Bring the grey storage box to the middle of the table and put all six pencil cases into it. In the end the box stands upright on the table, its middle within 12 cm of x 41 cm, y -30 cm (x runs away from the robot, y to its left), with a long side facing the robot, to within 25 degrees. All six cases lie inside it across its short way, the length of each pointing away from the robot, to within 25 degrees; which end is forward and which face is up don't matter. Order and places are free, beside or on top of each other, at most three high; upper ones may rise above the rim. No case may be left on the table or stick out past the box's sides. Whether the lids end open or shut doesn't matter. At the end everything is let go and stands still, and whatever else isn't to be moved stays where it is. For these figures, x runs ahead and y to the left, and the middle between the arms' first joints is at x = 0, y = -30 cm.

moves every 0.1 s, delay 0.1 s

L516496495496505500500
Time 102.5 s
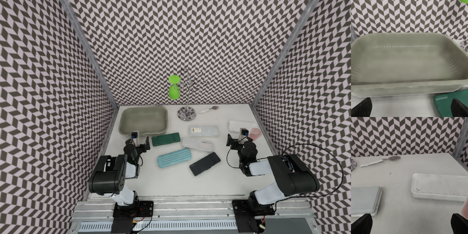C550 R591694373507526596600500492093 L441694370504523597600497497093

L532492489493509500500
L555485482488516500500
L570484477484520501500
L577493473478522504500
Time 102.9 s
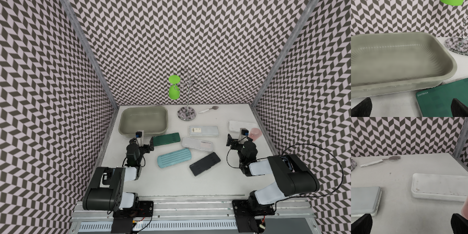C550 R591694373507526596600500492093 L456687366519527594598496481093

L578502470474522506500
L576511466471521510500
L574513465471521512500
L574510464474520514500
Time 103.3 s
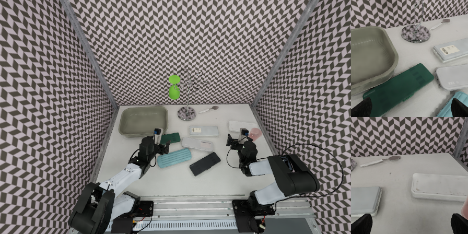C550 R591694373507526596600500492093 L481683359540544580590496458093

L573511465476521515500
L572512465478521517500
L571510465481521518500
L570508467484521519500
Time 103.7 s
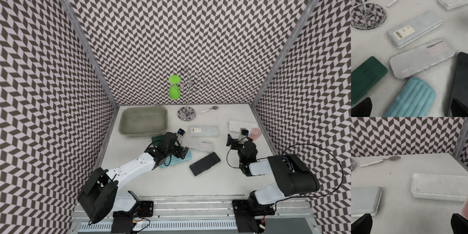C550 R591694373507526596600500492093 L512685348551568553574496433093

L569508467486522519500
L559513470488520518500
L551518472490519518500
L537523475492516516500
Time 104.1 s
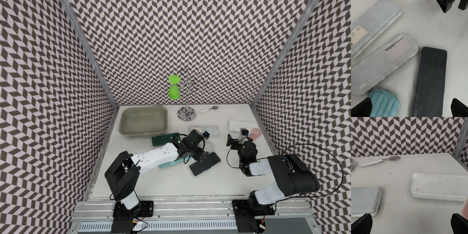C550 R591694373507526596600500492093 L535687341548581534559498419093

L531524478494514514500
L516516484496510509500
L507507490497506505500
L501500495498503502500
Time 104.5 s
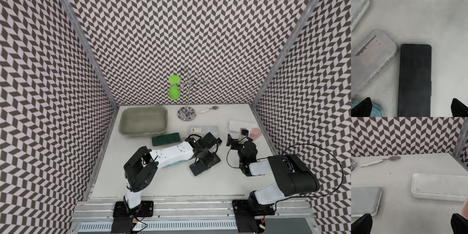C550 R591694373507526596600500492093 L542694336542587525550500413093

L502496497
L503495498
L504495498
L504496499
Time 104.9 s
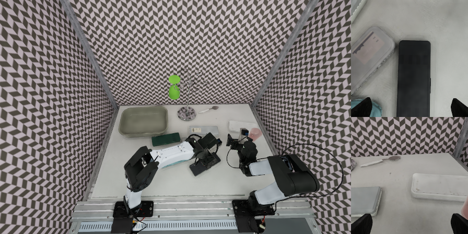C550 R591694373507526596600500492093 L542693336542588524550500413093

L502499499
L500502498
L500503498
L500503499
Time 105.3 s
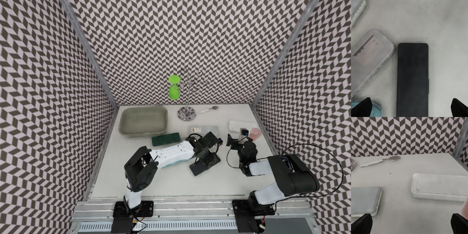C550 R591694373507526596600500492093 L543692336542588523549499413093

L500502499
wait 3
L502514499500501500500
L504529499
L503545499
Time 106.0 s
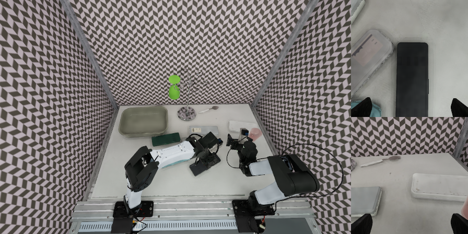C550 R591694373507526596600500492093 L543694336542588523548499412093

L501557498
L501553500
L505543502502501497500
L507529504503501495500
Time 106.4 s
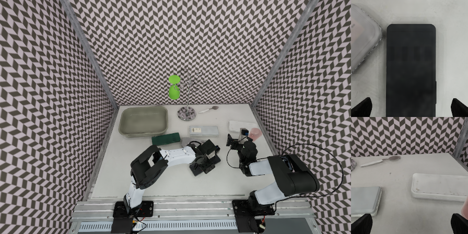C550 R591694373507526596600500492093 L541711334538590520548499412093

L507522504503501495500
L506512504503500496500
L504506503502500497500
L502503502
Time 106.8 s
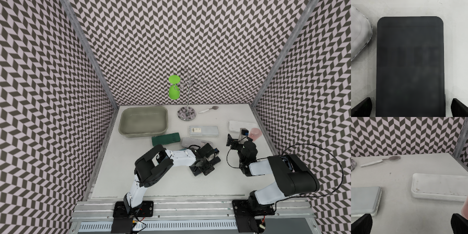C550 R591694373507526596600500492093 L543717335541588522547500412093

L500503501
L498504500
L498504500
L498504499500500500467
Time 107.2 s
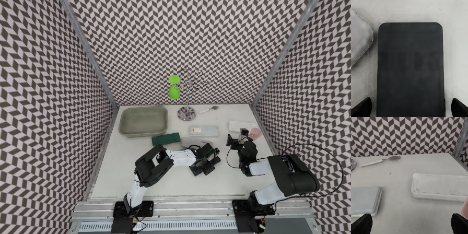C550 R591694373507526596600500492093 L544718335542588522547500412093

L498502500500500500467
L499490500500500500482
L499479500500500500489
L497457502500499500488
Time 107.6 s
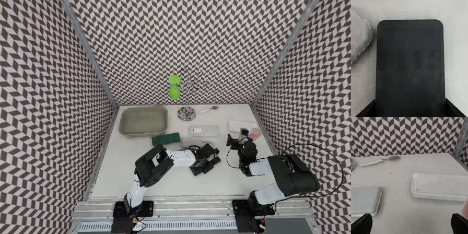C550 R591694373507526596600500492093 L544718335542588522547500412072

L495434504500498500488
L490411512501495499490
L486395520502493497490
L472400532502488497490
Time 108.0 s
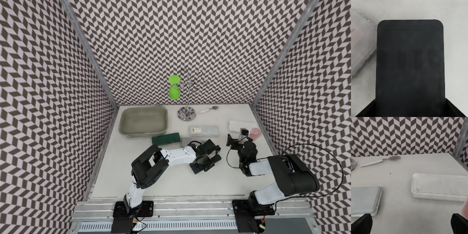C550 R591694373507526596600500492093 L543705335540589521548499412072

L456414540501483499490
L440438546499478502490
L434452549498476503490
L431464552499474502490
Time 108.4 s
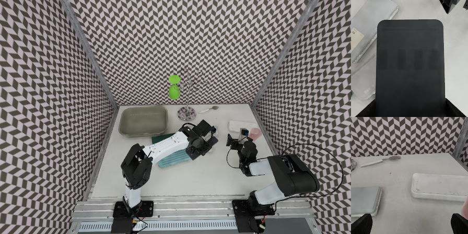C550 R591694373507526596600500492093 L531682351537588529563499422072

L431468555500473500490
L432472557502472499490
L434473558503472498490
L437475560504473498490
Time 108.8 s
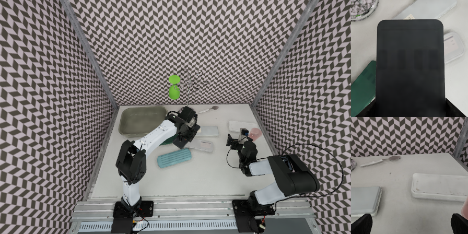C550 R591694373507526596600500492093 L509678370527589537582499442072

L438481561503473499490
L438488561501473500490
L436492560500472500490
L435492558500472500490
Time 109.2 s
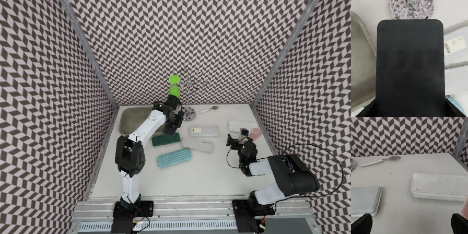C550 R591694373507526596600500492093 L490676390517588544594499466072

L435491557501472500490
L440504550501474501490
L446519543500476501490
L459535529499481501490
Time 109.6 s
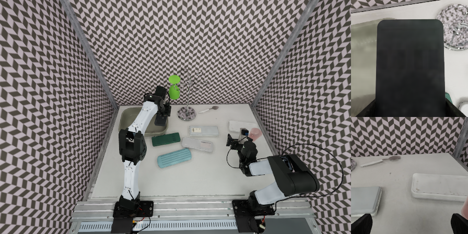C550 R591694373507526596600500492093 L472680408505588547600499491072

L470541523500485500490
L479534519503489500490
L482528519505491500490
L488513517506493500490
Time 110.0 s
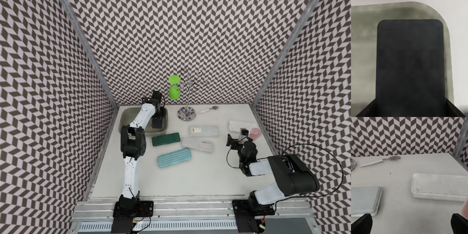C550 R591694373507526596600500492093 L465695412500590543600500500072

L489502514506494500490
L491493511505494500490
L491491508504495500490
L491492506503495501490
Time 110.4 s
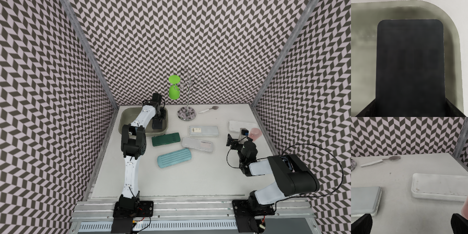C550 R591694373507526596600500492093 L465698414500589545600499502072

L491492506503496501490
L492492505503496501490
L494493505503497500490
L497493504
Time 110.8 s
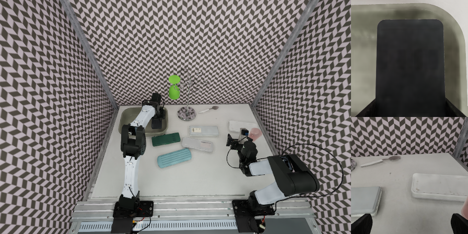C550 R591694373507526596600500492093 L462697415497589546600500506072

L500494502
L501494501
L502495501
L502495500
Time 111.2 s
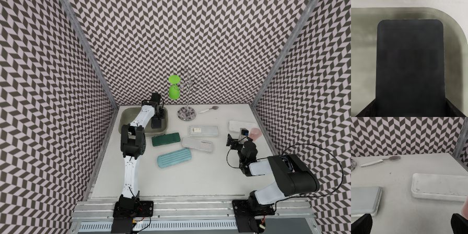C550 R591694373507526596600500492093 L462697415497588547600500507072

L502495500
L501495500
L501495500
L501496500
L501495500
L501496500
L501496500
L501496500
L500496500
L500496500
L500496500
L500496500
L500497500
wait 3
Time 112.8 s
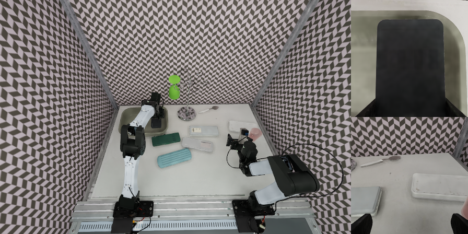C550 R591694373507526596600500492093 L462696415497588548600500507072

hold
L500512503
L499524506
L499537505
L499553502
L498562497495501501490
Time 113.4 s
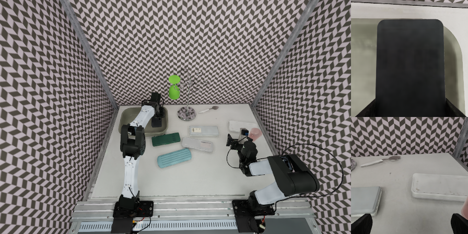C550 R591694373507526596600500493093 L462697417497586551600499507072

L498561498495501501490
L499556499496501501490
L498555498495501501490
L498548496494500501490
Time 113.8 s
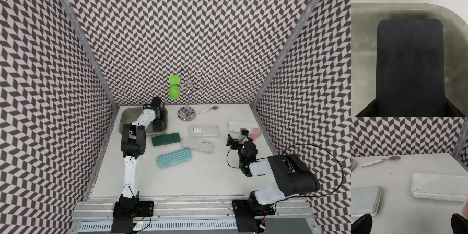C550 R591694373507526596600500493093 L462705418498585552600499507072

L498541496494500501490
L497537494494500501490
L497536493494500501490
L497536492493500501514
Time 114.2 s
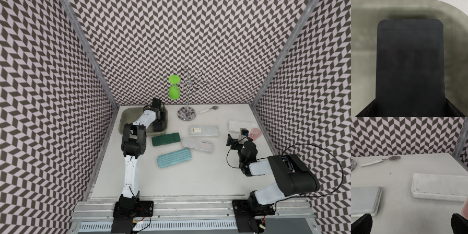C550 R591694373507526596600500493093 L463707419498585553600498507072

L497536491492501501509
L497533491493500501506
L497526491494500501500
L498515493496501501500
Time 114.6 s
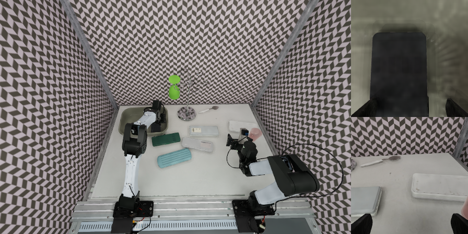C550 R591694373507526596600500493093 L462712418497586551600499507081

L499512492495501501500
L499512492495500501500
L499495492495500501500
L499478492495500501500
L499451491495500501500
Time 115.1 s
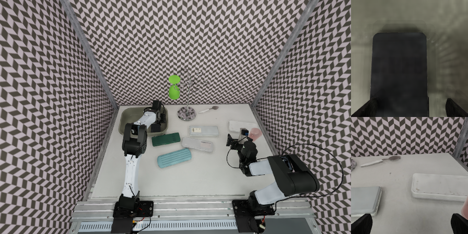C550 R591694373507526596600500493093 L462712418497586550600500507081

L500425494
L499408491
L498402484
L513426464495512502512
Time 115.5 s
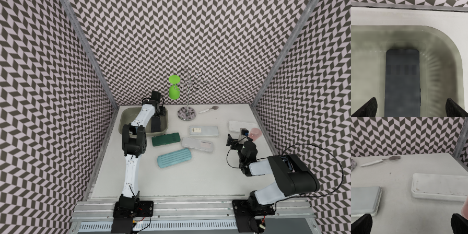C550 R591694373507526596600500493093 L462687421498585553600499507081

L529452448493524503512
L546487436490537506507
L563491439494546505500
L572486447500551503500
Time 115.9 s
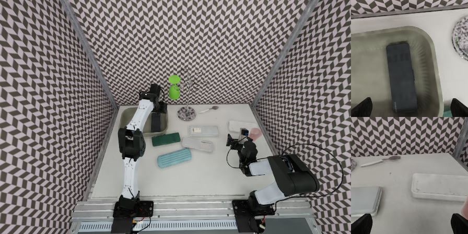C550 R591694373507526596600500493093 L471679407507589546598502481092

L572480454504553501500
L570477458507553499500
L569478458507553498500
L569481456506553498500
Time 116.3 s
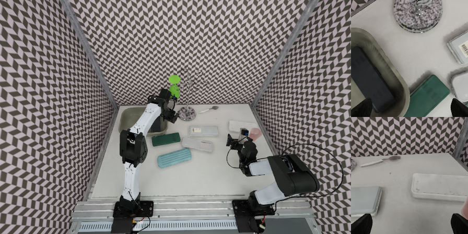C550 R591694373507526596600500493093 L492678395527589537577503436092

L570482453506554498500
L570483451505554497500
L570486451504554497500
L567506453502552498500
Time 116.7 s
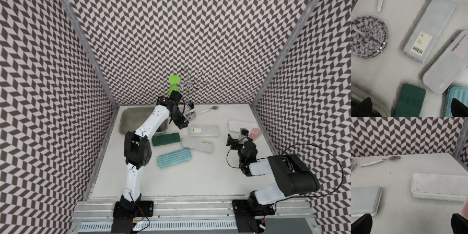C550 R591694373507526596600500493093 L511674385543586527541507409092

L562529451500550499500
L548548456497541500500
L537553465497532500500
L526548475498524499500
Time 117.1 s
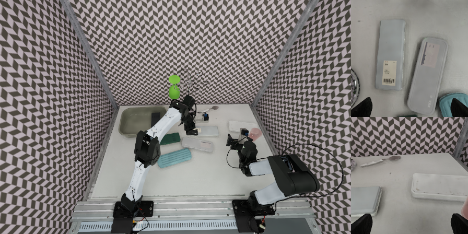C550 R591694373507526596600500493093 L529683374551586507498509400092

L522542482499518497500
L517524487500513497500
L513510489500509496500
L510500491499506497500
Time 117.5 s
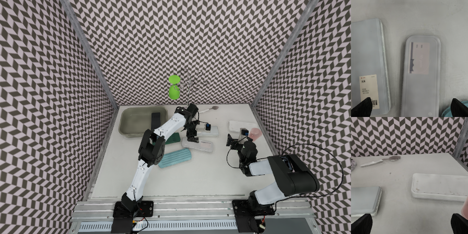C550 R591694373507526596600500493093 L533696371551586499482510402092

L508499490498504497500
L506499489497504498500
L506499489496503498500
L504500489496503499500
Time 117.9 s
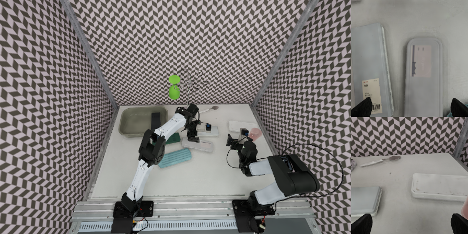C550 R591694373507526596600500493093 L534696371553585499480511403092

L503500491497502500500
L500501494
L499501497
hold
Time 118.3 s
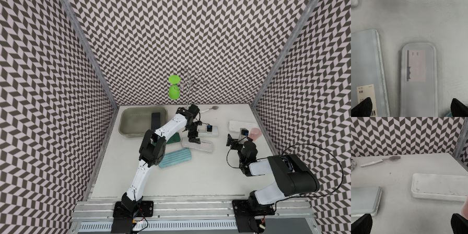C550 R591694373507526596600500493093 L535695369553585496478509403092

hold
hold
hold
L500500502
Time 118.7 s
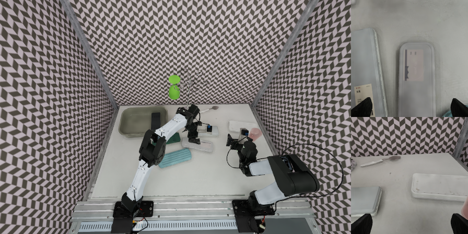C550 R591694373507526596600500493093 L535696368553585495478508403092

L500500502
L500499502
L500499502
L500499502
L499510500500500500500
L497521498498500501500
L497534498497500503500
L497543498495500504500
L498543499495500504500
L497540499495500503500
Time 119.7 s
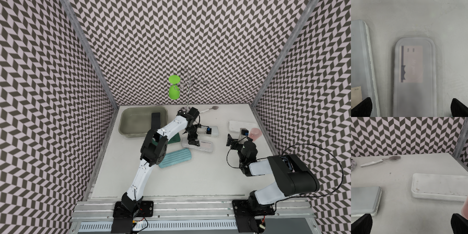C550 R591694373507526596600500493093 L535706368550586491478503402092

L497531499497500503500
L497525499498500502500
L498522499498500501500
L497523499498500502500
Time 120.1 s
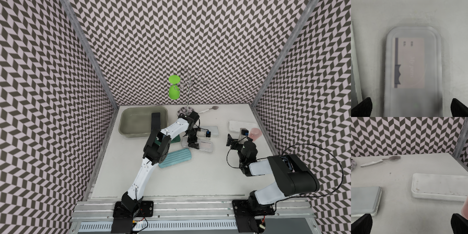C550 R591694373507526596600500493093 L535713368548587489478500402092

L497519498
L496514498
L496508498
L497505499
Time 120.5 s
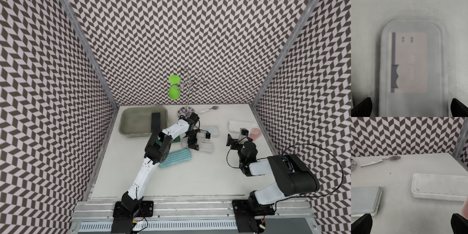C550 R591694373507526596600500493093 L535717368547587488478498402092

L497505499
L496505498
L496505498
L497504498
L499500500500500500474
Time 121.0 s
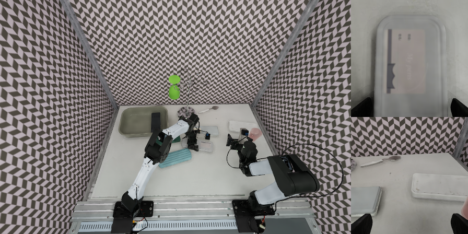C550 R591694373507526596600500493093 L534718367547587487478497403092

L500498501501500500474
L500487501500500500486
L500475500500500500489
L500452501500500500489
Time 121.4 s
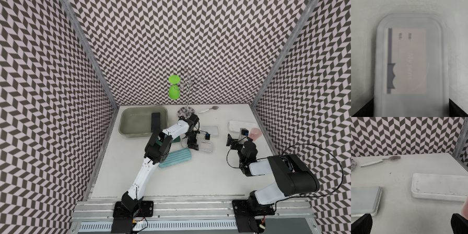C550 R591694373507526596600500493093 L534718366546588486478496403078

L501431502501500499489
L493418502502498499490
L482417497501495499490
L454439502499484501490
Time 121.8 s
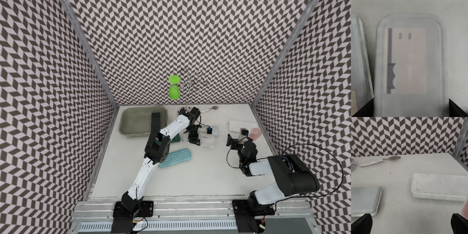C550 R591694373507526596600500493093 L535701368547587488478498402078

L432454514499473500490
L417467527501464500490
L417475539504460499490
L425479545506460498490
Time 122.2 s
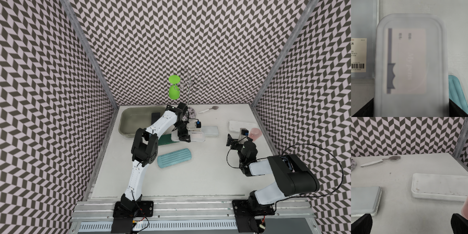C550 R591694373507526596600500493093 L514694370547588495502493400078

L429479545506460498490
L429478545507460498490
L426477545507460499490
L423476543507459499490
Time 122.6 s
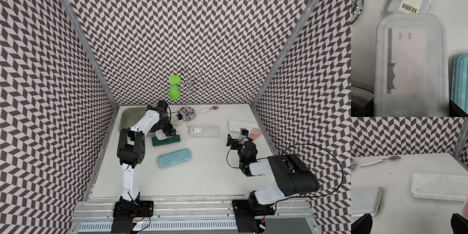C550 R591694373507526596600500493093 L489695382543589513541493409078

L423476542507459500490
L422478540507459500490
L422478539506459501490
L421477538506459501490
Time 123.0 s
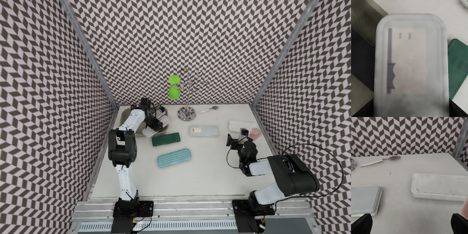C550 R591694373507526596600500493093 L461694394531590531577495436078

L419477539506459501490
L421479542507460501490
L422488540505460501490
L430499534504464501490
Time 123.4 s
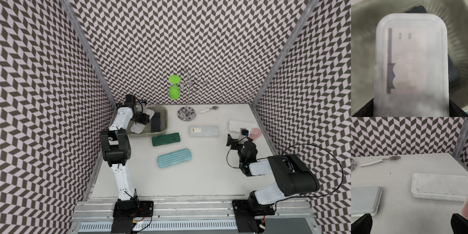C550 R591694373507526596600500493093 L439691402518589542594497466078

L437505529503467501490
L449507524503473502490
L456506523505477502490
L471498519506484502490
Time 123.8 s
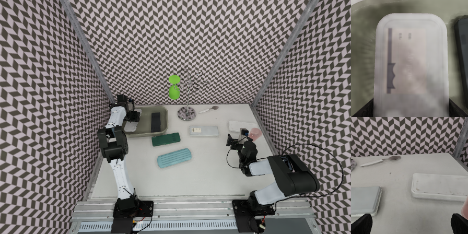C550 R591694373507526596600500493093 L421697408505590543600497495078

L482491516506489502490
L489486515507493503490
L492484514507495503490
L492485513506496503490
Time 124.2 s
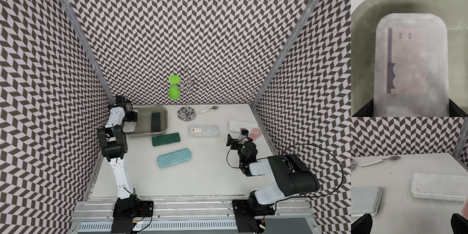C550 R591694373507526596600500493093 L417699410500590543600498504078

L493486512506497502490
L494487511505497502490
L496492507503498501490
L498497503
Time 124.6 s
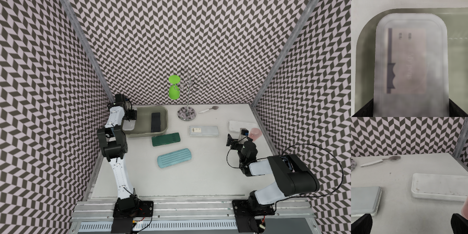C550 R591694373507526596600500493093 L415696412498588547600499506078

hold
L500503499
L500503499
hold
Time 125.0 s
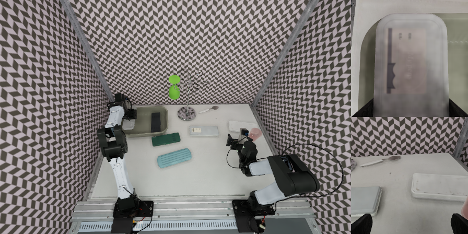C550 R591694373507526596600500493093 L415695413497588547600500507078

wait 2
L500512501
L500523502
L500537502
L500548499
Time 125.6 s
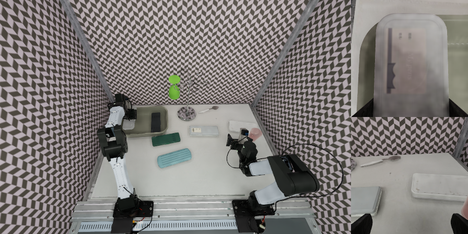C550 R591694373507526596600500493093 L415698414497587548600500507078

L500547498
L500540499
L500527501
L499520502
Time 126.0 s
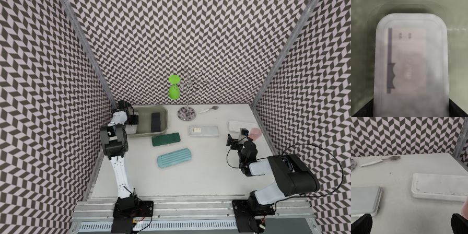C550 R591694373507526596600500493093 L415712413497589546600499507078

L499512502
L500509500
L500508497
L501507496
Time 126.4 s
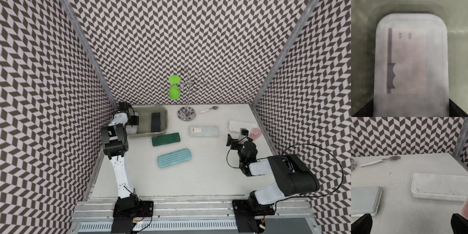C550 R591694373507526596600500493093 L415713415497587548600500507078

L501508495499501500514
L501506495499501500509
L500503497499501500506
L500500498
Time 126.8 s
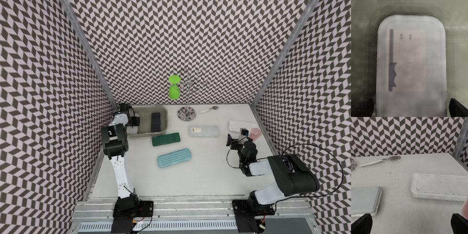C550 R591694373507526596600500493093 L415716414497588548600500507086

hold
hold
hold
L501484499
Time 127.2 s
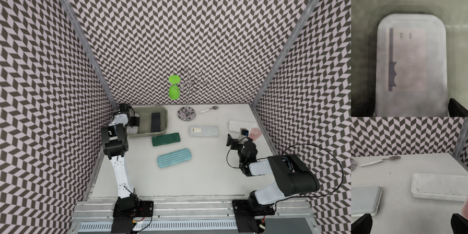C550 R591694373507526596600500493093 L415716413497588548600500507086

L501468499
L501442500
L500419502
L501403500
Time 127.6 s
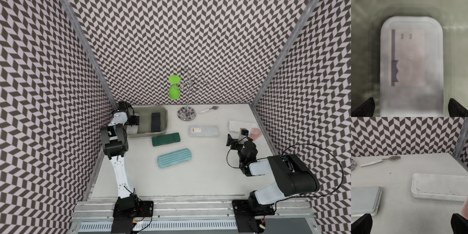C550 R591694373507526596600500493093 L414708414497589546600500506086

L502396494
L514409477500505500506
L526429462498509500506
L547464443495519501500
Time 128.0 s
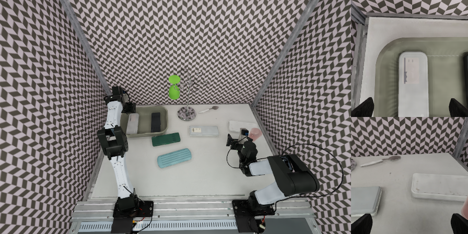C550 R591694373507526596600500493093 L414679414497586551600501504092

L561481438496526502500
L574490438499533502500
L576486448505535502500
L573483454509536502500
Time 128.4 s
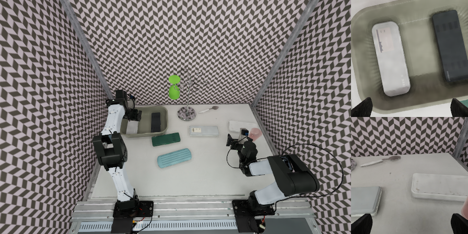C550 R591694373507526596600500493093 L434679392509590542597501477092

L570483455510535501500
L570484454510536501500
L570486452509536500500
L571487450509535500500
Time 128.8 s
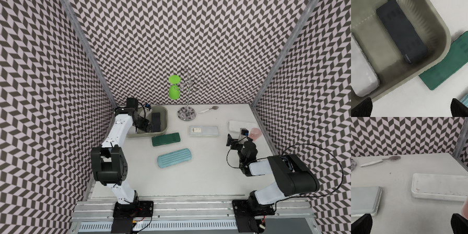C550 R591694373507526596600500493093 L455677376523589540583504444092

L571489448508535499500
L570492446508534499500
L569494446507534498500
L561509450506530498500
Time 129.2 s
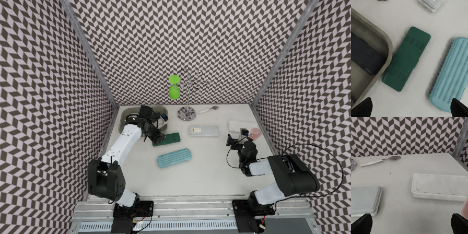C550 R591694373507526596600500493093 L475677361535587535561507421092

L554523456506527498500
L539536468505520498500
L530540480505515497500
L523532491506510495500
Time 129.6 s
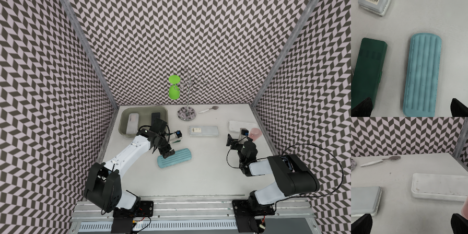C550 R591694373507526596600500493093 L490690345542588523536508407092

L522526496507508495500
L519513500506506495500
L515504502504504496500
L511497503503502496500
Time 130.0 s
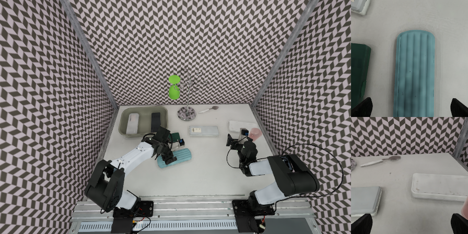C550 R591694373507526596600500493093 L493697344545586525532511406092

L509497501502502497500
L507498499501502497500
L507499497
L505500497
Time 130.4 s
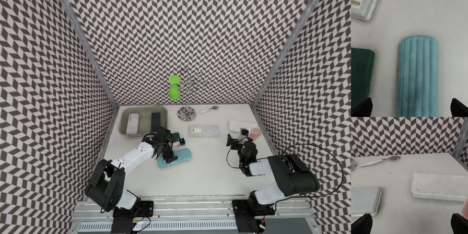C550 R591694373507526596600500493093 L495697345547584526531512406092

L503501497
L501501498
hold
hold
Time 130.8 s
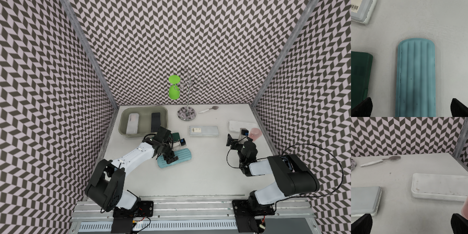C550 R591694373507526596600500493093 L495697344548584526530512405092

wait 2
L501515501496501503500
L501531503493501505500
L501541503490501507500
L501541503491501506500
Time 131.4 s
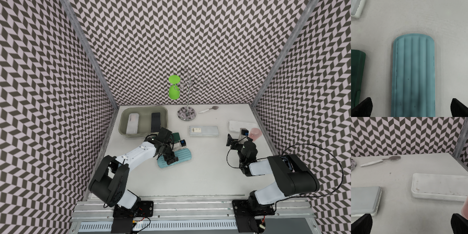C550 R591694373507526596600500493093 L495706343544588518529505405092

L501526504495500504500
L502514506
L502508507500500501500
L502509506499500501500
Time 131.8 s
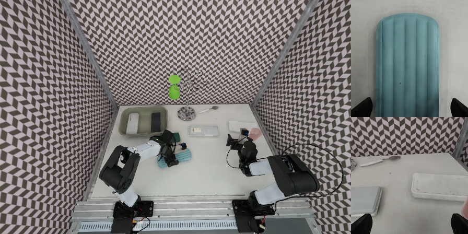C550 R591694373507526596600500493093 L495713343541590513529500404092

L501513504498500502500
L501512504498500502500
L501506505
L501501505
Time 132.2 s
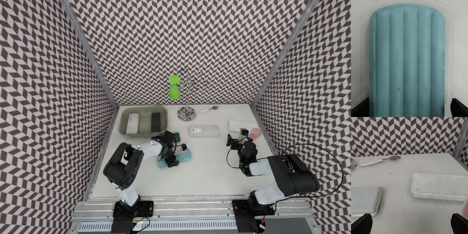C550 R591694373507526596600500493093 L495718343539591510529498404092

L501498505
L501498505
L501498504
L501498504
L501497504500500500478
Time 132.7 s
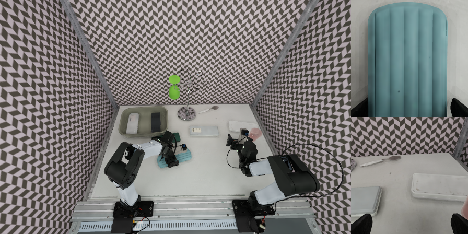C550 R591694373507526596600500493093 L495718344539591510529498404092

L500498503500500500478
L498489501500500501488
L497479500499499501490
L491458506500496500490
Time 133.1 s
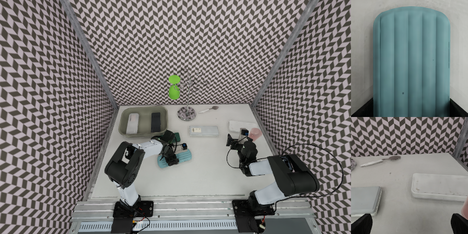C550 R591694373507526596600500493093 L496717344539592509529497404080

L486441512501494500490
L472431522502487499490
L458432531501481500490
L444450535499475501490
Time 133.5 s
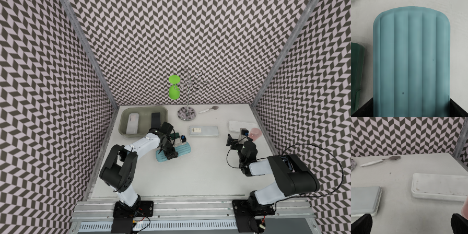C550 R591694373507526596600500493093 L491699353540590516537500407080

L437465536497471501490
L433479537496469501490
L433487541496468501490
L434494547497468501490
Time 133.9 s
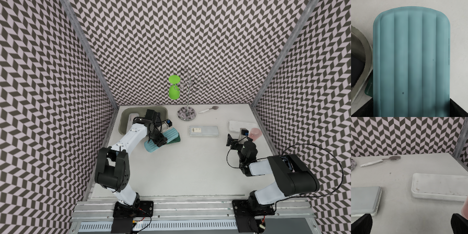C550 R591694373507526596600500493093 L471689367533590527563500422080

L434500549497467501490
L434500549498467501490
L434497550499466500490
L434495551500466500490
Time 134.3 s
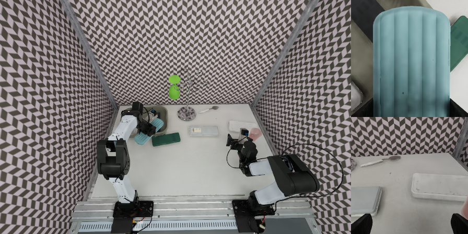C550 R591694373507526596600500493093 L450690384523591534585499447080

L434495551500465500490
L436497548499466500490
L437500545498467500490
L444506537498470500490
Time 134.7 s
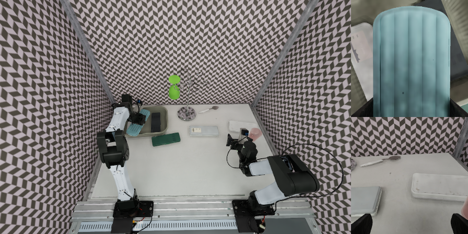C550 R591694373507526596600500493093 L430689402511591540597499476080

L449511530498472500490
L459517521497476500490
L466518518498480500490
L477512510499486501490
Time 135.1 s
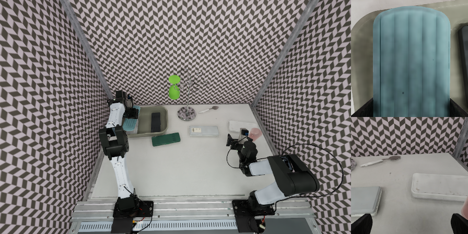C550 R591694373507526596600500493093 L419693412503591541600499496080

L485504503499490501490
L490497500500493501490
L491494501501495501490
L492496501501496501490
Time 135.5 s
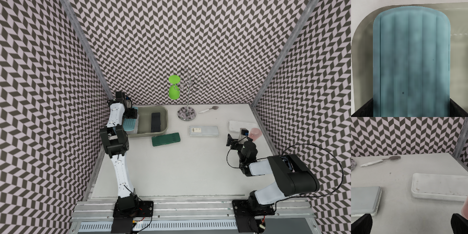C550 R591694373507526596600500493093 L416696413500592539600499503080

L492497500501496501490
L492498500501496501490
L494498500
L496497501
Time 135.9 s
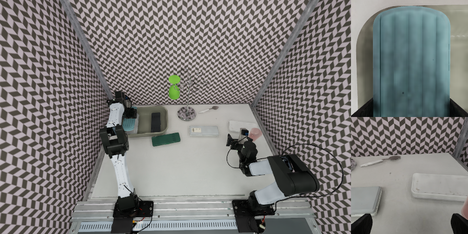C550 R591694373507526596600500493093 L414696413498592539600499506080

L499497501
L500497502
L501498502
L501498502
L501498501
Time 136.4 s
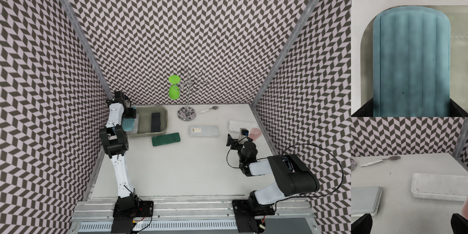C550 R591694373507526596600500493093 L414696413498592539600499507080

L501498500
hold
hold
hold
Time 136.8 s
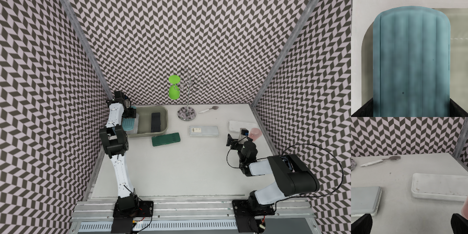C550 R591694373507526596600500493093 L413695413498592540600500507080

hold
hold
L501498499
L501497500
L501497500
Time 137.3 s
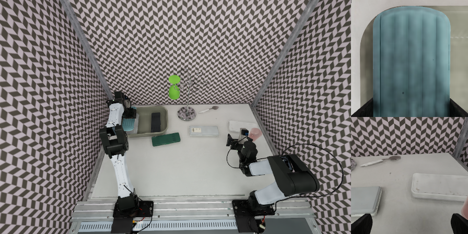C550 R591694373507526596600500493093 L413696413498592539600499507080

L501497500
L500509502
L500520503
L500529503
L500531503
L499525506
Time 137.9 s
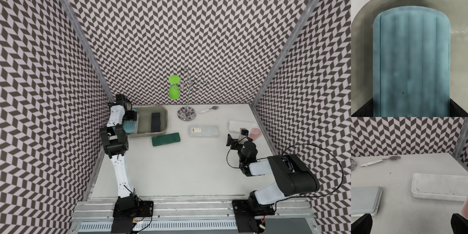C550 R591694373507526596600500493093 L414704412498593537600499507080

L498520507503501501490
L499512507
L499508505
L500505504
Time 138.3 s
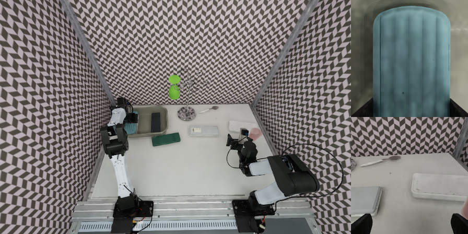C550 R591694373507526596600500493093 L414708413498592540600500507080

L500506502
L500506501499500500514
L500507500499500500506
L500506500
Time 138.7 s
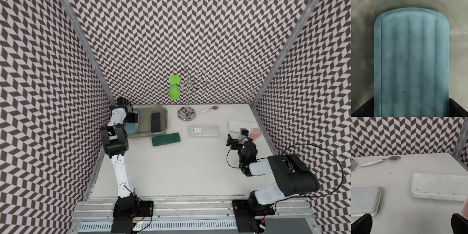C550 R591694373507526596600500493093 L413708414497591541600500507086

L500507499
L500507498
L500507498
L500507498
L500491498
L500474498
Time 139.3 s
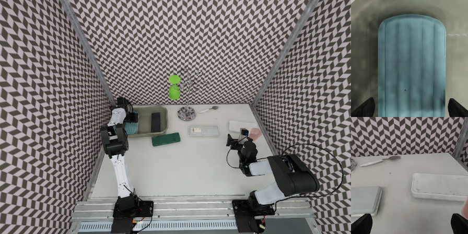C550 R591694373507526596600500493093 L413708414497591541600500507086

L501448497
L501428496
L518437481497500499500
L535456465493499499500
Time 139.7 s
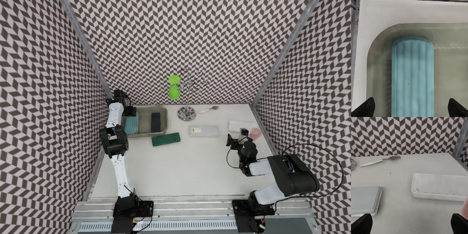C550 R591694373507526596600500493093 L413689417496589546600501507086

L561486453488498498460
L579488456491496498460
L586484464496494499460
L582481470500492499466
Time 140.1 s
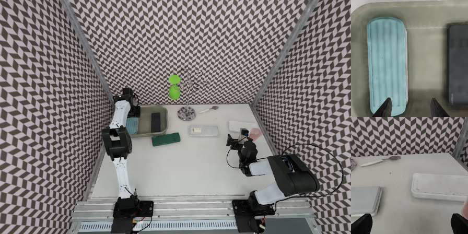C550 R591694373507526596600500493093 L436686404499594535600500504037

L576482473501490500475
L572486474501488500492
L571487474500488500500
L572489471499488500500
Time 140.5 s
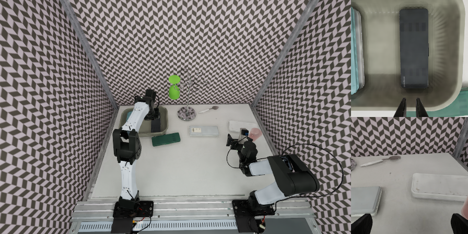C550 R591694373507526596600500493093 L461684399498594534600500506013

L568494470498488500500
L565500473499488500500
L552519478498488501500
L539537480496489502500
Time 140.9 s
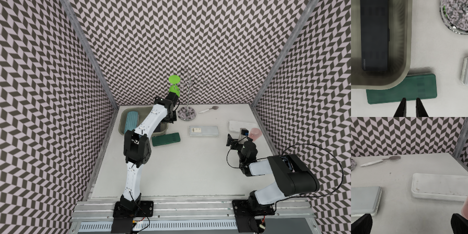C550 R591694373507526596600500493093 L487682390498594535599498510013

L524543485496490503500
L516543490498491503500
L507528497500493502500
L503515500501494501500
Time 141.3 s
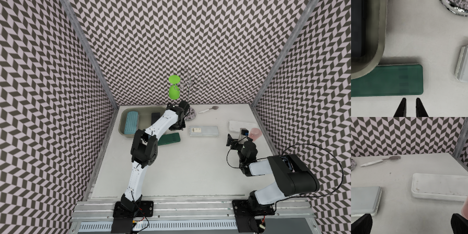C550 R591694373507526596600500493093 L497695385495595530599500516013

L500505502502496501500
L498503501501497502500
L497503500500497502500
L497504498500498502500
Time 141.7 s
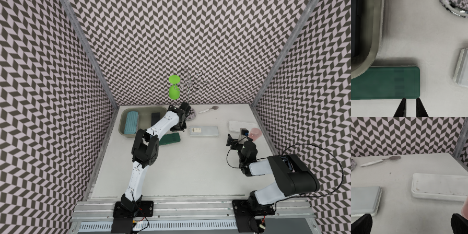C550 R591694373507526596600500493093 L498695386495595532598499518013

L497504498500498502500
L498504498
hold
hold
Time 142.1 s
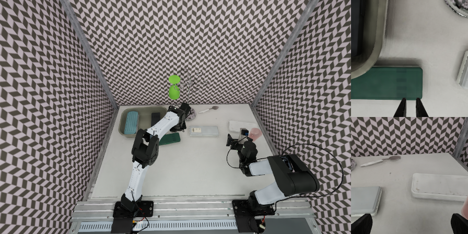C550 R591694373507526596600500493093 L497696386493595532598500520013

hold
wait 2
L498507509
L497514518
L495518528
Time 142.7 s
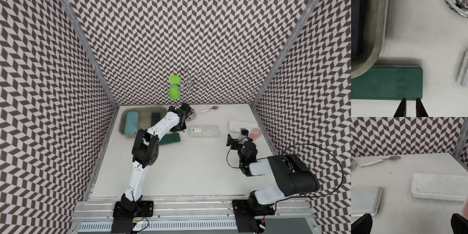C550 R591694373507526596600500493093 L497698386493595531598501520013

L494517534501502499500
L492513538
L493510538502502498500
L498518528502503497500
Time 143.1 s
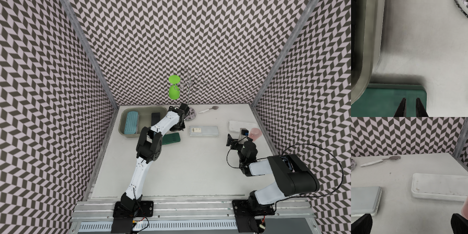C550 R591694373507526596600500493093 L495706394490595530598503521013

L501527515501503498500
L501529504500503498500
L501528504500502498500
L502518506501502497500
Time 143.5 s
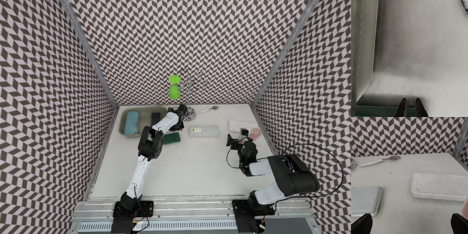C550 R591694373507526596600500493093 L494715397490595530598504520013

L503509507501502497500
L502502506501502497500
L502500505501502497500
L504501494500504498500
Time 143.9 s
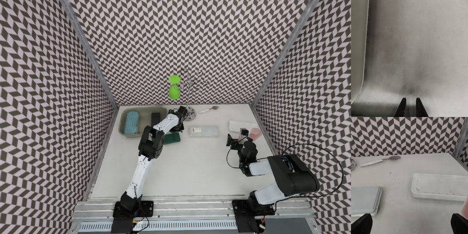C550 R591694373507526596600500493093 L495717398491595531598503520013

L506501484500506498500
L509499473500511498500
L512495466499517498500
L515495460498522499500
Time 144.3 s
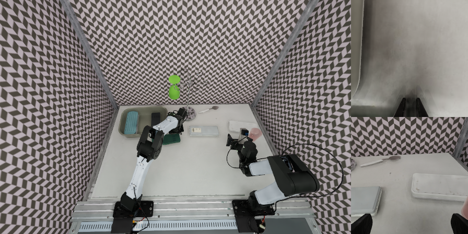C550 R591694373507526596600500493093 L495719394493594533599502514013

L516495458498525499500
L514495459498525498500
L512496459498525498500
L510496464498523497500
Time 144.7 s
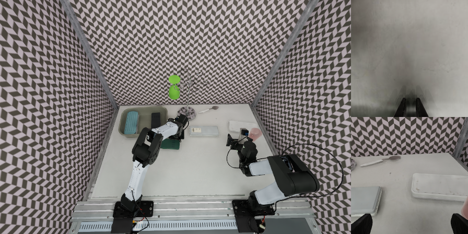C550 R591694373507526596600500493093 L497719383498594533600503496013

L509496467498522497500
L508496477498516497500
L507495484498511498500
L505481489498506498500
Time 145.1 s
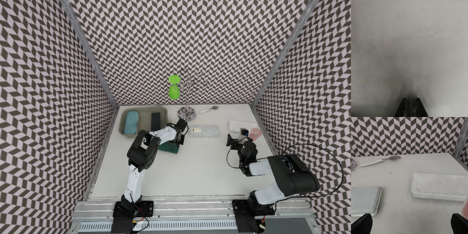C550 R591694373507526596600500493093 L498719376505594533598503479013

L504466490497503498500
L499444490498493497500
L495422494500483495500
L489419498504470493500
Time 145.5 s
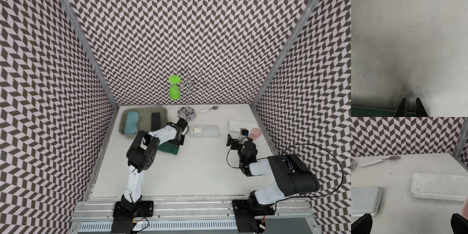C550 R591694373507526596600500493093 L498712373504596528598502482013

L482428497505462494500
L475451492503456495500
L472468490501453496500
L472476490502452496540
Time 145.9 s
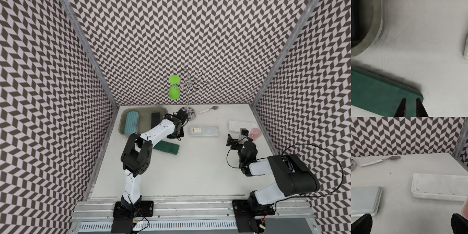C550 R591694373507526596600500493093 L493698373496595532598498519013

L472476493505451496540
L472479496507451496540
L472483497508450497540
L471488497509450497532
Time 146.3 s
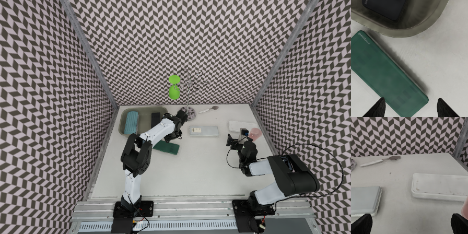C550 R591694373507526596600500493093 L487697371485595529583496555071

L471492497508450498512
L470499497507450499500
L468504496506449500500
L475503497505463501500
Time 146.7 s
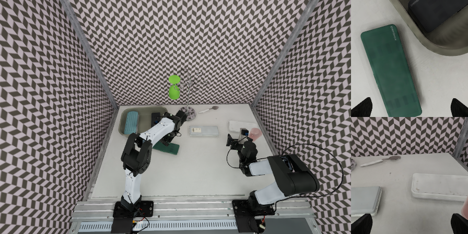C550 R591694373507526596600500493093 L480697371473593525545489589092

L482499497503476502500
L489493498503488502500
L491492499501493502500
L492493499501496502500
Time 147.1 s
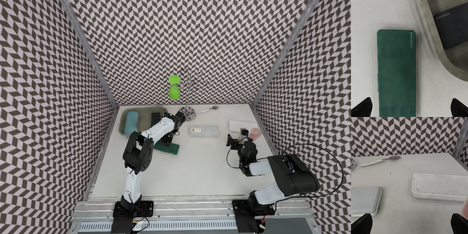C550 R591694373507526596600500493093 L477699370469592523528486595092

L493493499500497502500
L494494499
L495495500
L497497500
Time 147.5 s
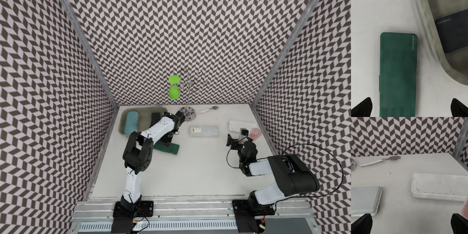C550 R591694373507526596600500493093 L476697370467592522526486596092

L498498499
L500499500
hold
hold
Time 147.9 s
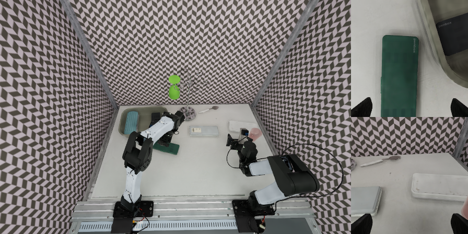C550 R591694373507526596600500493093 L475697370466592521526487596092

L495509496499502501500
L488519491497503502500
L489529491495503503500
L493531495495503503500
L500527501497503502500
L501533501495503503500
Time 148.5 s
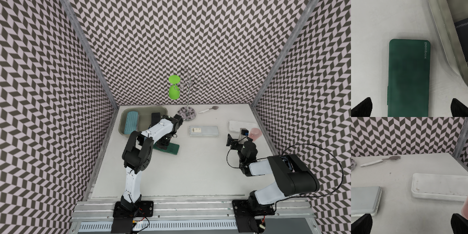C550 R591694373507526596600500493093 L472704368464591518527492596092

L500535497494502504500
L499533497494502503500
L499529497495502503500
L499528497495502503500
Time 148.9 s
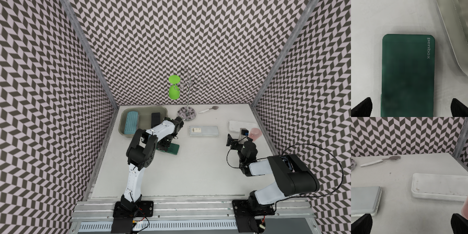C550 R591694373507526596600500493093 L473712368462591514527497596092

L499522496495501502500
L499516496496501502500
L499510497
L499507497
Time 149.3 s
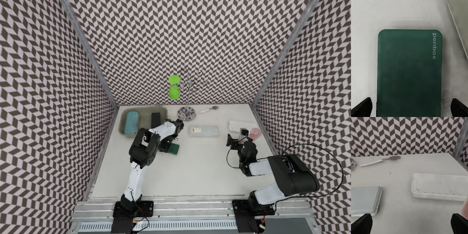C550 R591694373507526596600500493093 L472716368460591511527500596092

L499507497
L499507497
L499507497498501500467
L499506497498501500467
L499494497499501500483
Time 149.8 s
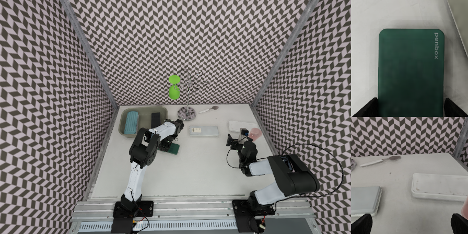C550 R591694373507526596600500493093 L472716368460591511528500596072

L499483497499501500489
L499460497499501500489
L499437497499501500489
L499414502500502499490
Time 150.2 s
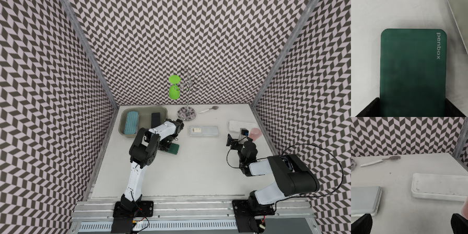C550 R591694373507526596600500493093 L472714367459591510528503596072

L496400503501504499490
L483400511500514499490
L470404518500523501490
L456425529499534502490
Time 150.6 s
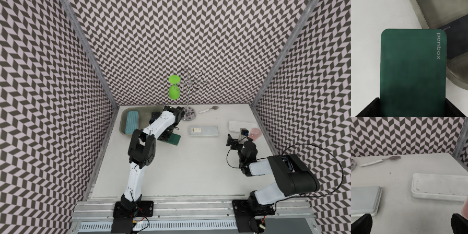C550 R591694373507526596600500493093 L472687375463592516537499593072

L451445538498542503490
L452464546499548503490
L459472555501552501490
L467478562504555498490
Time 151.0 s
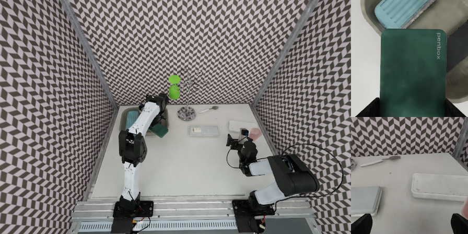C550 R591694373507526596600500493093 L453679386468592521567507574072

L471481567506557497490
L478502568506553497490
L483523567505549497490
L494536557504540497490
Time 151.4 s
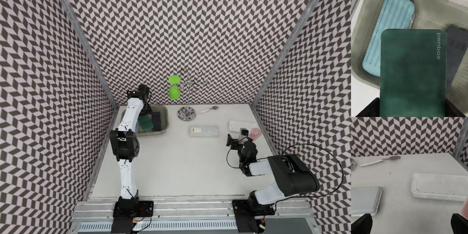C550 R591694373507526596600500493093 L439680403483593532593504537072

L501536550506532497490
L506524542509524497490
L506513540511518496490
L507499532512512496490
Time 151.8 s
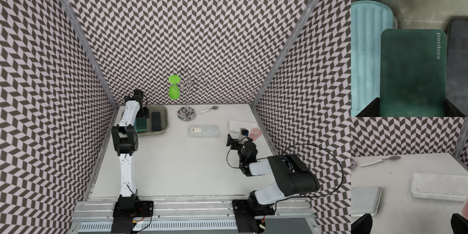C550 R591694373507526596600500493093 L436697411492595530599504513072

L507492526511508496490
L505485520510505497490
L505483517510503497490
L506483516509502497490
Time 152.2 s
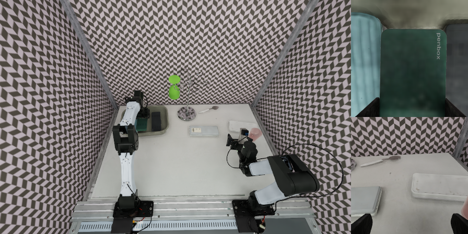C550 R591694373507526596600500493093 L436699414494595532600503508072

L505483516509502497490
L505484513508502497490
L503486510506501498490
L501489506504500499490
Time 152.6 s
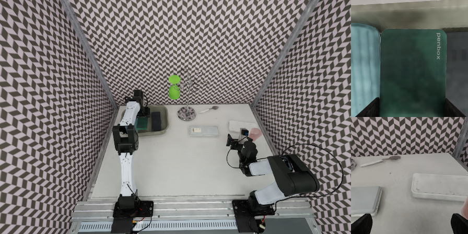C550 R591694373507526596600500493093 L437698417497593537600501507072

L500491503
L500494501
L500497499
L500497499
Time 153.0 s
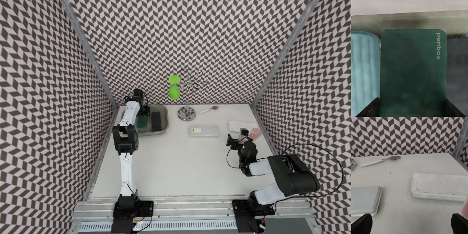C550 R591694373507526596600500493093 L438696418498592539600500506072

L500497499
L500497499
L499497499
L500497499
L500497499
L499498499
L499498499
L500498498
L500499498
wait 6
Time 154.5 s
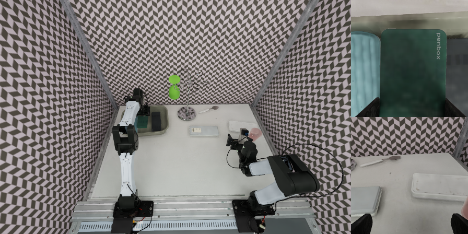C550 R591694373507526596600500493093 L438695418497592540600500506072

L500503499
L500504499
L500504499
L501509501499498500490
L502513503499495500490
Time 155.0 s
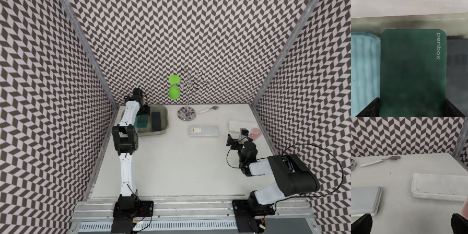C550 R591694373507526596600500493093 L438695418498592540600500507072

L502527504500496500490
L500541504500497500490
L500550504
L501544508
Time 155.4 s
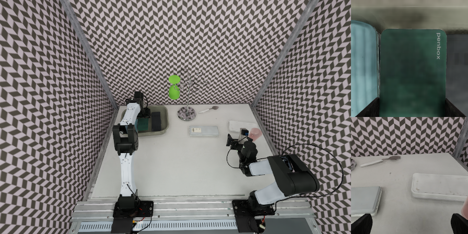C550 R591694373507526596600500493093 L438706415497594535599499510072

L500532513505499501490
L500528514505500501490
L500520512504500501490
L500516509
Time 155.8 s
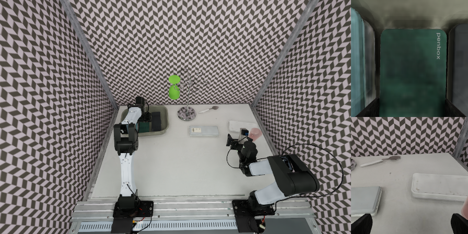C550 R591694373507526596600500493093 L437711417497592538599499511072

L500515506
L500515504
L500515503499500501514
L500515503499500501509
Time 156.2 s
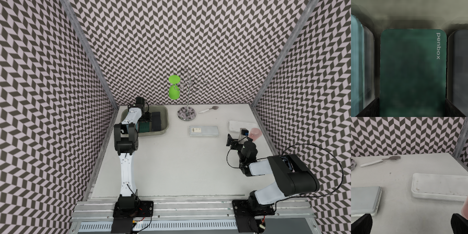C550 R591694373507526596600500493093 L437712418497591540599499511074

L501515502499500501506
L501515500
L501515498
L502512497
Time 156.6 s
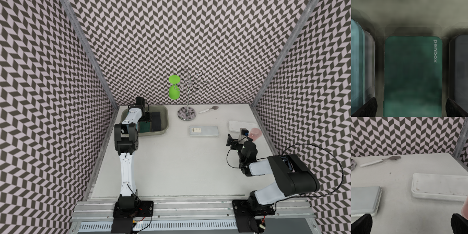C550 R591694373507526596600500493093 L437713419496591541599499511081

L502506498
L501487498
L501470498
L501445498
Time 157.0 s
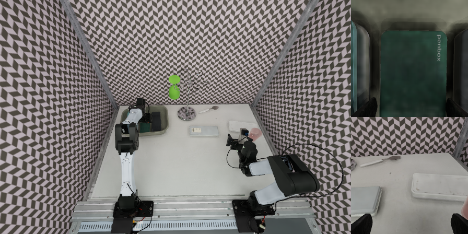C550 R591694373507526596600500493093 L437715418496592539599500511081

L501423500
L514423492
L528437480499500500500
L553469468496500500469
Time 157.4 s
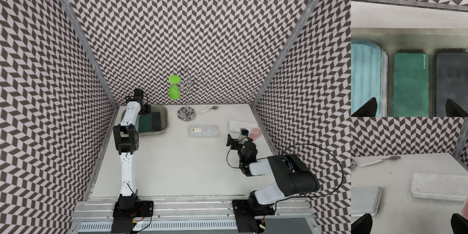C550 R591694373507526596600500493093 L439694422495590544599500511081

L570478467498500500469
L575476473504499500484
L572472481508498499500
L558477489510496499500
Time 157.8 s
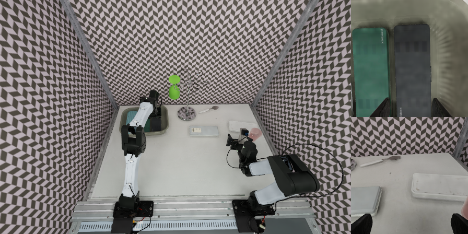C550 R591694373507526596600500493093 L462696412496592538600502506050

L546484494510494499500
L533491496509494499500
L525494497509494499500
L513489500508495498500
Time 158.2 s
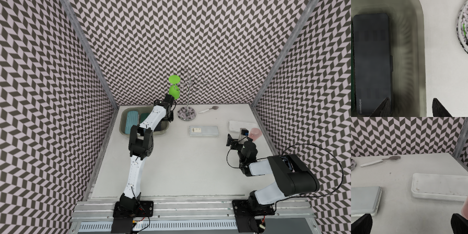C550 R591694373507526596600500493093 L480699409495591541600502507050

L504482503507496498500
L498475506507497498500
L496474506507497499500
L496475505506498499500
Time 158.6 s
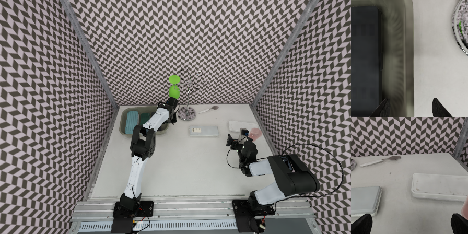C550 R591694373507526596600500493093 L483702408494590543600502509050

L496475504506498499500
L497476503505499498500
L498479502504499499500
L498488501
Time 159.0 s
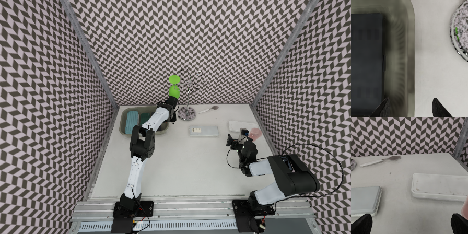C550 R591694373507526596600500493093 L483696409494588547599501510050

hold
L500504500
L500505500
L500504500
L500504500
L500504500
L500505500
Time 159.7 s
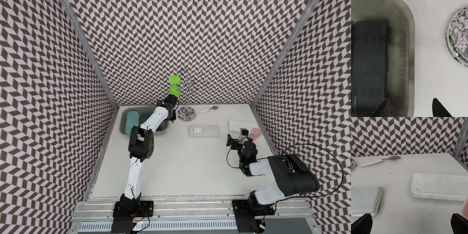C550 R591694373507526596600500493093 L483694409494587548599500511050

L500506499
L500506499
L500507499
L500506499
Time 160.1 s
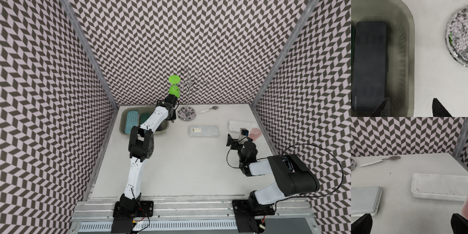C550 R591694373507526596600500493093 L483693409494587548599500511050

L500506500
L500506500
L500504500
hold
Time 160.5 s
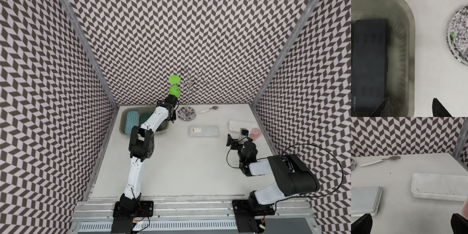C550 R591694373507526596600500493093 L483695409494588547599501511050

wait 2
L499508501
L498518501
L498526501
L498532500
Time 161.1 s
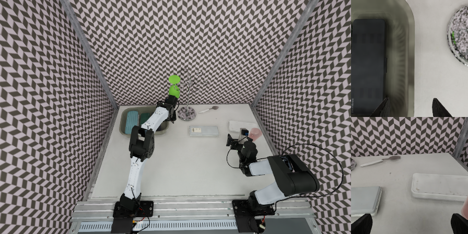C550 R591694373507526596600500493093 L483699409494588547599501511050

L498526502
L499522504
L499515504
L499510503
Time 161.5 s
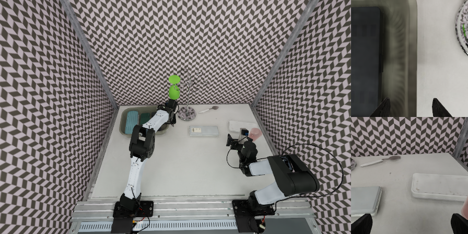C550 R591694373507526596600500493093 L482704409494588546599501511050

L499507502
L498507501
L498507500500500500460
L498508499500500500460
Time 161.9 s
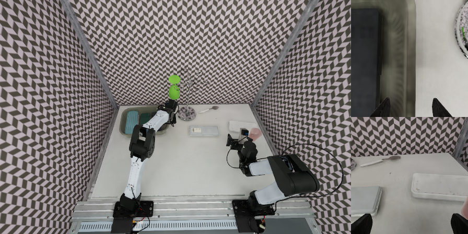C550 R591694373507526596600500493093 L483704410494588548599501511041

L498507499499500500475
L499505499499501499494
L499505498499501500495
L499505498499500500495
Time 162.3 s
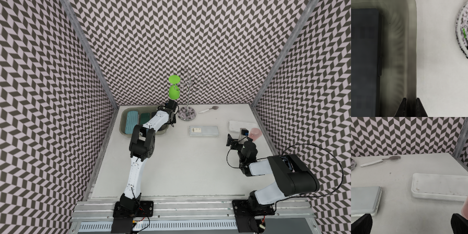C550 R591694373507526596600500493093 L482705410494587548599501511012

L499505498
L499505498
L501500494
L503494489499501499490
L509491479
L514489469498503500490
L520490457498503500490
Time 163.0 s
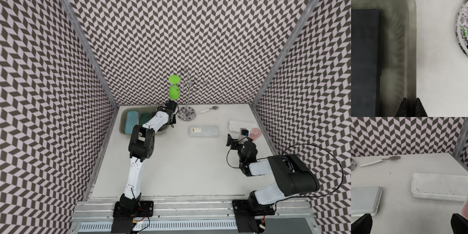C550 R591694373507526596600500493093 L483705408494587549600501510012

L527491448498503499490
L532492442498503499490
L533493443498502498490
L531493445498502498490
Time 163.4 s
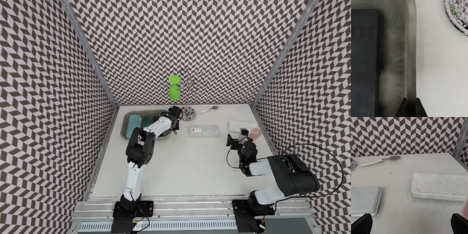C550 R591694373507526596600500493093 L489705395494587549600503506012

L529493447498502497490
L528493447498502497490
L528493446498501497490
L530492445498501496490
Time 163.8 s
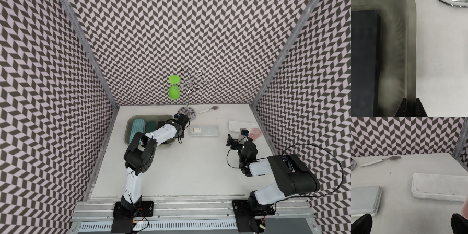C550 R591694373507526596600500493093 L498705380495587550600505501011

L530492445498501496490
L530492445498501496490
L530491446498501496490
L531491448497501496490
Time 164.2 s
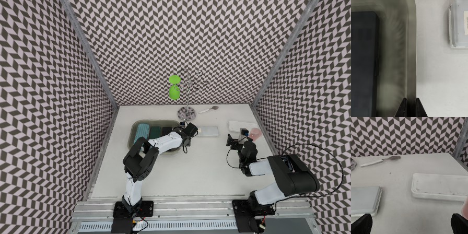C550 R591694373507526596600500493093 L507705365497586550600505497011

L532491448497501496490
L534491450497501496490
L536491451497501496490
L540490456497500496490
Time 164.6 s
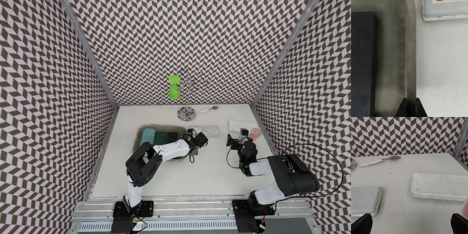C550 R591694373507526596600500493093 L517705352499586551600505492011

L544490462497500496490
L549490471498500496490
L551489476498501496490
L550489480498502496490
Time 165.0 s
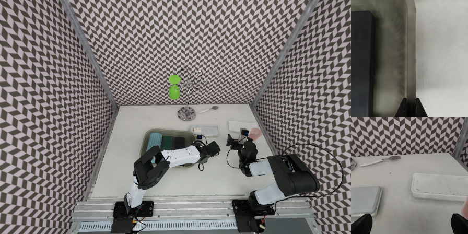C550 R591694373507526596600500493093 L529705344500587549599505490011

L549488482499502496490
L545488484499502496490
L542488486499502496490
L536492487499502496490
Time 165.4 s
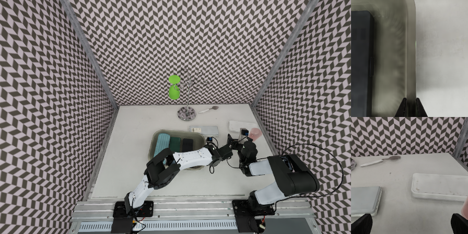C550 R591694373507526596600500493093 L543705340502587549599505488011

L531496489499502496490
L526500489499502496490
L524503490499502496490
L520503490499502496490
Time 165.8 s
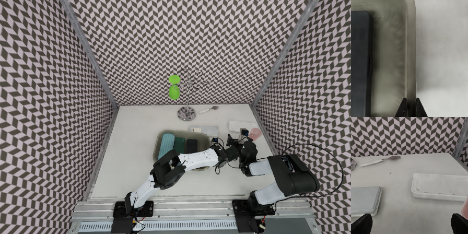C550 R591694373507526596600500493093 L549705340502587549599505487011

L518503490499502496490
L516503491499501496490
L516503491499501496490
L516503491499501496490
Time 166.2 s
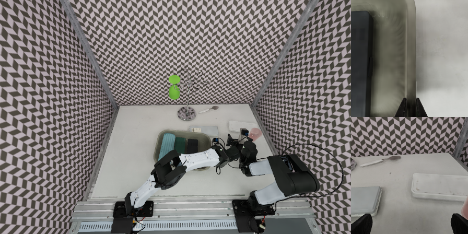C550 R591694373507526596600500493093 L549705340502587549599505487011

L516503491499501496490
L514503491498501496490
L511503493498501496490
L508502495498500497490
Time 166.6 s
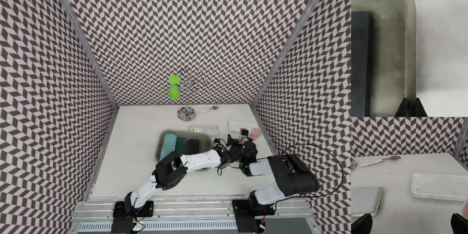C550 R591694373507526596600500493093 L551705339503587550599505486011

L507502496498500497490
L507502496498500497490
L506502496498500497490
L505502497498500497490
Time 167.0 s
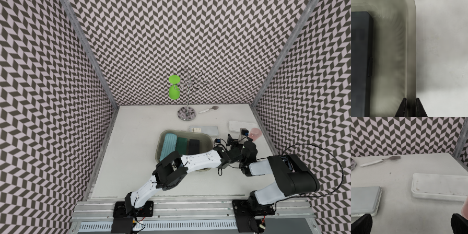C550 R591694373507526596600500493093 L552705339503587550599505486011

L505502497498500497490
L505502497498500497490
L505502497498500497490
L505502497498500497490
L505502497498500497490
L505502497498500497490
L505502497498500497490
L505502497498500497490
L505502497498500497490
L505502497498500497540
L505502497498500497540
L501501498499500499528
L489494504502500504500
L487492506502500505500
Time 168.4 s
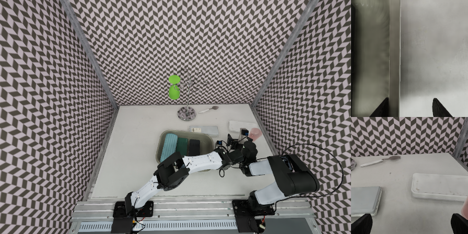C550 R591694373507526596600500493093 L556708336509588546599497485050

L488492506502500505500
L488492505502500505500
L489492505503500504500
L492479505503500503500
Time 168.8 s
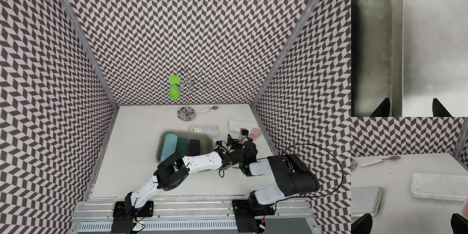C550 R591694373507526596600500493093 L555708336507589546599500485050

L494467505503500502500
L493451504
L492440505503500498500
L470436505
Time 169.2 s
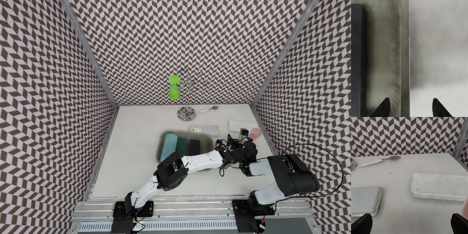C550 R591694373507526596600500493093 L553701336505589546599503484050

L450435505501499499500
R489495507495489500500 L428447506
R479491513490478499500 L417462506499499500500
R469486519486467498500 L414481505
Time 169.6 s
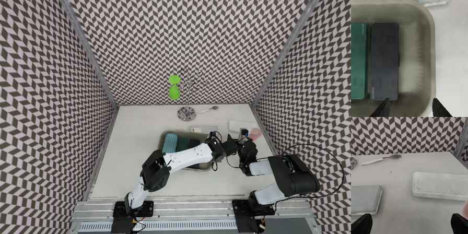C550 R590693374502529596600500498093 L533683337504588547599503487050

R461488519483460496500 L421490505498502499500
R455502514478456493500 L426495506498503497500
R452512508476454491500 L429496506498503496500
R453518505475454489500 L429496505499504496500
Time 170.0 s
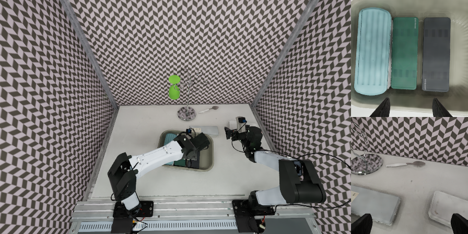C550 R582683384475536590596496528093 L506682338501590544599505489050

R455522503476454488500 L429496504499505496500
R457522500478455486500 L428497503499506496500
R458520497480455485500 L428498503499506497500
R459521495482455484500 L430500502499508497500
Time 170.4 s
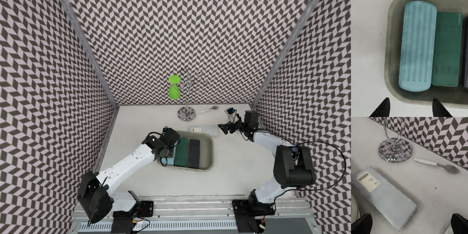C550 R572683392449555567576491565093 L478681339501591543600503492050

R458522493484454483500 L433502502498509498500
R459531490486454483500 L442509501498510498500
R462538488487454482500 L451515501498512498500
R468543485489459484500 L465520500499513498500
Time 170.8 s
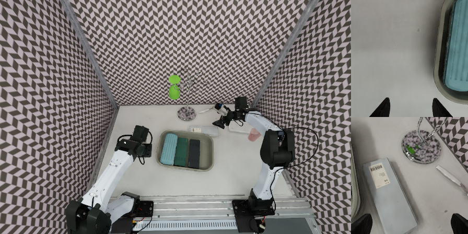C550 R561686400440570539541484590093 L451682339499592540600502496050

R473542483490463486500 L474519504501512497500
R485531478490475490500 L491510508504511497500
R494519478492485494500 L502501510506510497500
R500510478492492497500 L508497511506508497500
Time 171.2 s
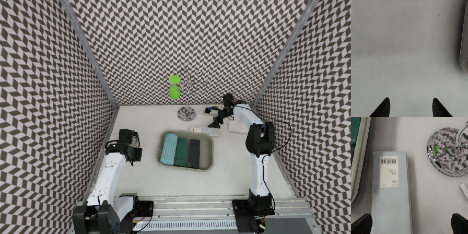C550 R552696401441579517507484598093 L440689336501593535600502491050

R501506483493496499500 L508496509505505497500
R501505486494498500500 L506497508504503497500
R500504488494498500500 L506497507504502497500
R499504490495499500500 L505498506503502497500
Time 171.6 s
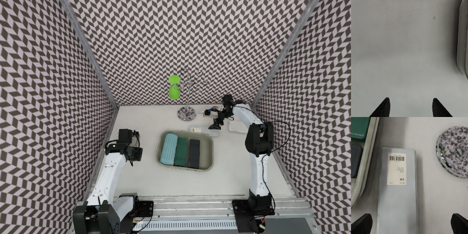C550 R553697399442580514503485599093 L441688338504593538599501487050

R499503492495499500500 L503499504502501498500
R500502496 L502499502
hold
R499502501
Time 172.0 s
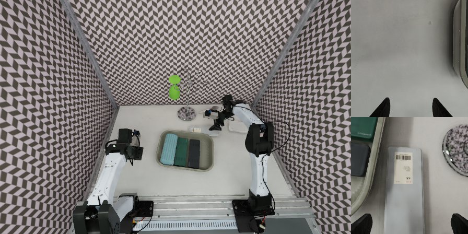C550 R553697397442581510502489599093 L442688339506592540599500486050

R499502501
R499501501
hold
R499499501
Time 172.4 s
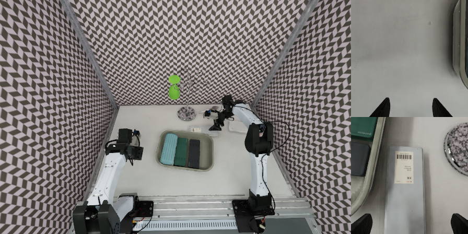C550 R553698397442581509502490599093 L442688339506592540599500485050

R499499501
R499499501
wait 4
R497514499498500500500
R495527498496500500500
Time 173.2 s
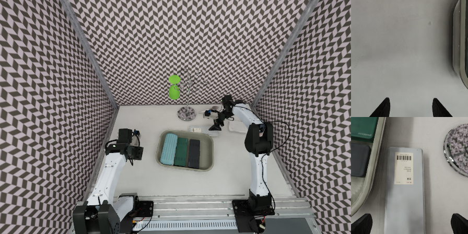C550 R553698397442581509502490600093 L442688339506592540599500485050

R495538497494500499500
R496545495493500499500
R497538495493500499500
R498529496495501499500
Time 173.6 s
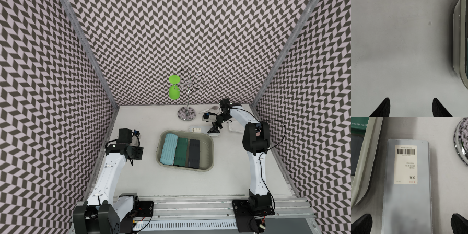C550 R552707396442582505501495600093 L442688339506592540599499486050

R499521498497501499500
R499519498497501499500
R499521497496501499500
R499524495495501499500
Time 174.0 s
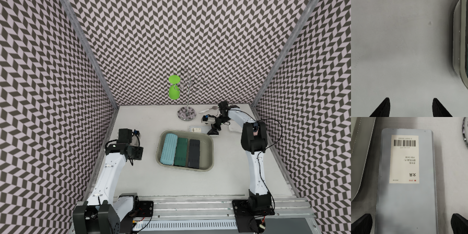C550 R552713397442582503501497600093 L442688339506592540599500486050

R499518495496501499500
R499510496
R499505496
R499505496
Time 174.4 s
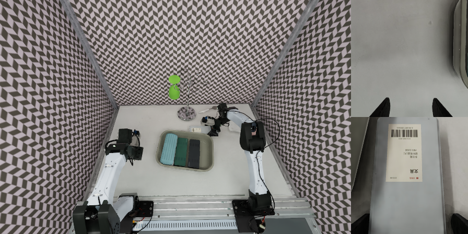C550 R552717397443582502502499600093 L442688339506592540599500486050

R499505495
R499505495
R499504495
R499502497
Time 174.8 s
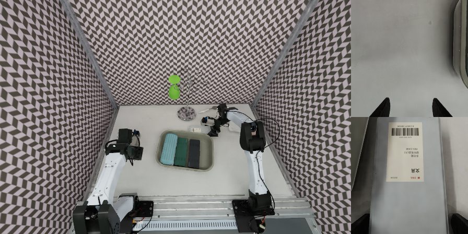C550 R552719396443582501502501600093 L442688339506592540599500486050

R500500499500500500471
R501499500500500500471
R501488500500500500484
R501477500500500500488
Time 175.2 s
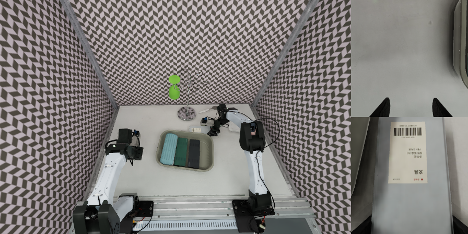C550 R551719396443582500502501600077 L442688339506592540599500486050

R501454500500500500488
R501432502501500500488
R502411500
R503401493
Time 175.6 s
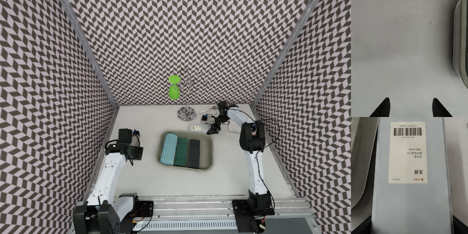C550 R551707397443582501502501600077 L442688339506592540599500486050

R500415471500509500490
R497431452498519500490
R489455443497532500490
R478462462505540499490
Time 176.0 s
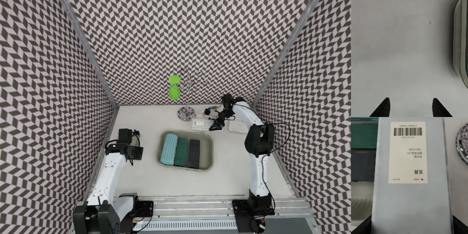C550 R551690381445584500516510598077 L442688339506592540599500486050

R472470481511546499490
R472476492512551500490
R475479497512554501490
R478478498512557502490
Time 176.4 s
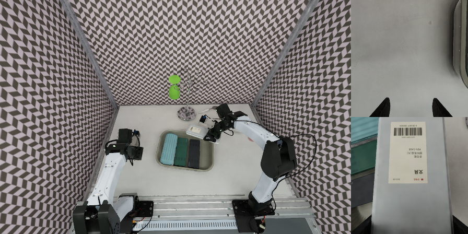C550 R541689365456587520552507585077 L442688339506592540599500486050

R479475497513558502490
R481473495514559503490
R483478493514560503490
R486485490513560503490
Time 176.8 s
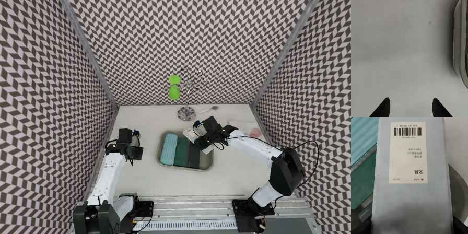C550 R529689355475588539585500553077 L442688339506592540599500486050

R491498489513558503490
R494511488511556502490
R498518494511548502490
R500516499511540502490
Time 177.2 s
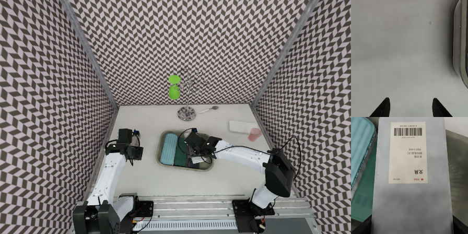C550 R523697344499588548599496510077 L442688339506592540599500486050

R504500508512528503490
R503488514512518503490
R502480517512511503490
R500479517511507502490
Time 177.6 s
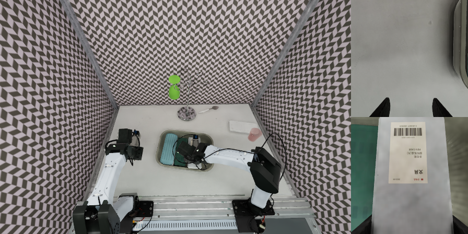C550 R523702342508587549600496491077 L442688339506592540599500486050

R501480516510505501490
R501481515510504500490
R501483513509502500490
R502488509506501499490
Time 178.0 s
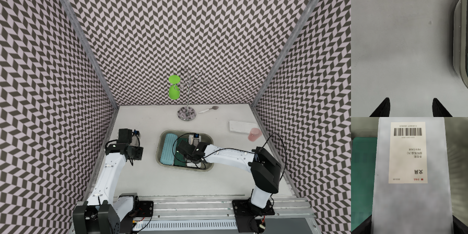C550 R523699345509584553599498487077 L442688339506592540599500486050

R501492506504501500490
R499493503
R499495502
R499497501
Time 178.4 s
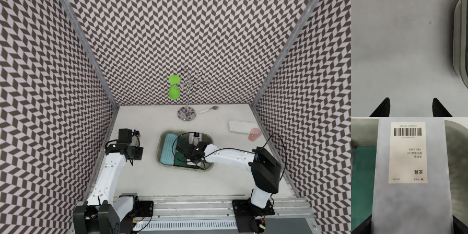C550 R523698346510582556599497486077 L442688339506592540599500486050

R499498500
R499498500
R499498500
R499498500
R499498500
hold
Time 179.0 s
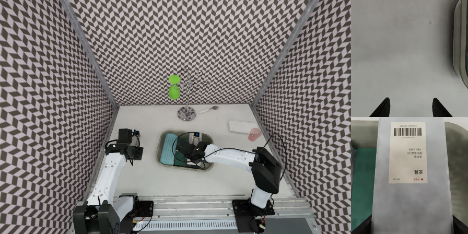C550 R523697346509582556599498486077 L442688339506592540599500486050

hold
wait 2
R500514502
R500528504
R501540503
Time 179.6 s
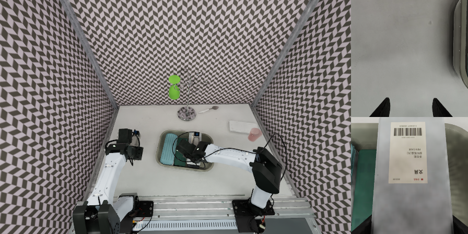C550 R522697347507581558599501486077 L442688339506592540599500486050

R503549500498499497490
R502549499498499497490
R501545498498499497490
R501532498498499497490
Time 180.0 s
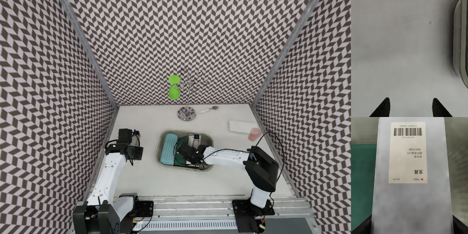C550 R523707348508581558599501485077 L442688339506592540599500486050

R501523498498499498490
R502518498498499497490
R504518496497499496490
R506519495496499495514
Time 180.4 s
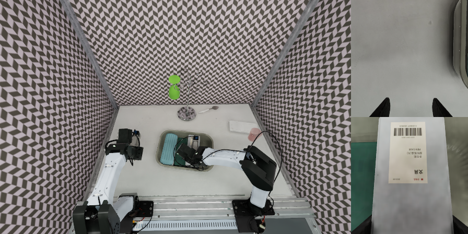C550 R521708349506581559599503486077 L442688339506592540599500486050

R506519495496499495509
R506518495497499495506
R506514495497499496500
R504508496498500498500
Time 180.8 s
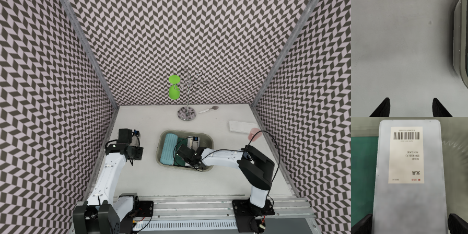C550 R523712348508582557599499486086 L442688339506592540599500486050

R501502498
hold
R500486499
R501471499
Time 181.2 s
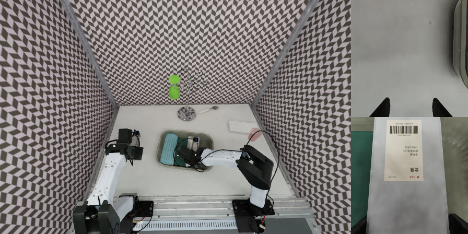C550 R523713348509582557599499486086 L442688339506592540599500486050

R501446500
R501423501
R511408507501500503500
R525407511
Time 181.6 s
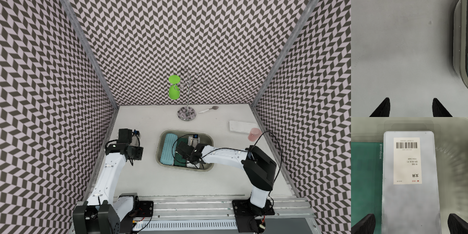C550 R522697349508582557599499486086 L442688339506592540599500486050

R549427517499500499460
R563446521497499497460
R571468524497497497460
R570480527498495499461
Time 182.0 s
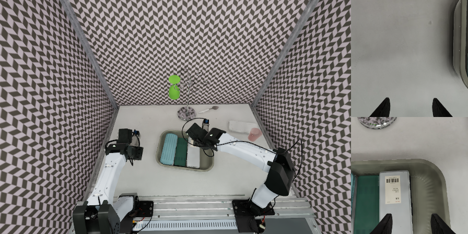C550 R540678359511582557598499481038 L442688339506592540599500486050

R567489527499494500470
R561490530500492501490
R557488535502491503500
R556486538504491503500
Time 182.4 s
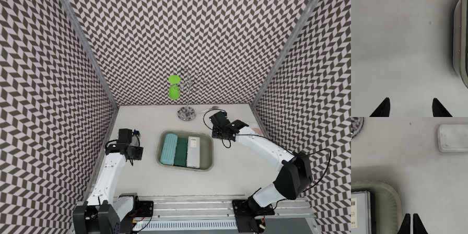C550 R563679367515584552598495479004 L442688339506592540599500486050

R557487539505491504500
R556489540506490503500
R548505538506490503500
R540520538505490502500
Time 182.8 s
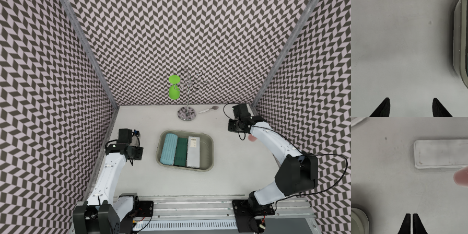C550 R590680378514585551598497479004 L442688339506592540599500486050

R524532533505490502500
R515539526505491502500
R507534521507493503500
R505526522508495503500
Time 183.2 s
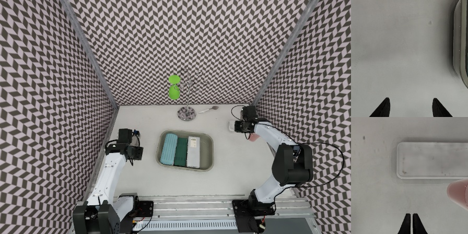C550 R598696383511587549599497484004 L442688339506592540599500486050

R503508521509496502500
R500496519509497502500
R497489515508497502500
R496490511507498502500
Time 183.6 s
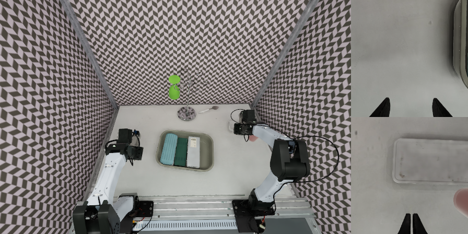C550 R600700386509585551599498486004 L442688339506592540599500486050

R497491509506498502500
R497492508505498502500
R498493506504499501500
R499494504503499501500
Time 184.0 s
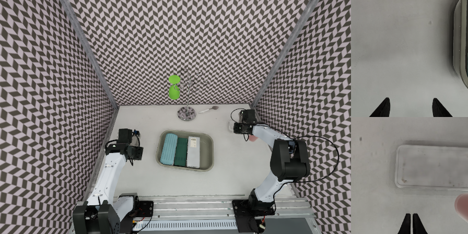C550 R599699387508584554599498487004 L442688339506592540599500486050

R499495502
R500496501
R500497500
R500497499
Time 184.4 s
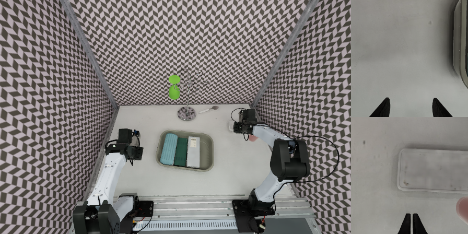C550 R599699388507583555599500488004 L442688339506592540599500486050

R500497499
R500497499
R501497499
R500497500
R500498500
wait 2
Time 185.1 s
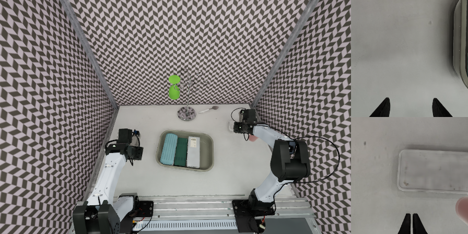C550 R599698388507583556599500488004 L442688339506592540599500486050

hold
R500508504
R500516509
R501529509
R501544507
R500553502
R500552502
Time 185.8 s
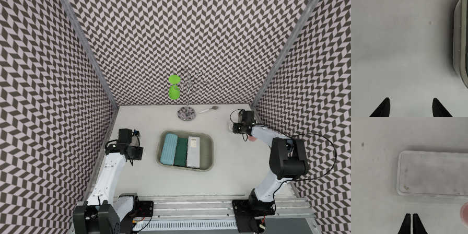C550 R599706389507583556599500488004 L442688339506592540599500486050

R500539505
R501530507
R500520507
R500516505
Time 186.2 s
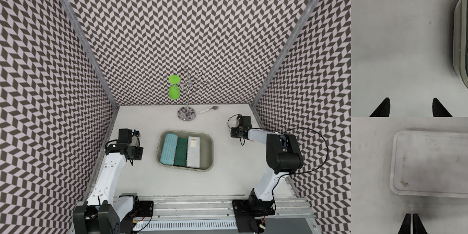C550 R599714389507583556599500488004 L442688339506592540599500486050

R500513503
R500514501
R501515509
R502515518
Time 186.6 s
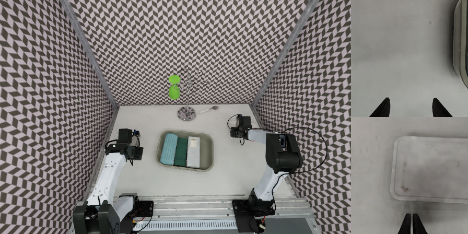C550 R599714391507581558599500488004 L442688339506592540599500486050

R500511531500499500500
R498502539503499499500
R498499542504498499500
R499500543504498499500
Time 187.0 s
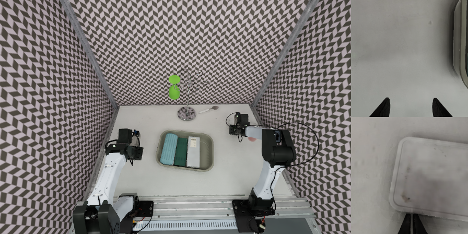C550 R599716399507581558599500488004 L442688339506592540599500486050

R502503542503498499500
R503505540503498499500
R506506538502497500500
R509507536502497500500
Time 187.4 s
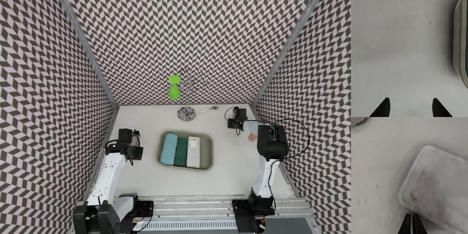C550 R600715413507577564599500490004 L442688339506592540599500486050

R515507535502498500500
R518509533501498499500
R519512530500498499500
R520513528500497500500
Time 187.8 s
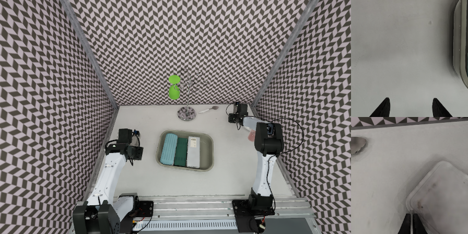C550 R605713427506572569600500491004 L442688339506592540599500486050

R518514523499497500500
R517514519499497500500
R510514510498498500500
R503514504497498500500
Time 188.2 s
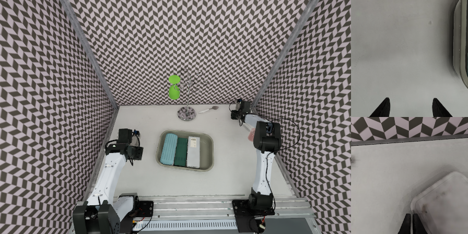C550 R611713434506570571600500493004 L442688339506592540599500486050

R491508491497499500500
R482501482497499501500
R485486482497499501500
R490460492
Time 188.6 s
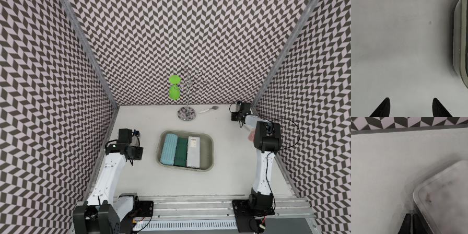C550 R610719428504575566600500494004 L442688339506592540599500486050

R501428501503495499500
R510414500503492499500
R525422491500482497500
R542438480496475496500
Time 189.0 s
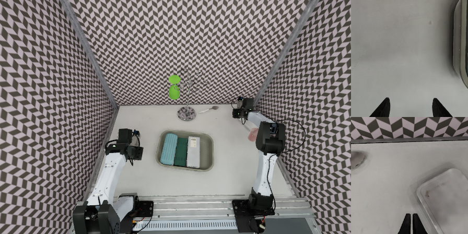C550 R611699430500572569600499501004 L442688339506592540599500486050

R548473471492470495540
R542502467490468495540
R524526470489469496540
R511542476489471498540
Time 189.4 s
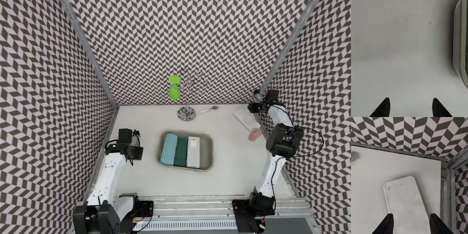C550 R634686423492573568597490522052 L442688339506592540599500486050

R495541485490477501540
R489528490493484502521
R488513495496491502506
R490504499499494502500
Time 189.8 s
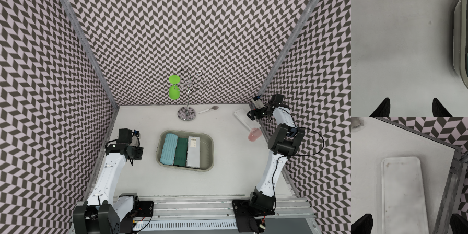C550 R634696419482578559592491538092 L442688339506592540599500486050

R492503500499496502500
R493503500499497503500
R495503500499498503500
R496505500
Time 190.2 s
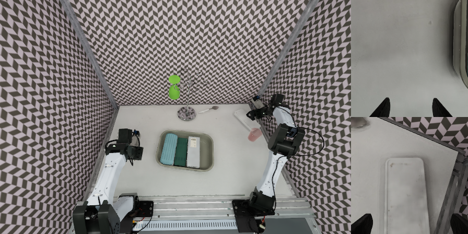C550 R633694419480578560591492541092 L442688339506592540599500486050

R497508499
R498507499
R499504500
hold
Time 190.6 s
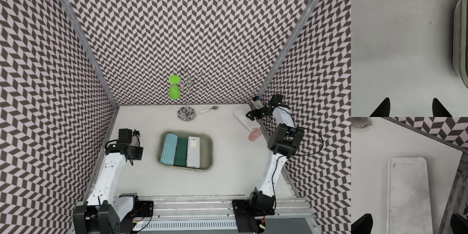C550 R633696419478578558591494542092 L442688339506592540599500486050

hold
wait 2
R503508497497498500500
R507517493494496501500
R506529493494497502500
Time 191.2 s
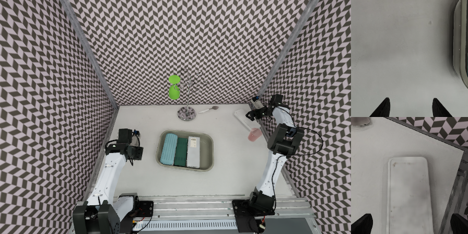C550 R633697419478579557590494543092 L442688339506592540599500486050

R503538492495498502500
R503536492497499501500
R504531495
R506519499
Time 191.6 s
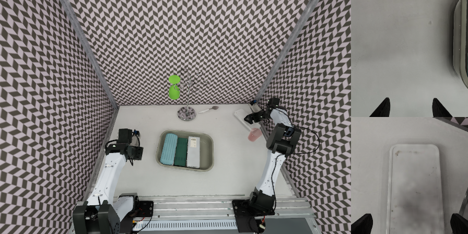C550 R632707417475581552589499545092 L442688339506592540599500486050

R506509501
R506503501
R506503499
R505504498
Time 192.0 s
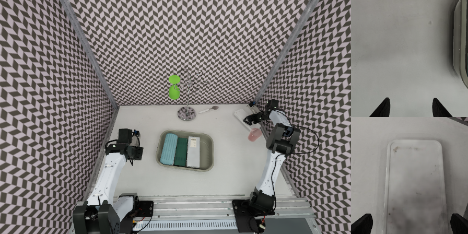C550 R632709418475581553589498545092 L442688339506592540599500486050

R505504497
R504503497
R503501498
hold
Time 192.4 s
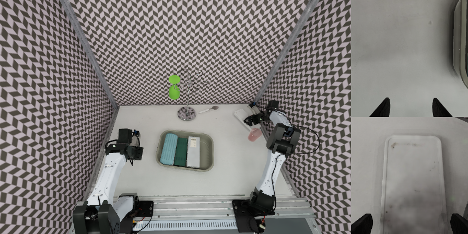C550 R634711417475581553589498545092 L442688339506592540599500486050

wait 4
R499498500
hold
R499498500
R500498501
R500497501
R502502500499500500500
R504507498
R503512498498501501500
R503517498497501501500
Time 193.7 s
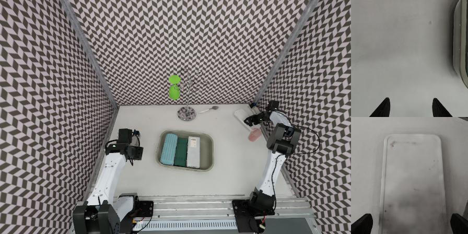C550 R634711417475581553589498545092 L442688339506592540599500486050

R503521498497501502500
R503525499496501502500
R503524499496501502500
R503520499497501502500
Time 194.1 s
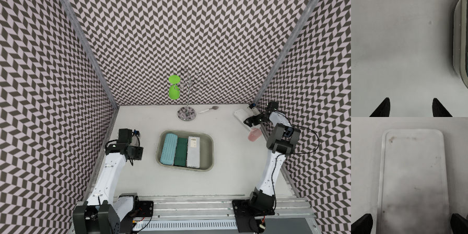C550 R634715417475582552589499545092 L442688339506592540599500486050

R502514500
R502508500
R503506501
R503506501
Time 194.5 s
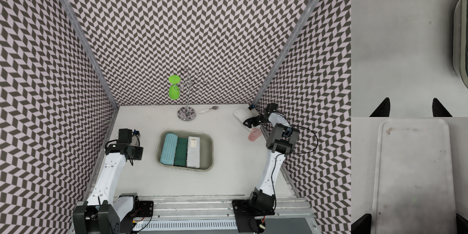C550 R634717416474582551589500545092 L442688339506592540599500486050

R503506501
R503506501
R502506500
R501504500
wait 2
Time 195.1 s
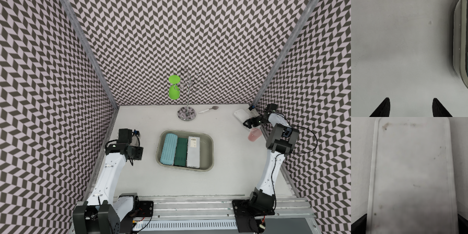C550 R634718416474582550589501545092 L442688339506592540599500486050

hold
R500500501500500500483
R500499501500500500483
R497489501500500500488
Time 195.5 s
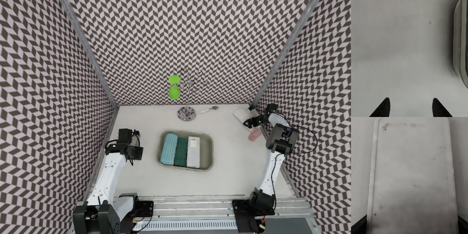C550 R634718416474582550589501545088 L442688339506592540599500486050

R494478501499500500488
R478461501500500499488
R464447502500501499490
R441441496501503499490
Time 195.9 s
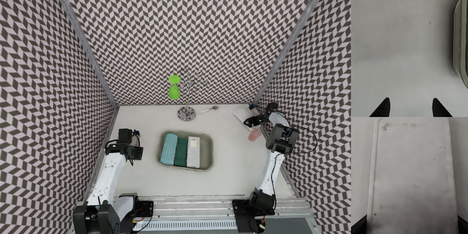C550 R633716416473583549590503544088 L442688339506592540599500486050

R424432493502504498490
R417431486504506497490
R421435487507509496490
R429450476507514496490
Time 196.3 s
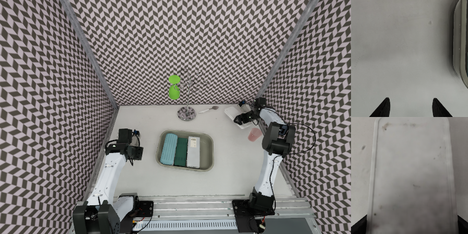C550 R604702411473585545590506543088 L442688339506592540599500486050

R436461469507517496490
R441471460507519497490
R444474457508520497490
R445475455510521497490
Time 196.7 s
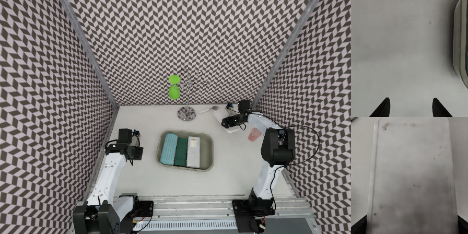C550 R580699394480587544594505533088 L442688339506592540599500486050

R445476455511521497490
R446476457512522498490
R448477458511523498490
R451478460511524499490
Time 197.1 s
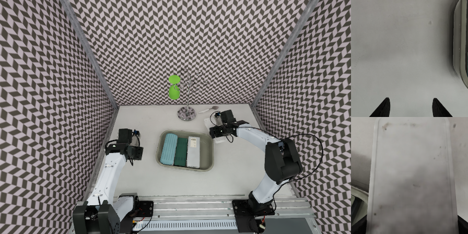C550 R559698378487587547597502524088 L442688339506592540599500486050

R453479459510525499490
R458483456509525499490
R462486455508525498490
R468489461508524498490
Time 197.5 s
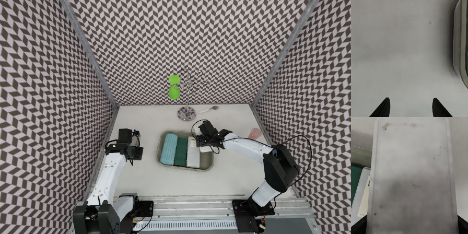C550 R536697359495586550600500509088 L442688339506592540599500486050

R471493469508523499490
R479499476508521498490
R485502479507519497490
R497497490508514497490
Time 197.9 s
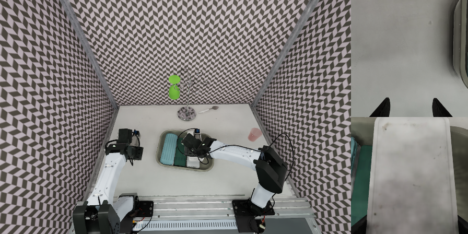C550 R522700347502586550600500495088 L442688339506592540599500486050

R505490500508511497490
R511486506508508497490
R511485508508506497490
R510487508508504496490
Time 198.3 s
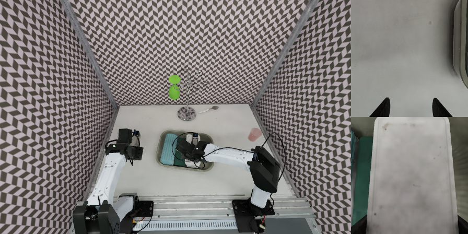C550 R521700345505586551599501489088 L442688339506592540599500486050

R510488508508503496490
R508489507507502496490
R506490506506501498490
R504492504504500499490
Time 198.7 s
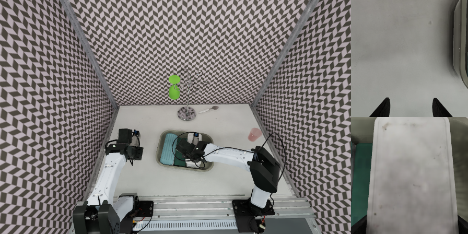C550 R523699347509584554599498486088 L442688339506592540599500486050

R502493502
R500494501
R500495500
R500496499
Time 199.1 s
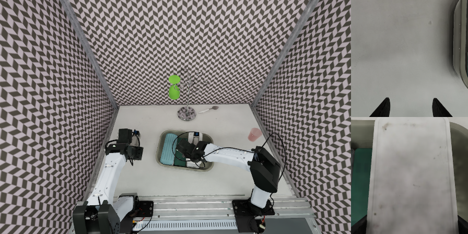C550 R523698347510582556599498486088 L442688339506592540599500486050

R500498499
hold
R500503499
R500504499
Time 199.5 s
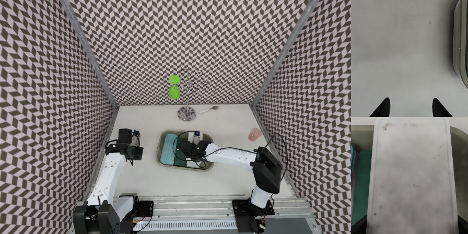C550 R523696347509582556599499486088 L442688339506592540599500486050

R500503499
R500503499
R499502500
R499502500
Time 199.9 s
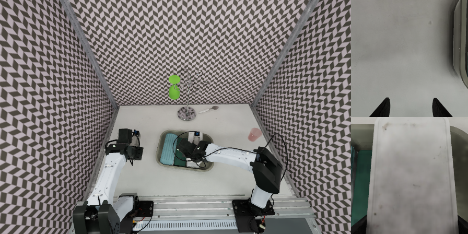C550 R523697347509582556599499487088 L442688339506592540599500486050

R499502500
hold
R500512500
R500522500
R500527500
R499527501
R497521502
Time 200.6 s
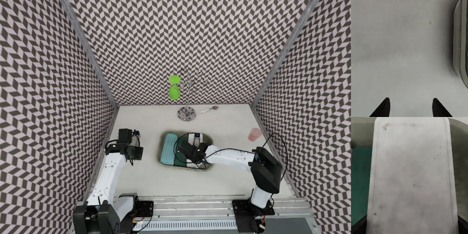C550 R524702347508582557599499487088 L442688339506592540599500486050

R497515501
R498510501
R499509501
R500509500499501498514
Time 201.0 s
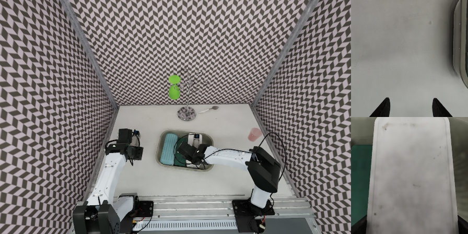C550 R523703347507582557599500487088 L442688339506592540599500486050

R501509499499501498506
R501508499499501498505
R501505499
R501503500
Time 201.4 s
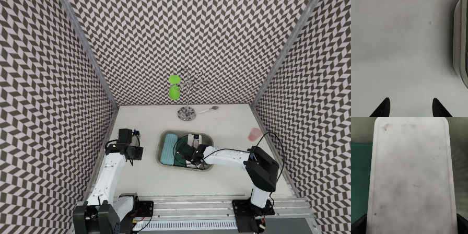C550 R523705347508582557599499487092 L442688339506592540599500486050

hold
R500485500
R500470500
R501445500
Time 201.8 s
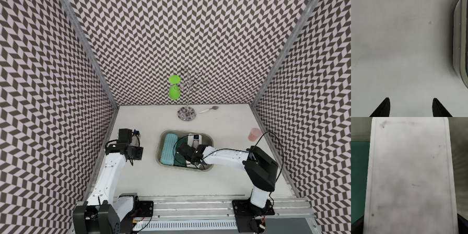C550 R523704347510582556599498486092 L442688339506592540599500486050

R503426500
R516414499499500501500
R529410498497500501500
R554426498493500499500
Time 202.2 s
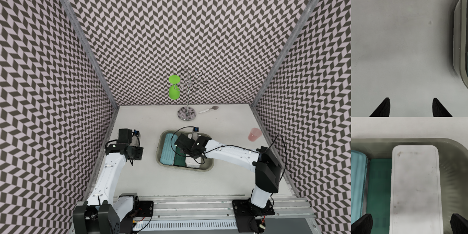C550 R521685350508582557599501485092 L442688339506592540599500486050

R570444497489498498500
R581471495486496497500
R581487494485495499500
R569513492486493500500
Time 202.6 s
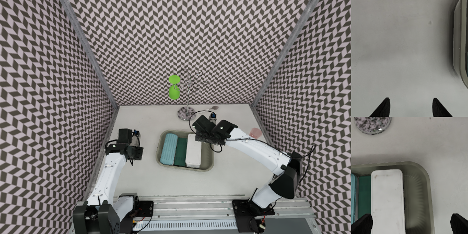C550 R547667354511585551598500479092 L442688339506592540599500486050

R556532491487491501500
R534544493490490503500
R518545498494490505500
R505536503499491507500
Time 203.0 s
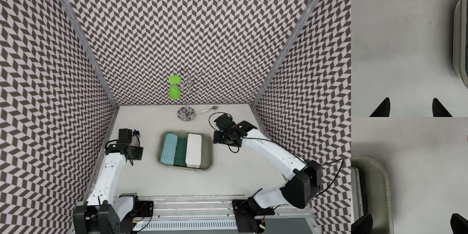C550 R567682351515592537598493480092 L442688339506592540599500486050

R501528506502493507500
R497510508505494507500
R493498508506495507500
R491491506505496506500
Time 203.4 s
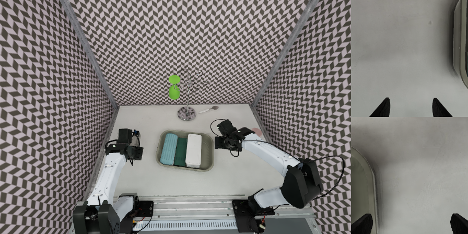C550 R569691352512593536598494483092 L442688339506592540599500486050

R492490503504496506500
R494491501503497505500
R495491500503497505500
R496493500502498504500
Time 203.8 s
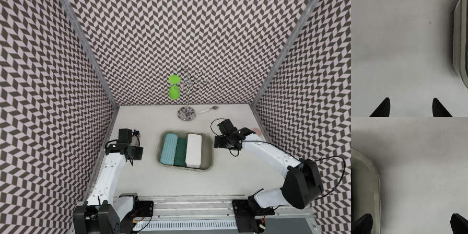C550 R567690353508592539599497485092 L442688339506592540599500486050

R498497499
hold
R500502499
hold
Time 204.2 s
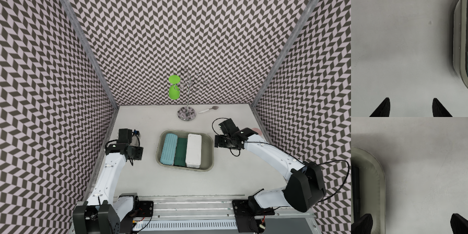C550 R567688353506592540599500486092 L442688339506592540599500486050

hold
hold
hold
hold
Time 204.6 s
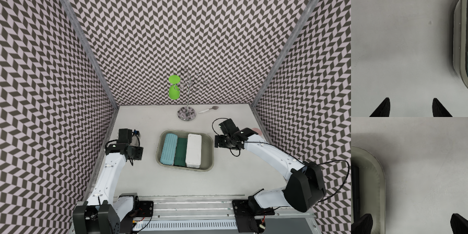C550 R567689353505592539599500486092 L442688339506592540599500486050

hold
hold
hold
hold
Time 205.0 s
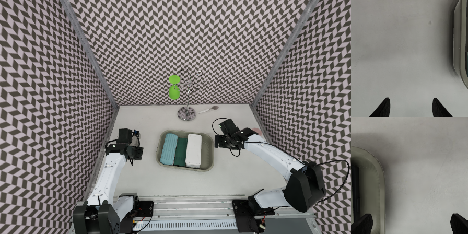C550 R567689353505592539599500486092 L442688339506592540599500486050

hold
hold
hold
hold
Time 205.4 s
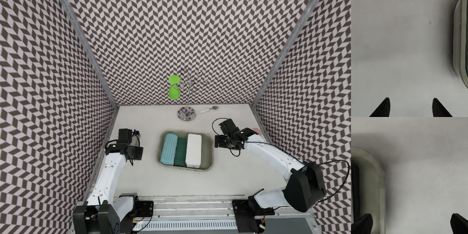C550 R567689353505592539599500486092 L442688339506592540599500486050

done
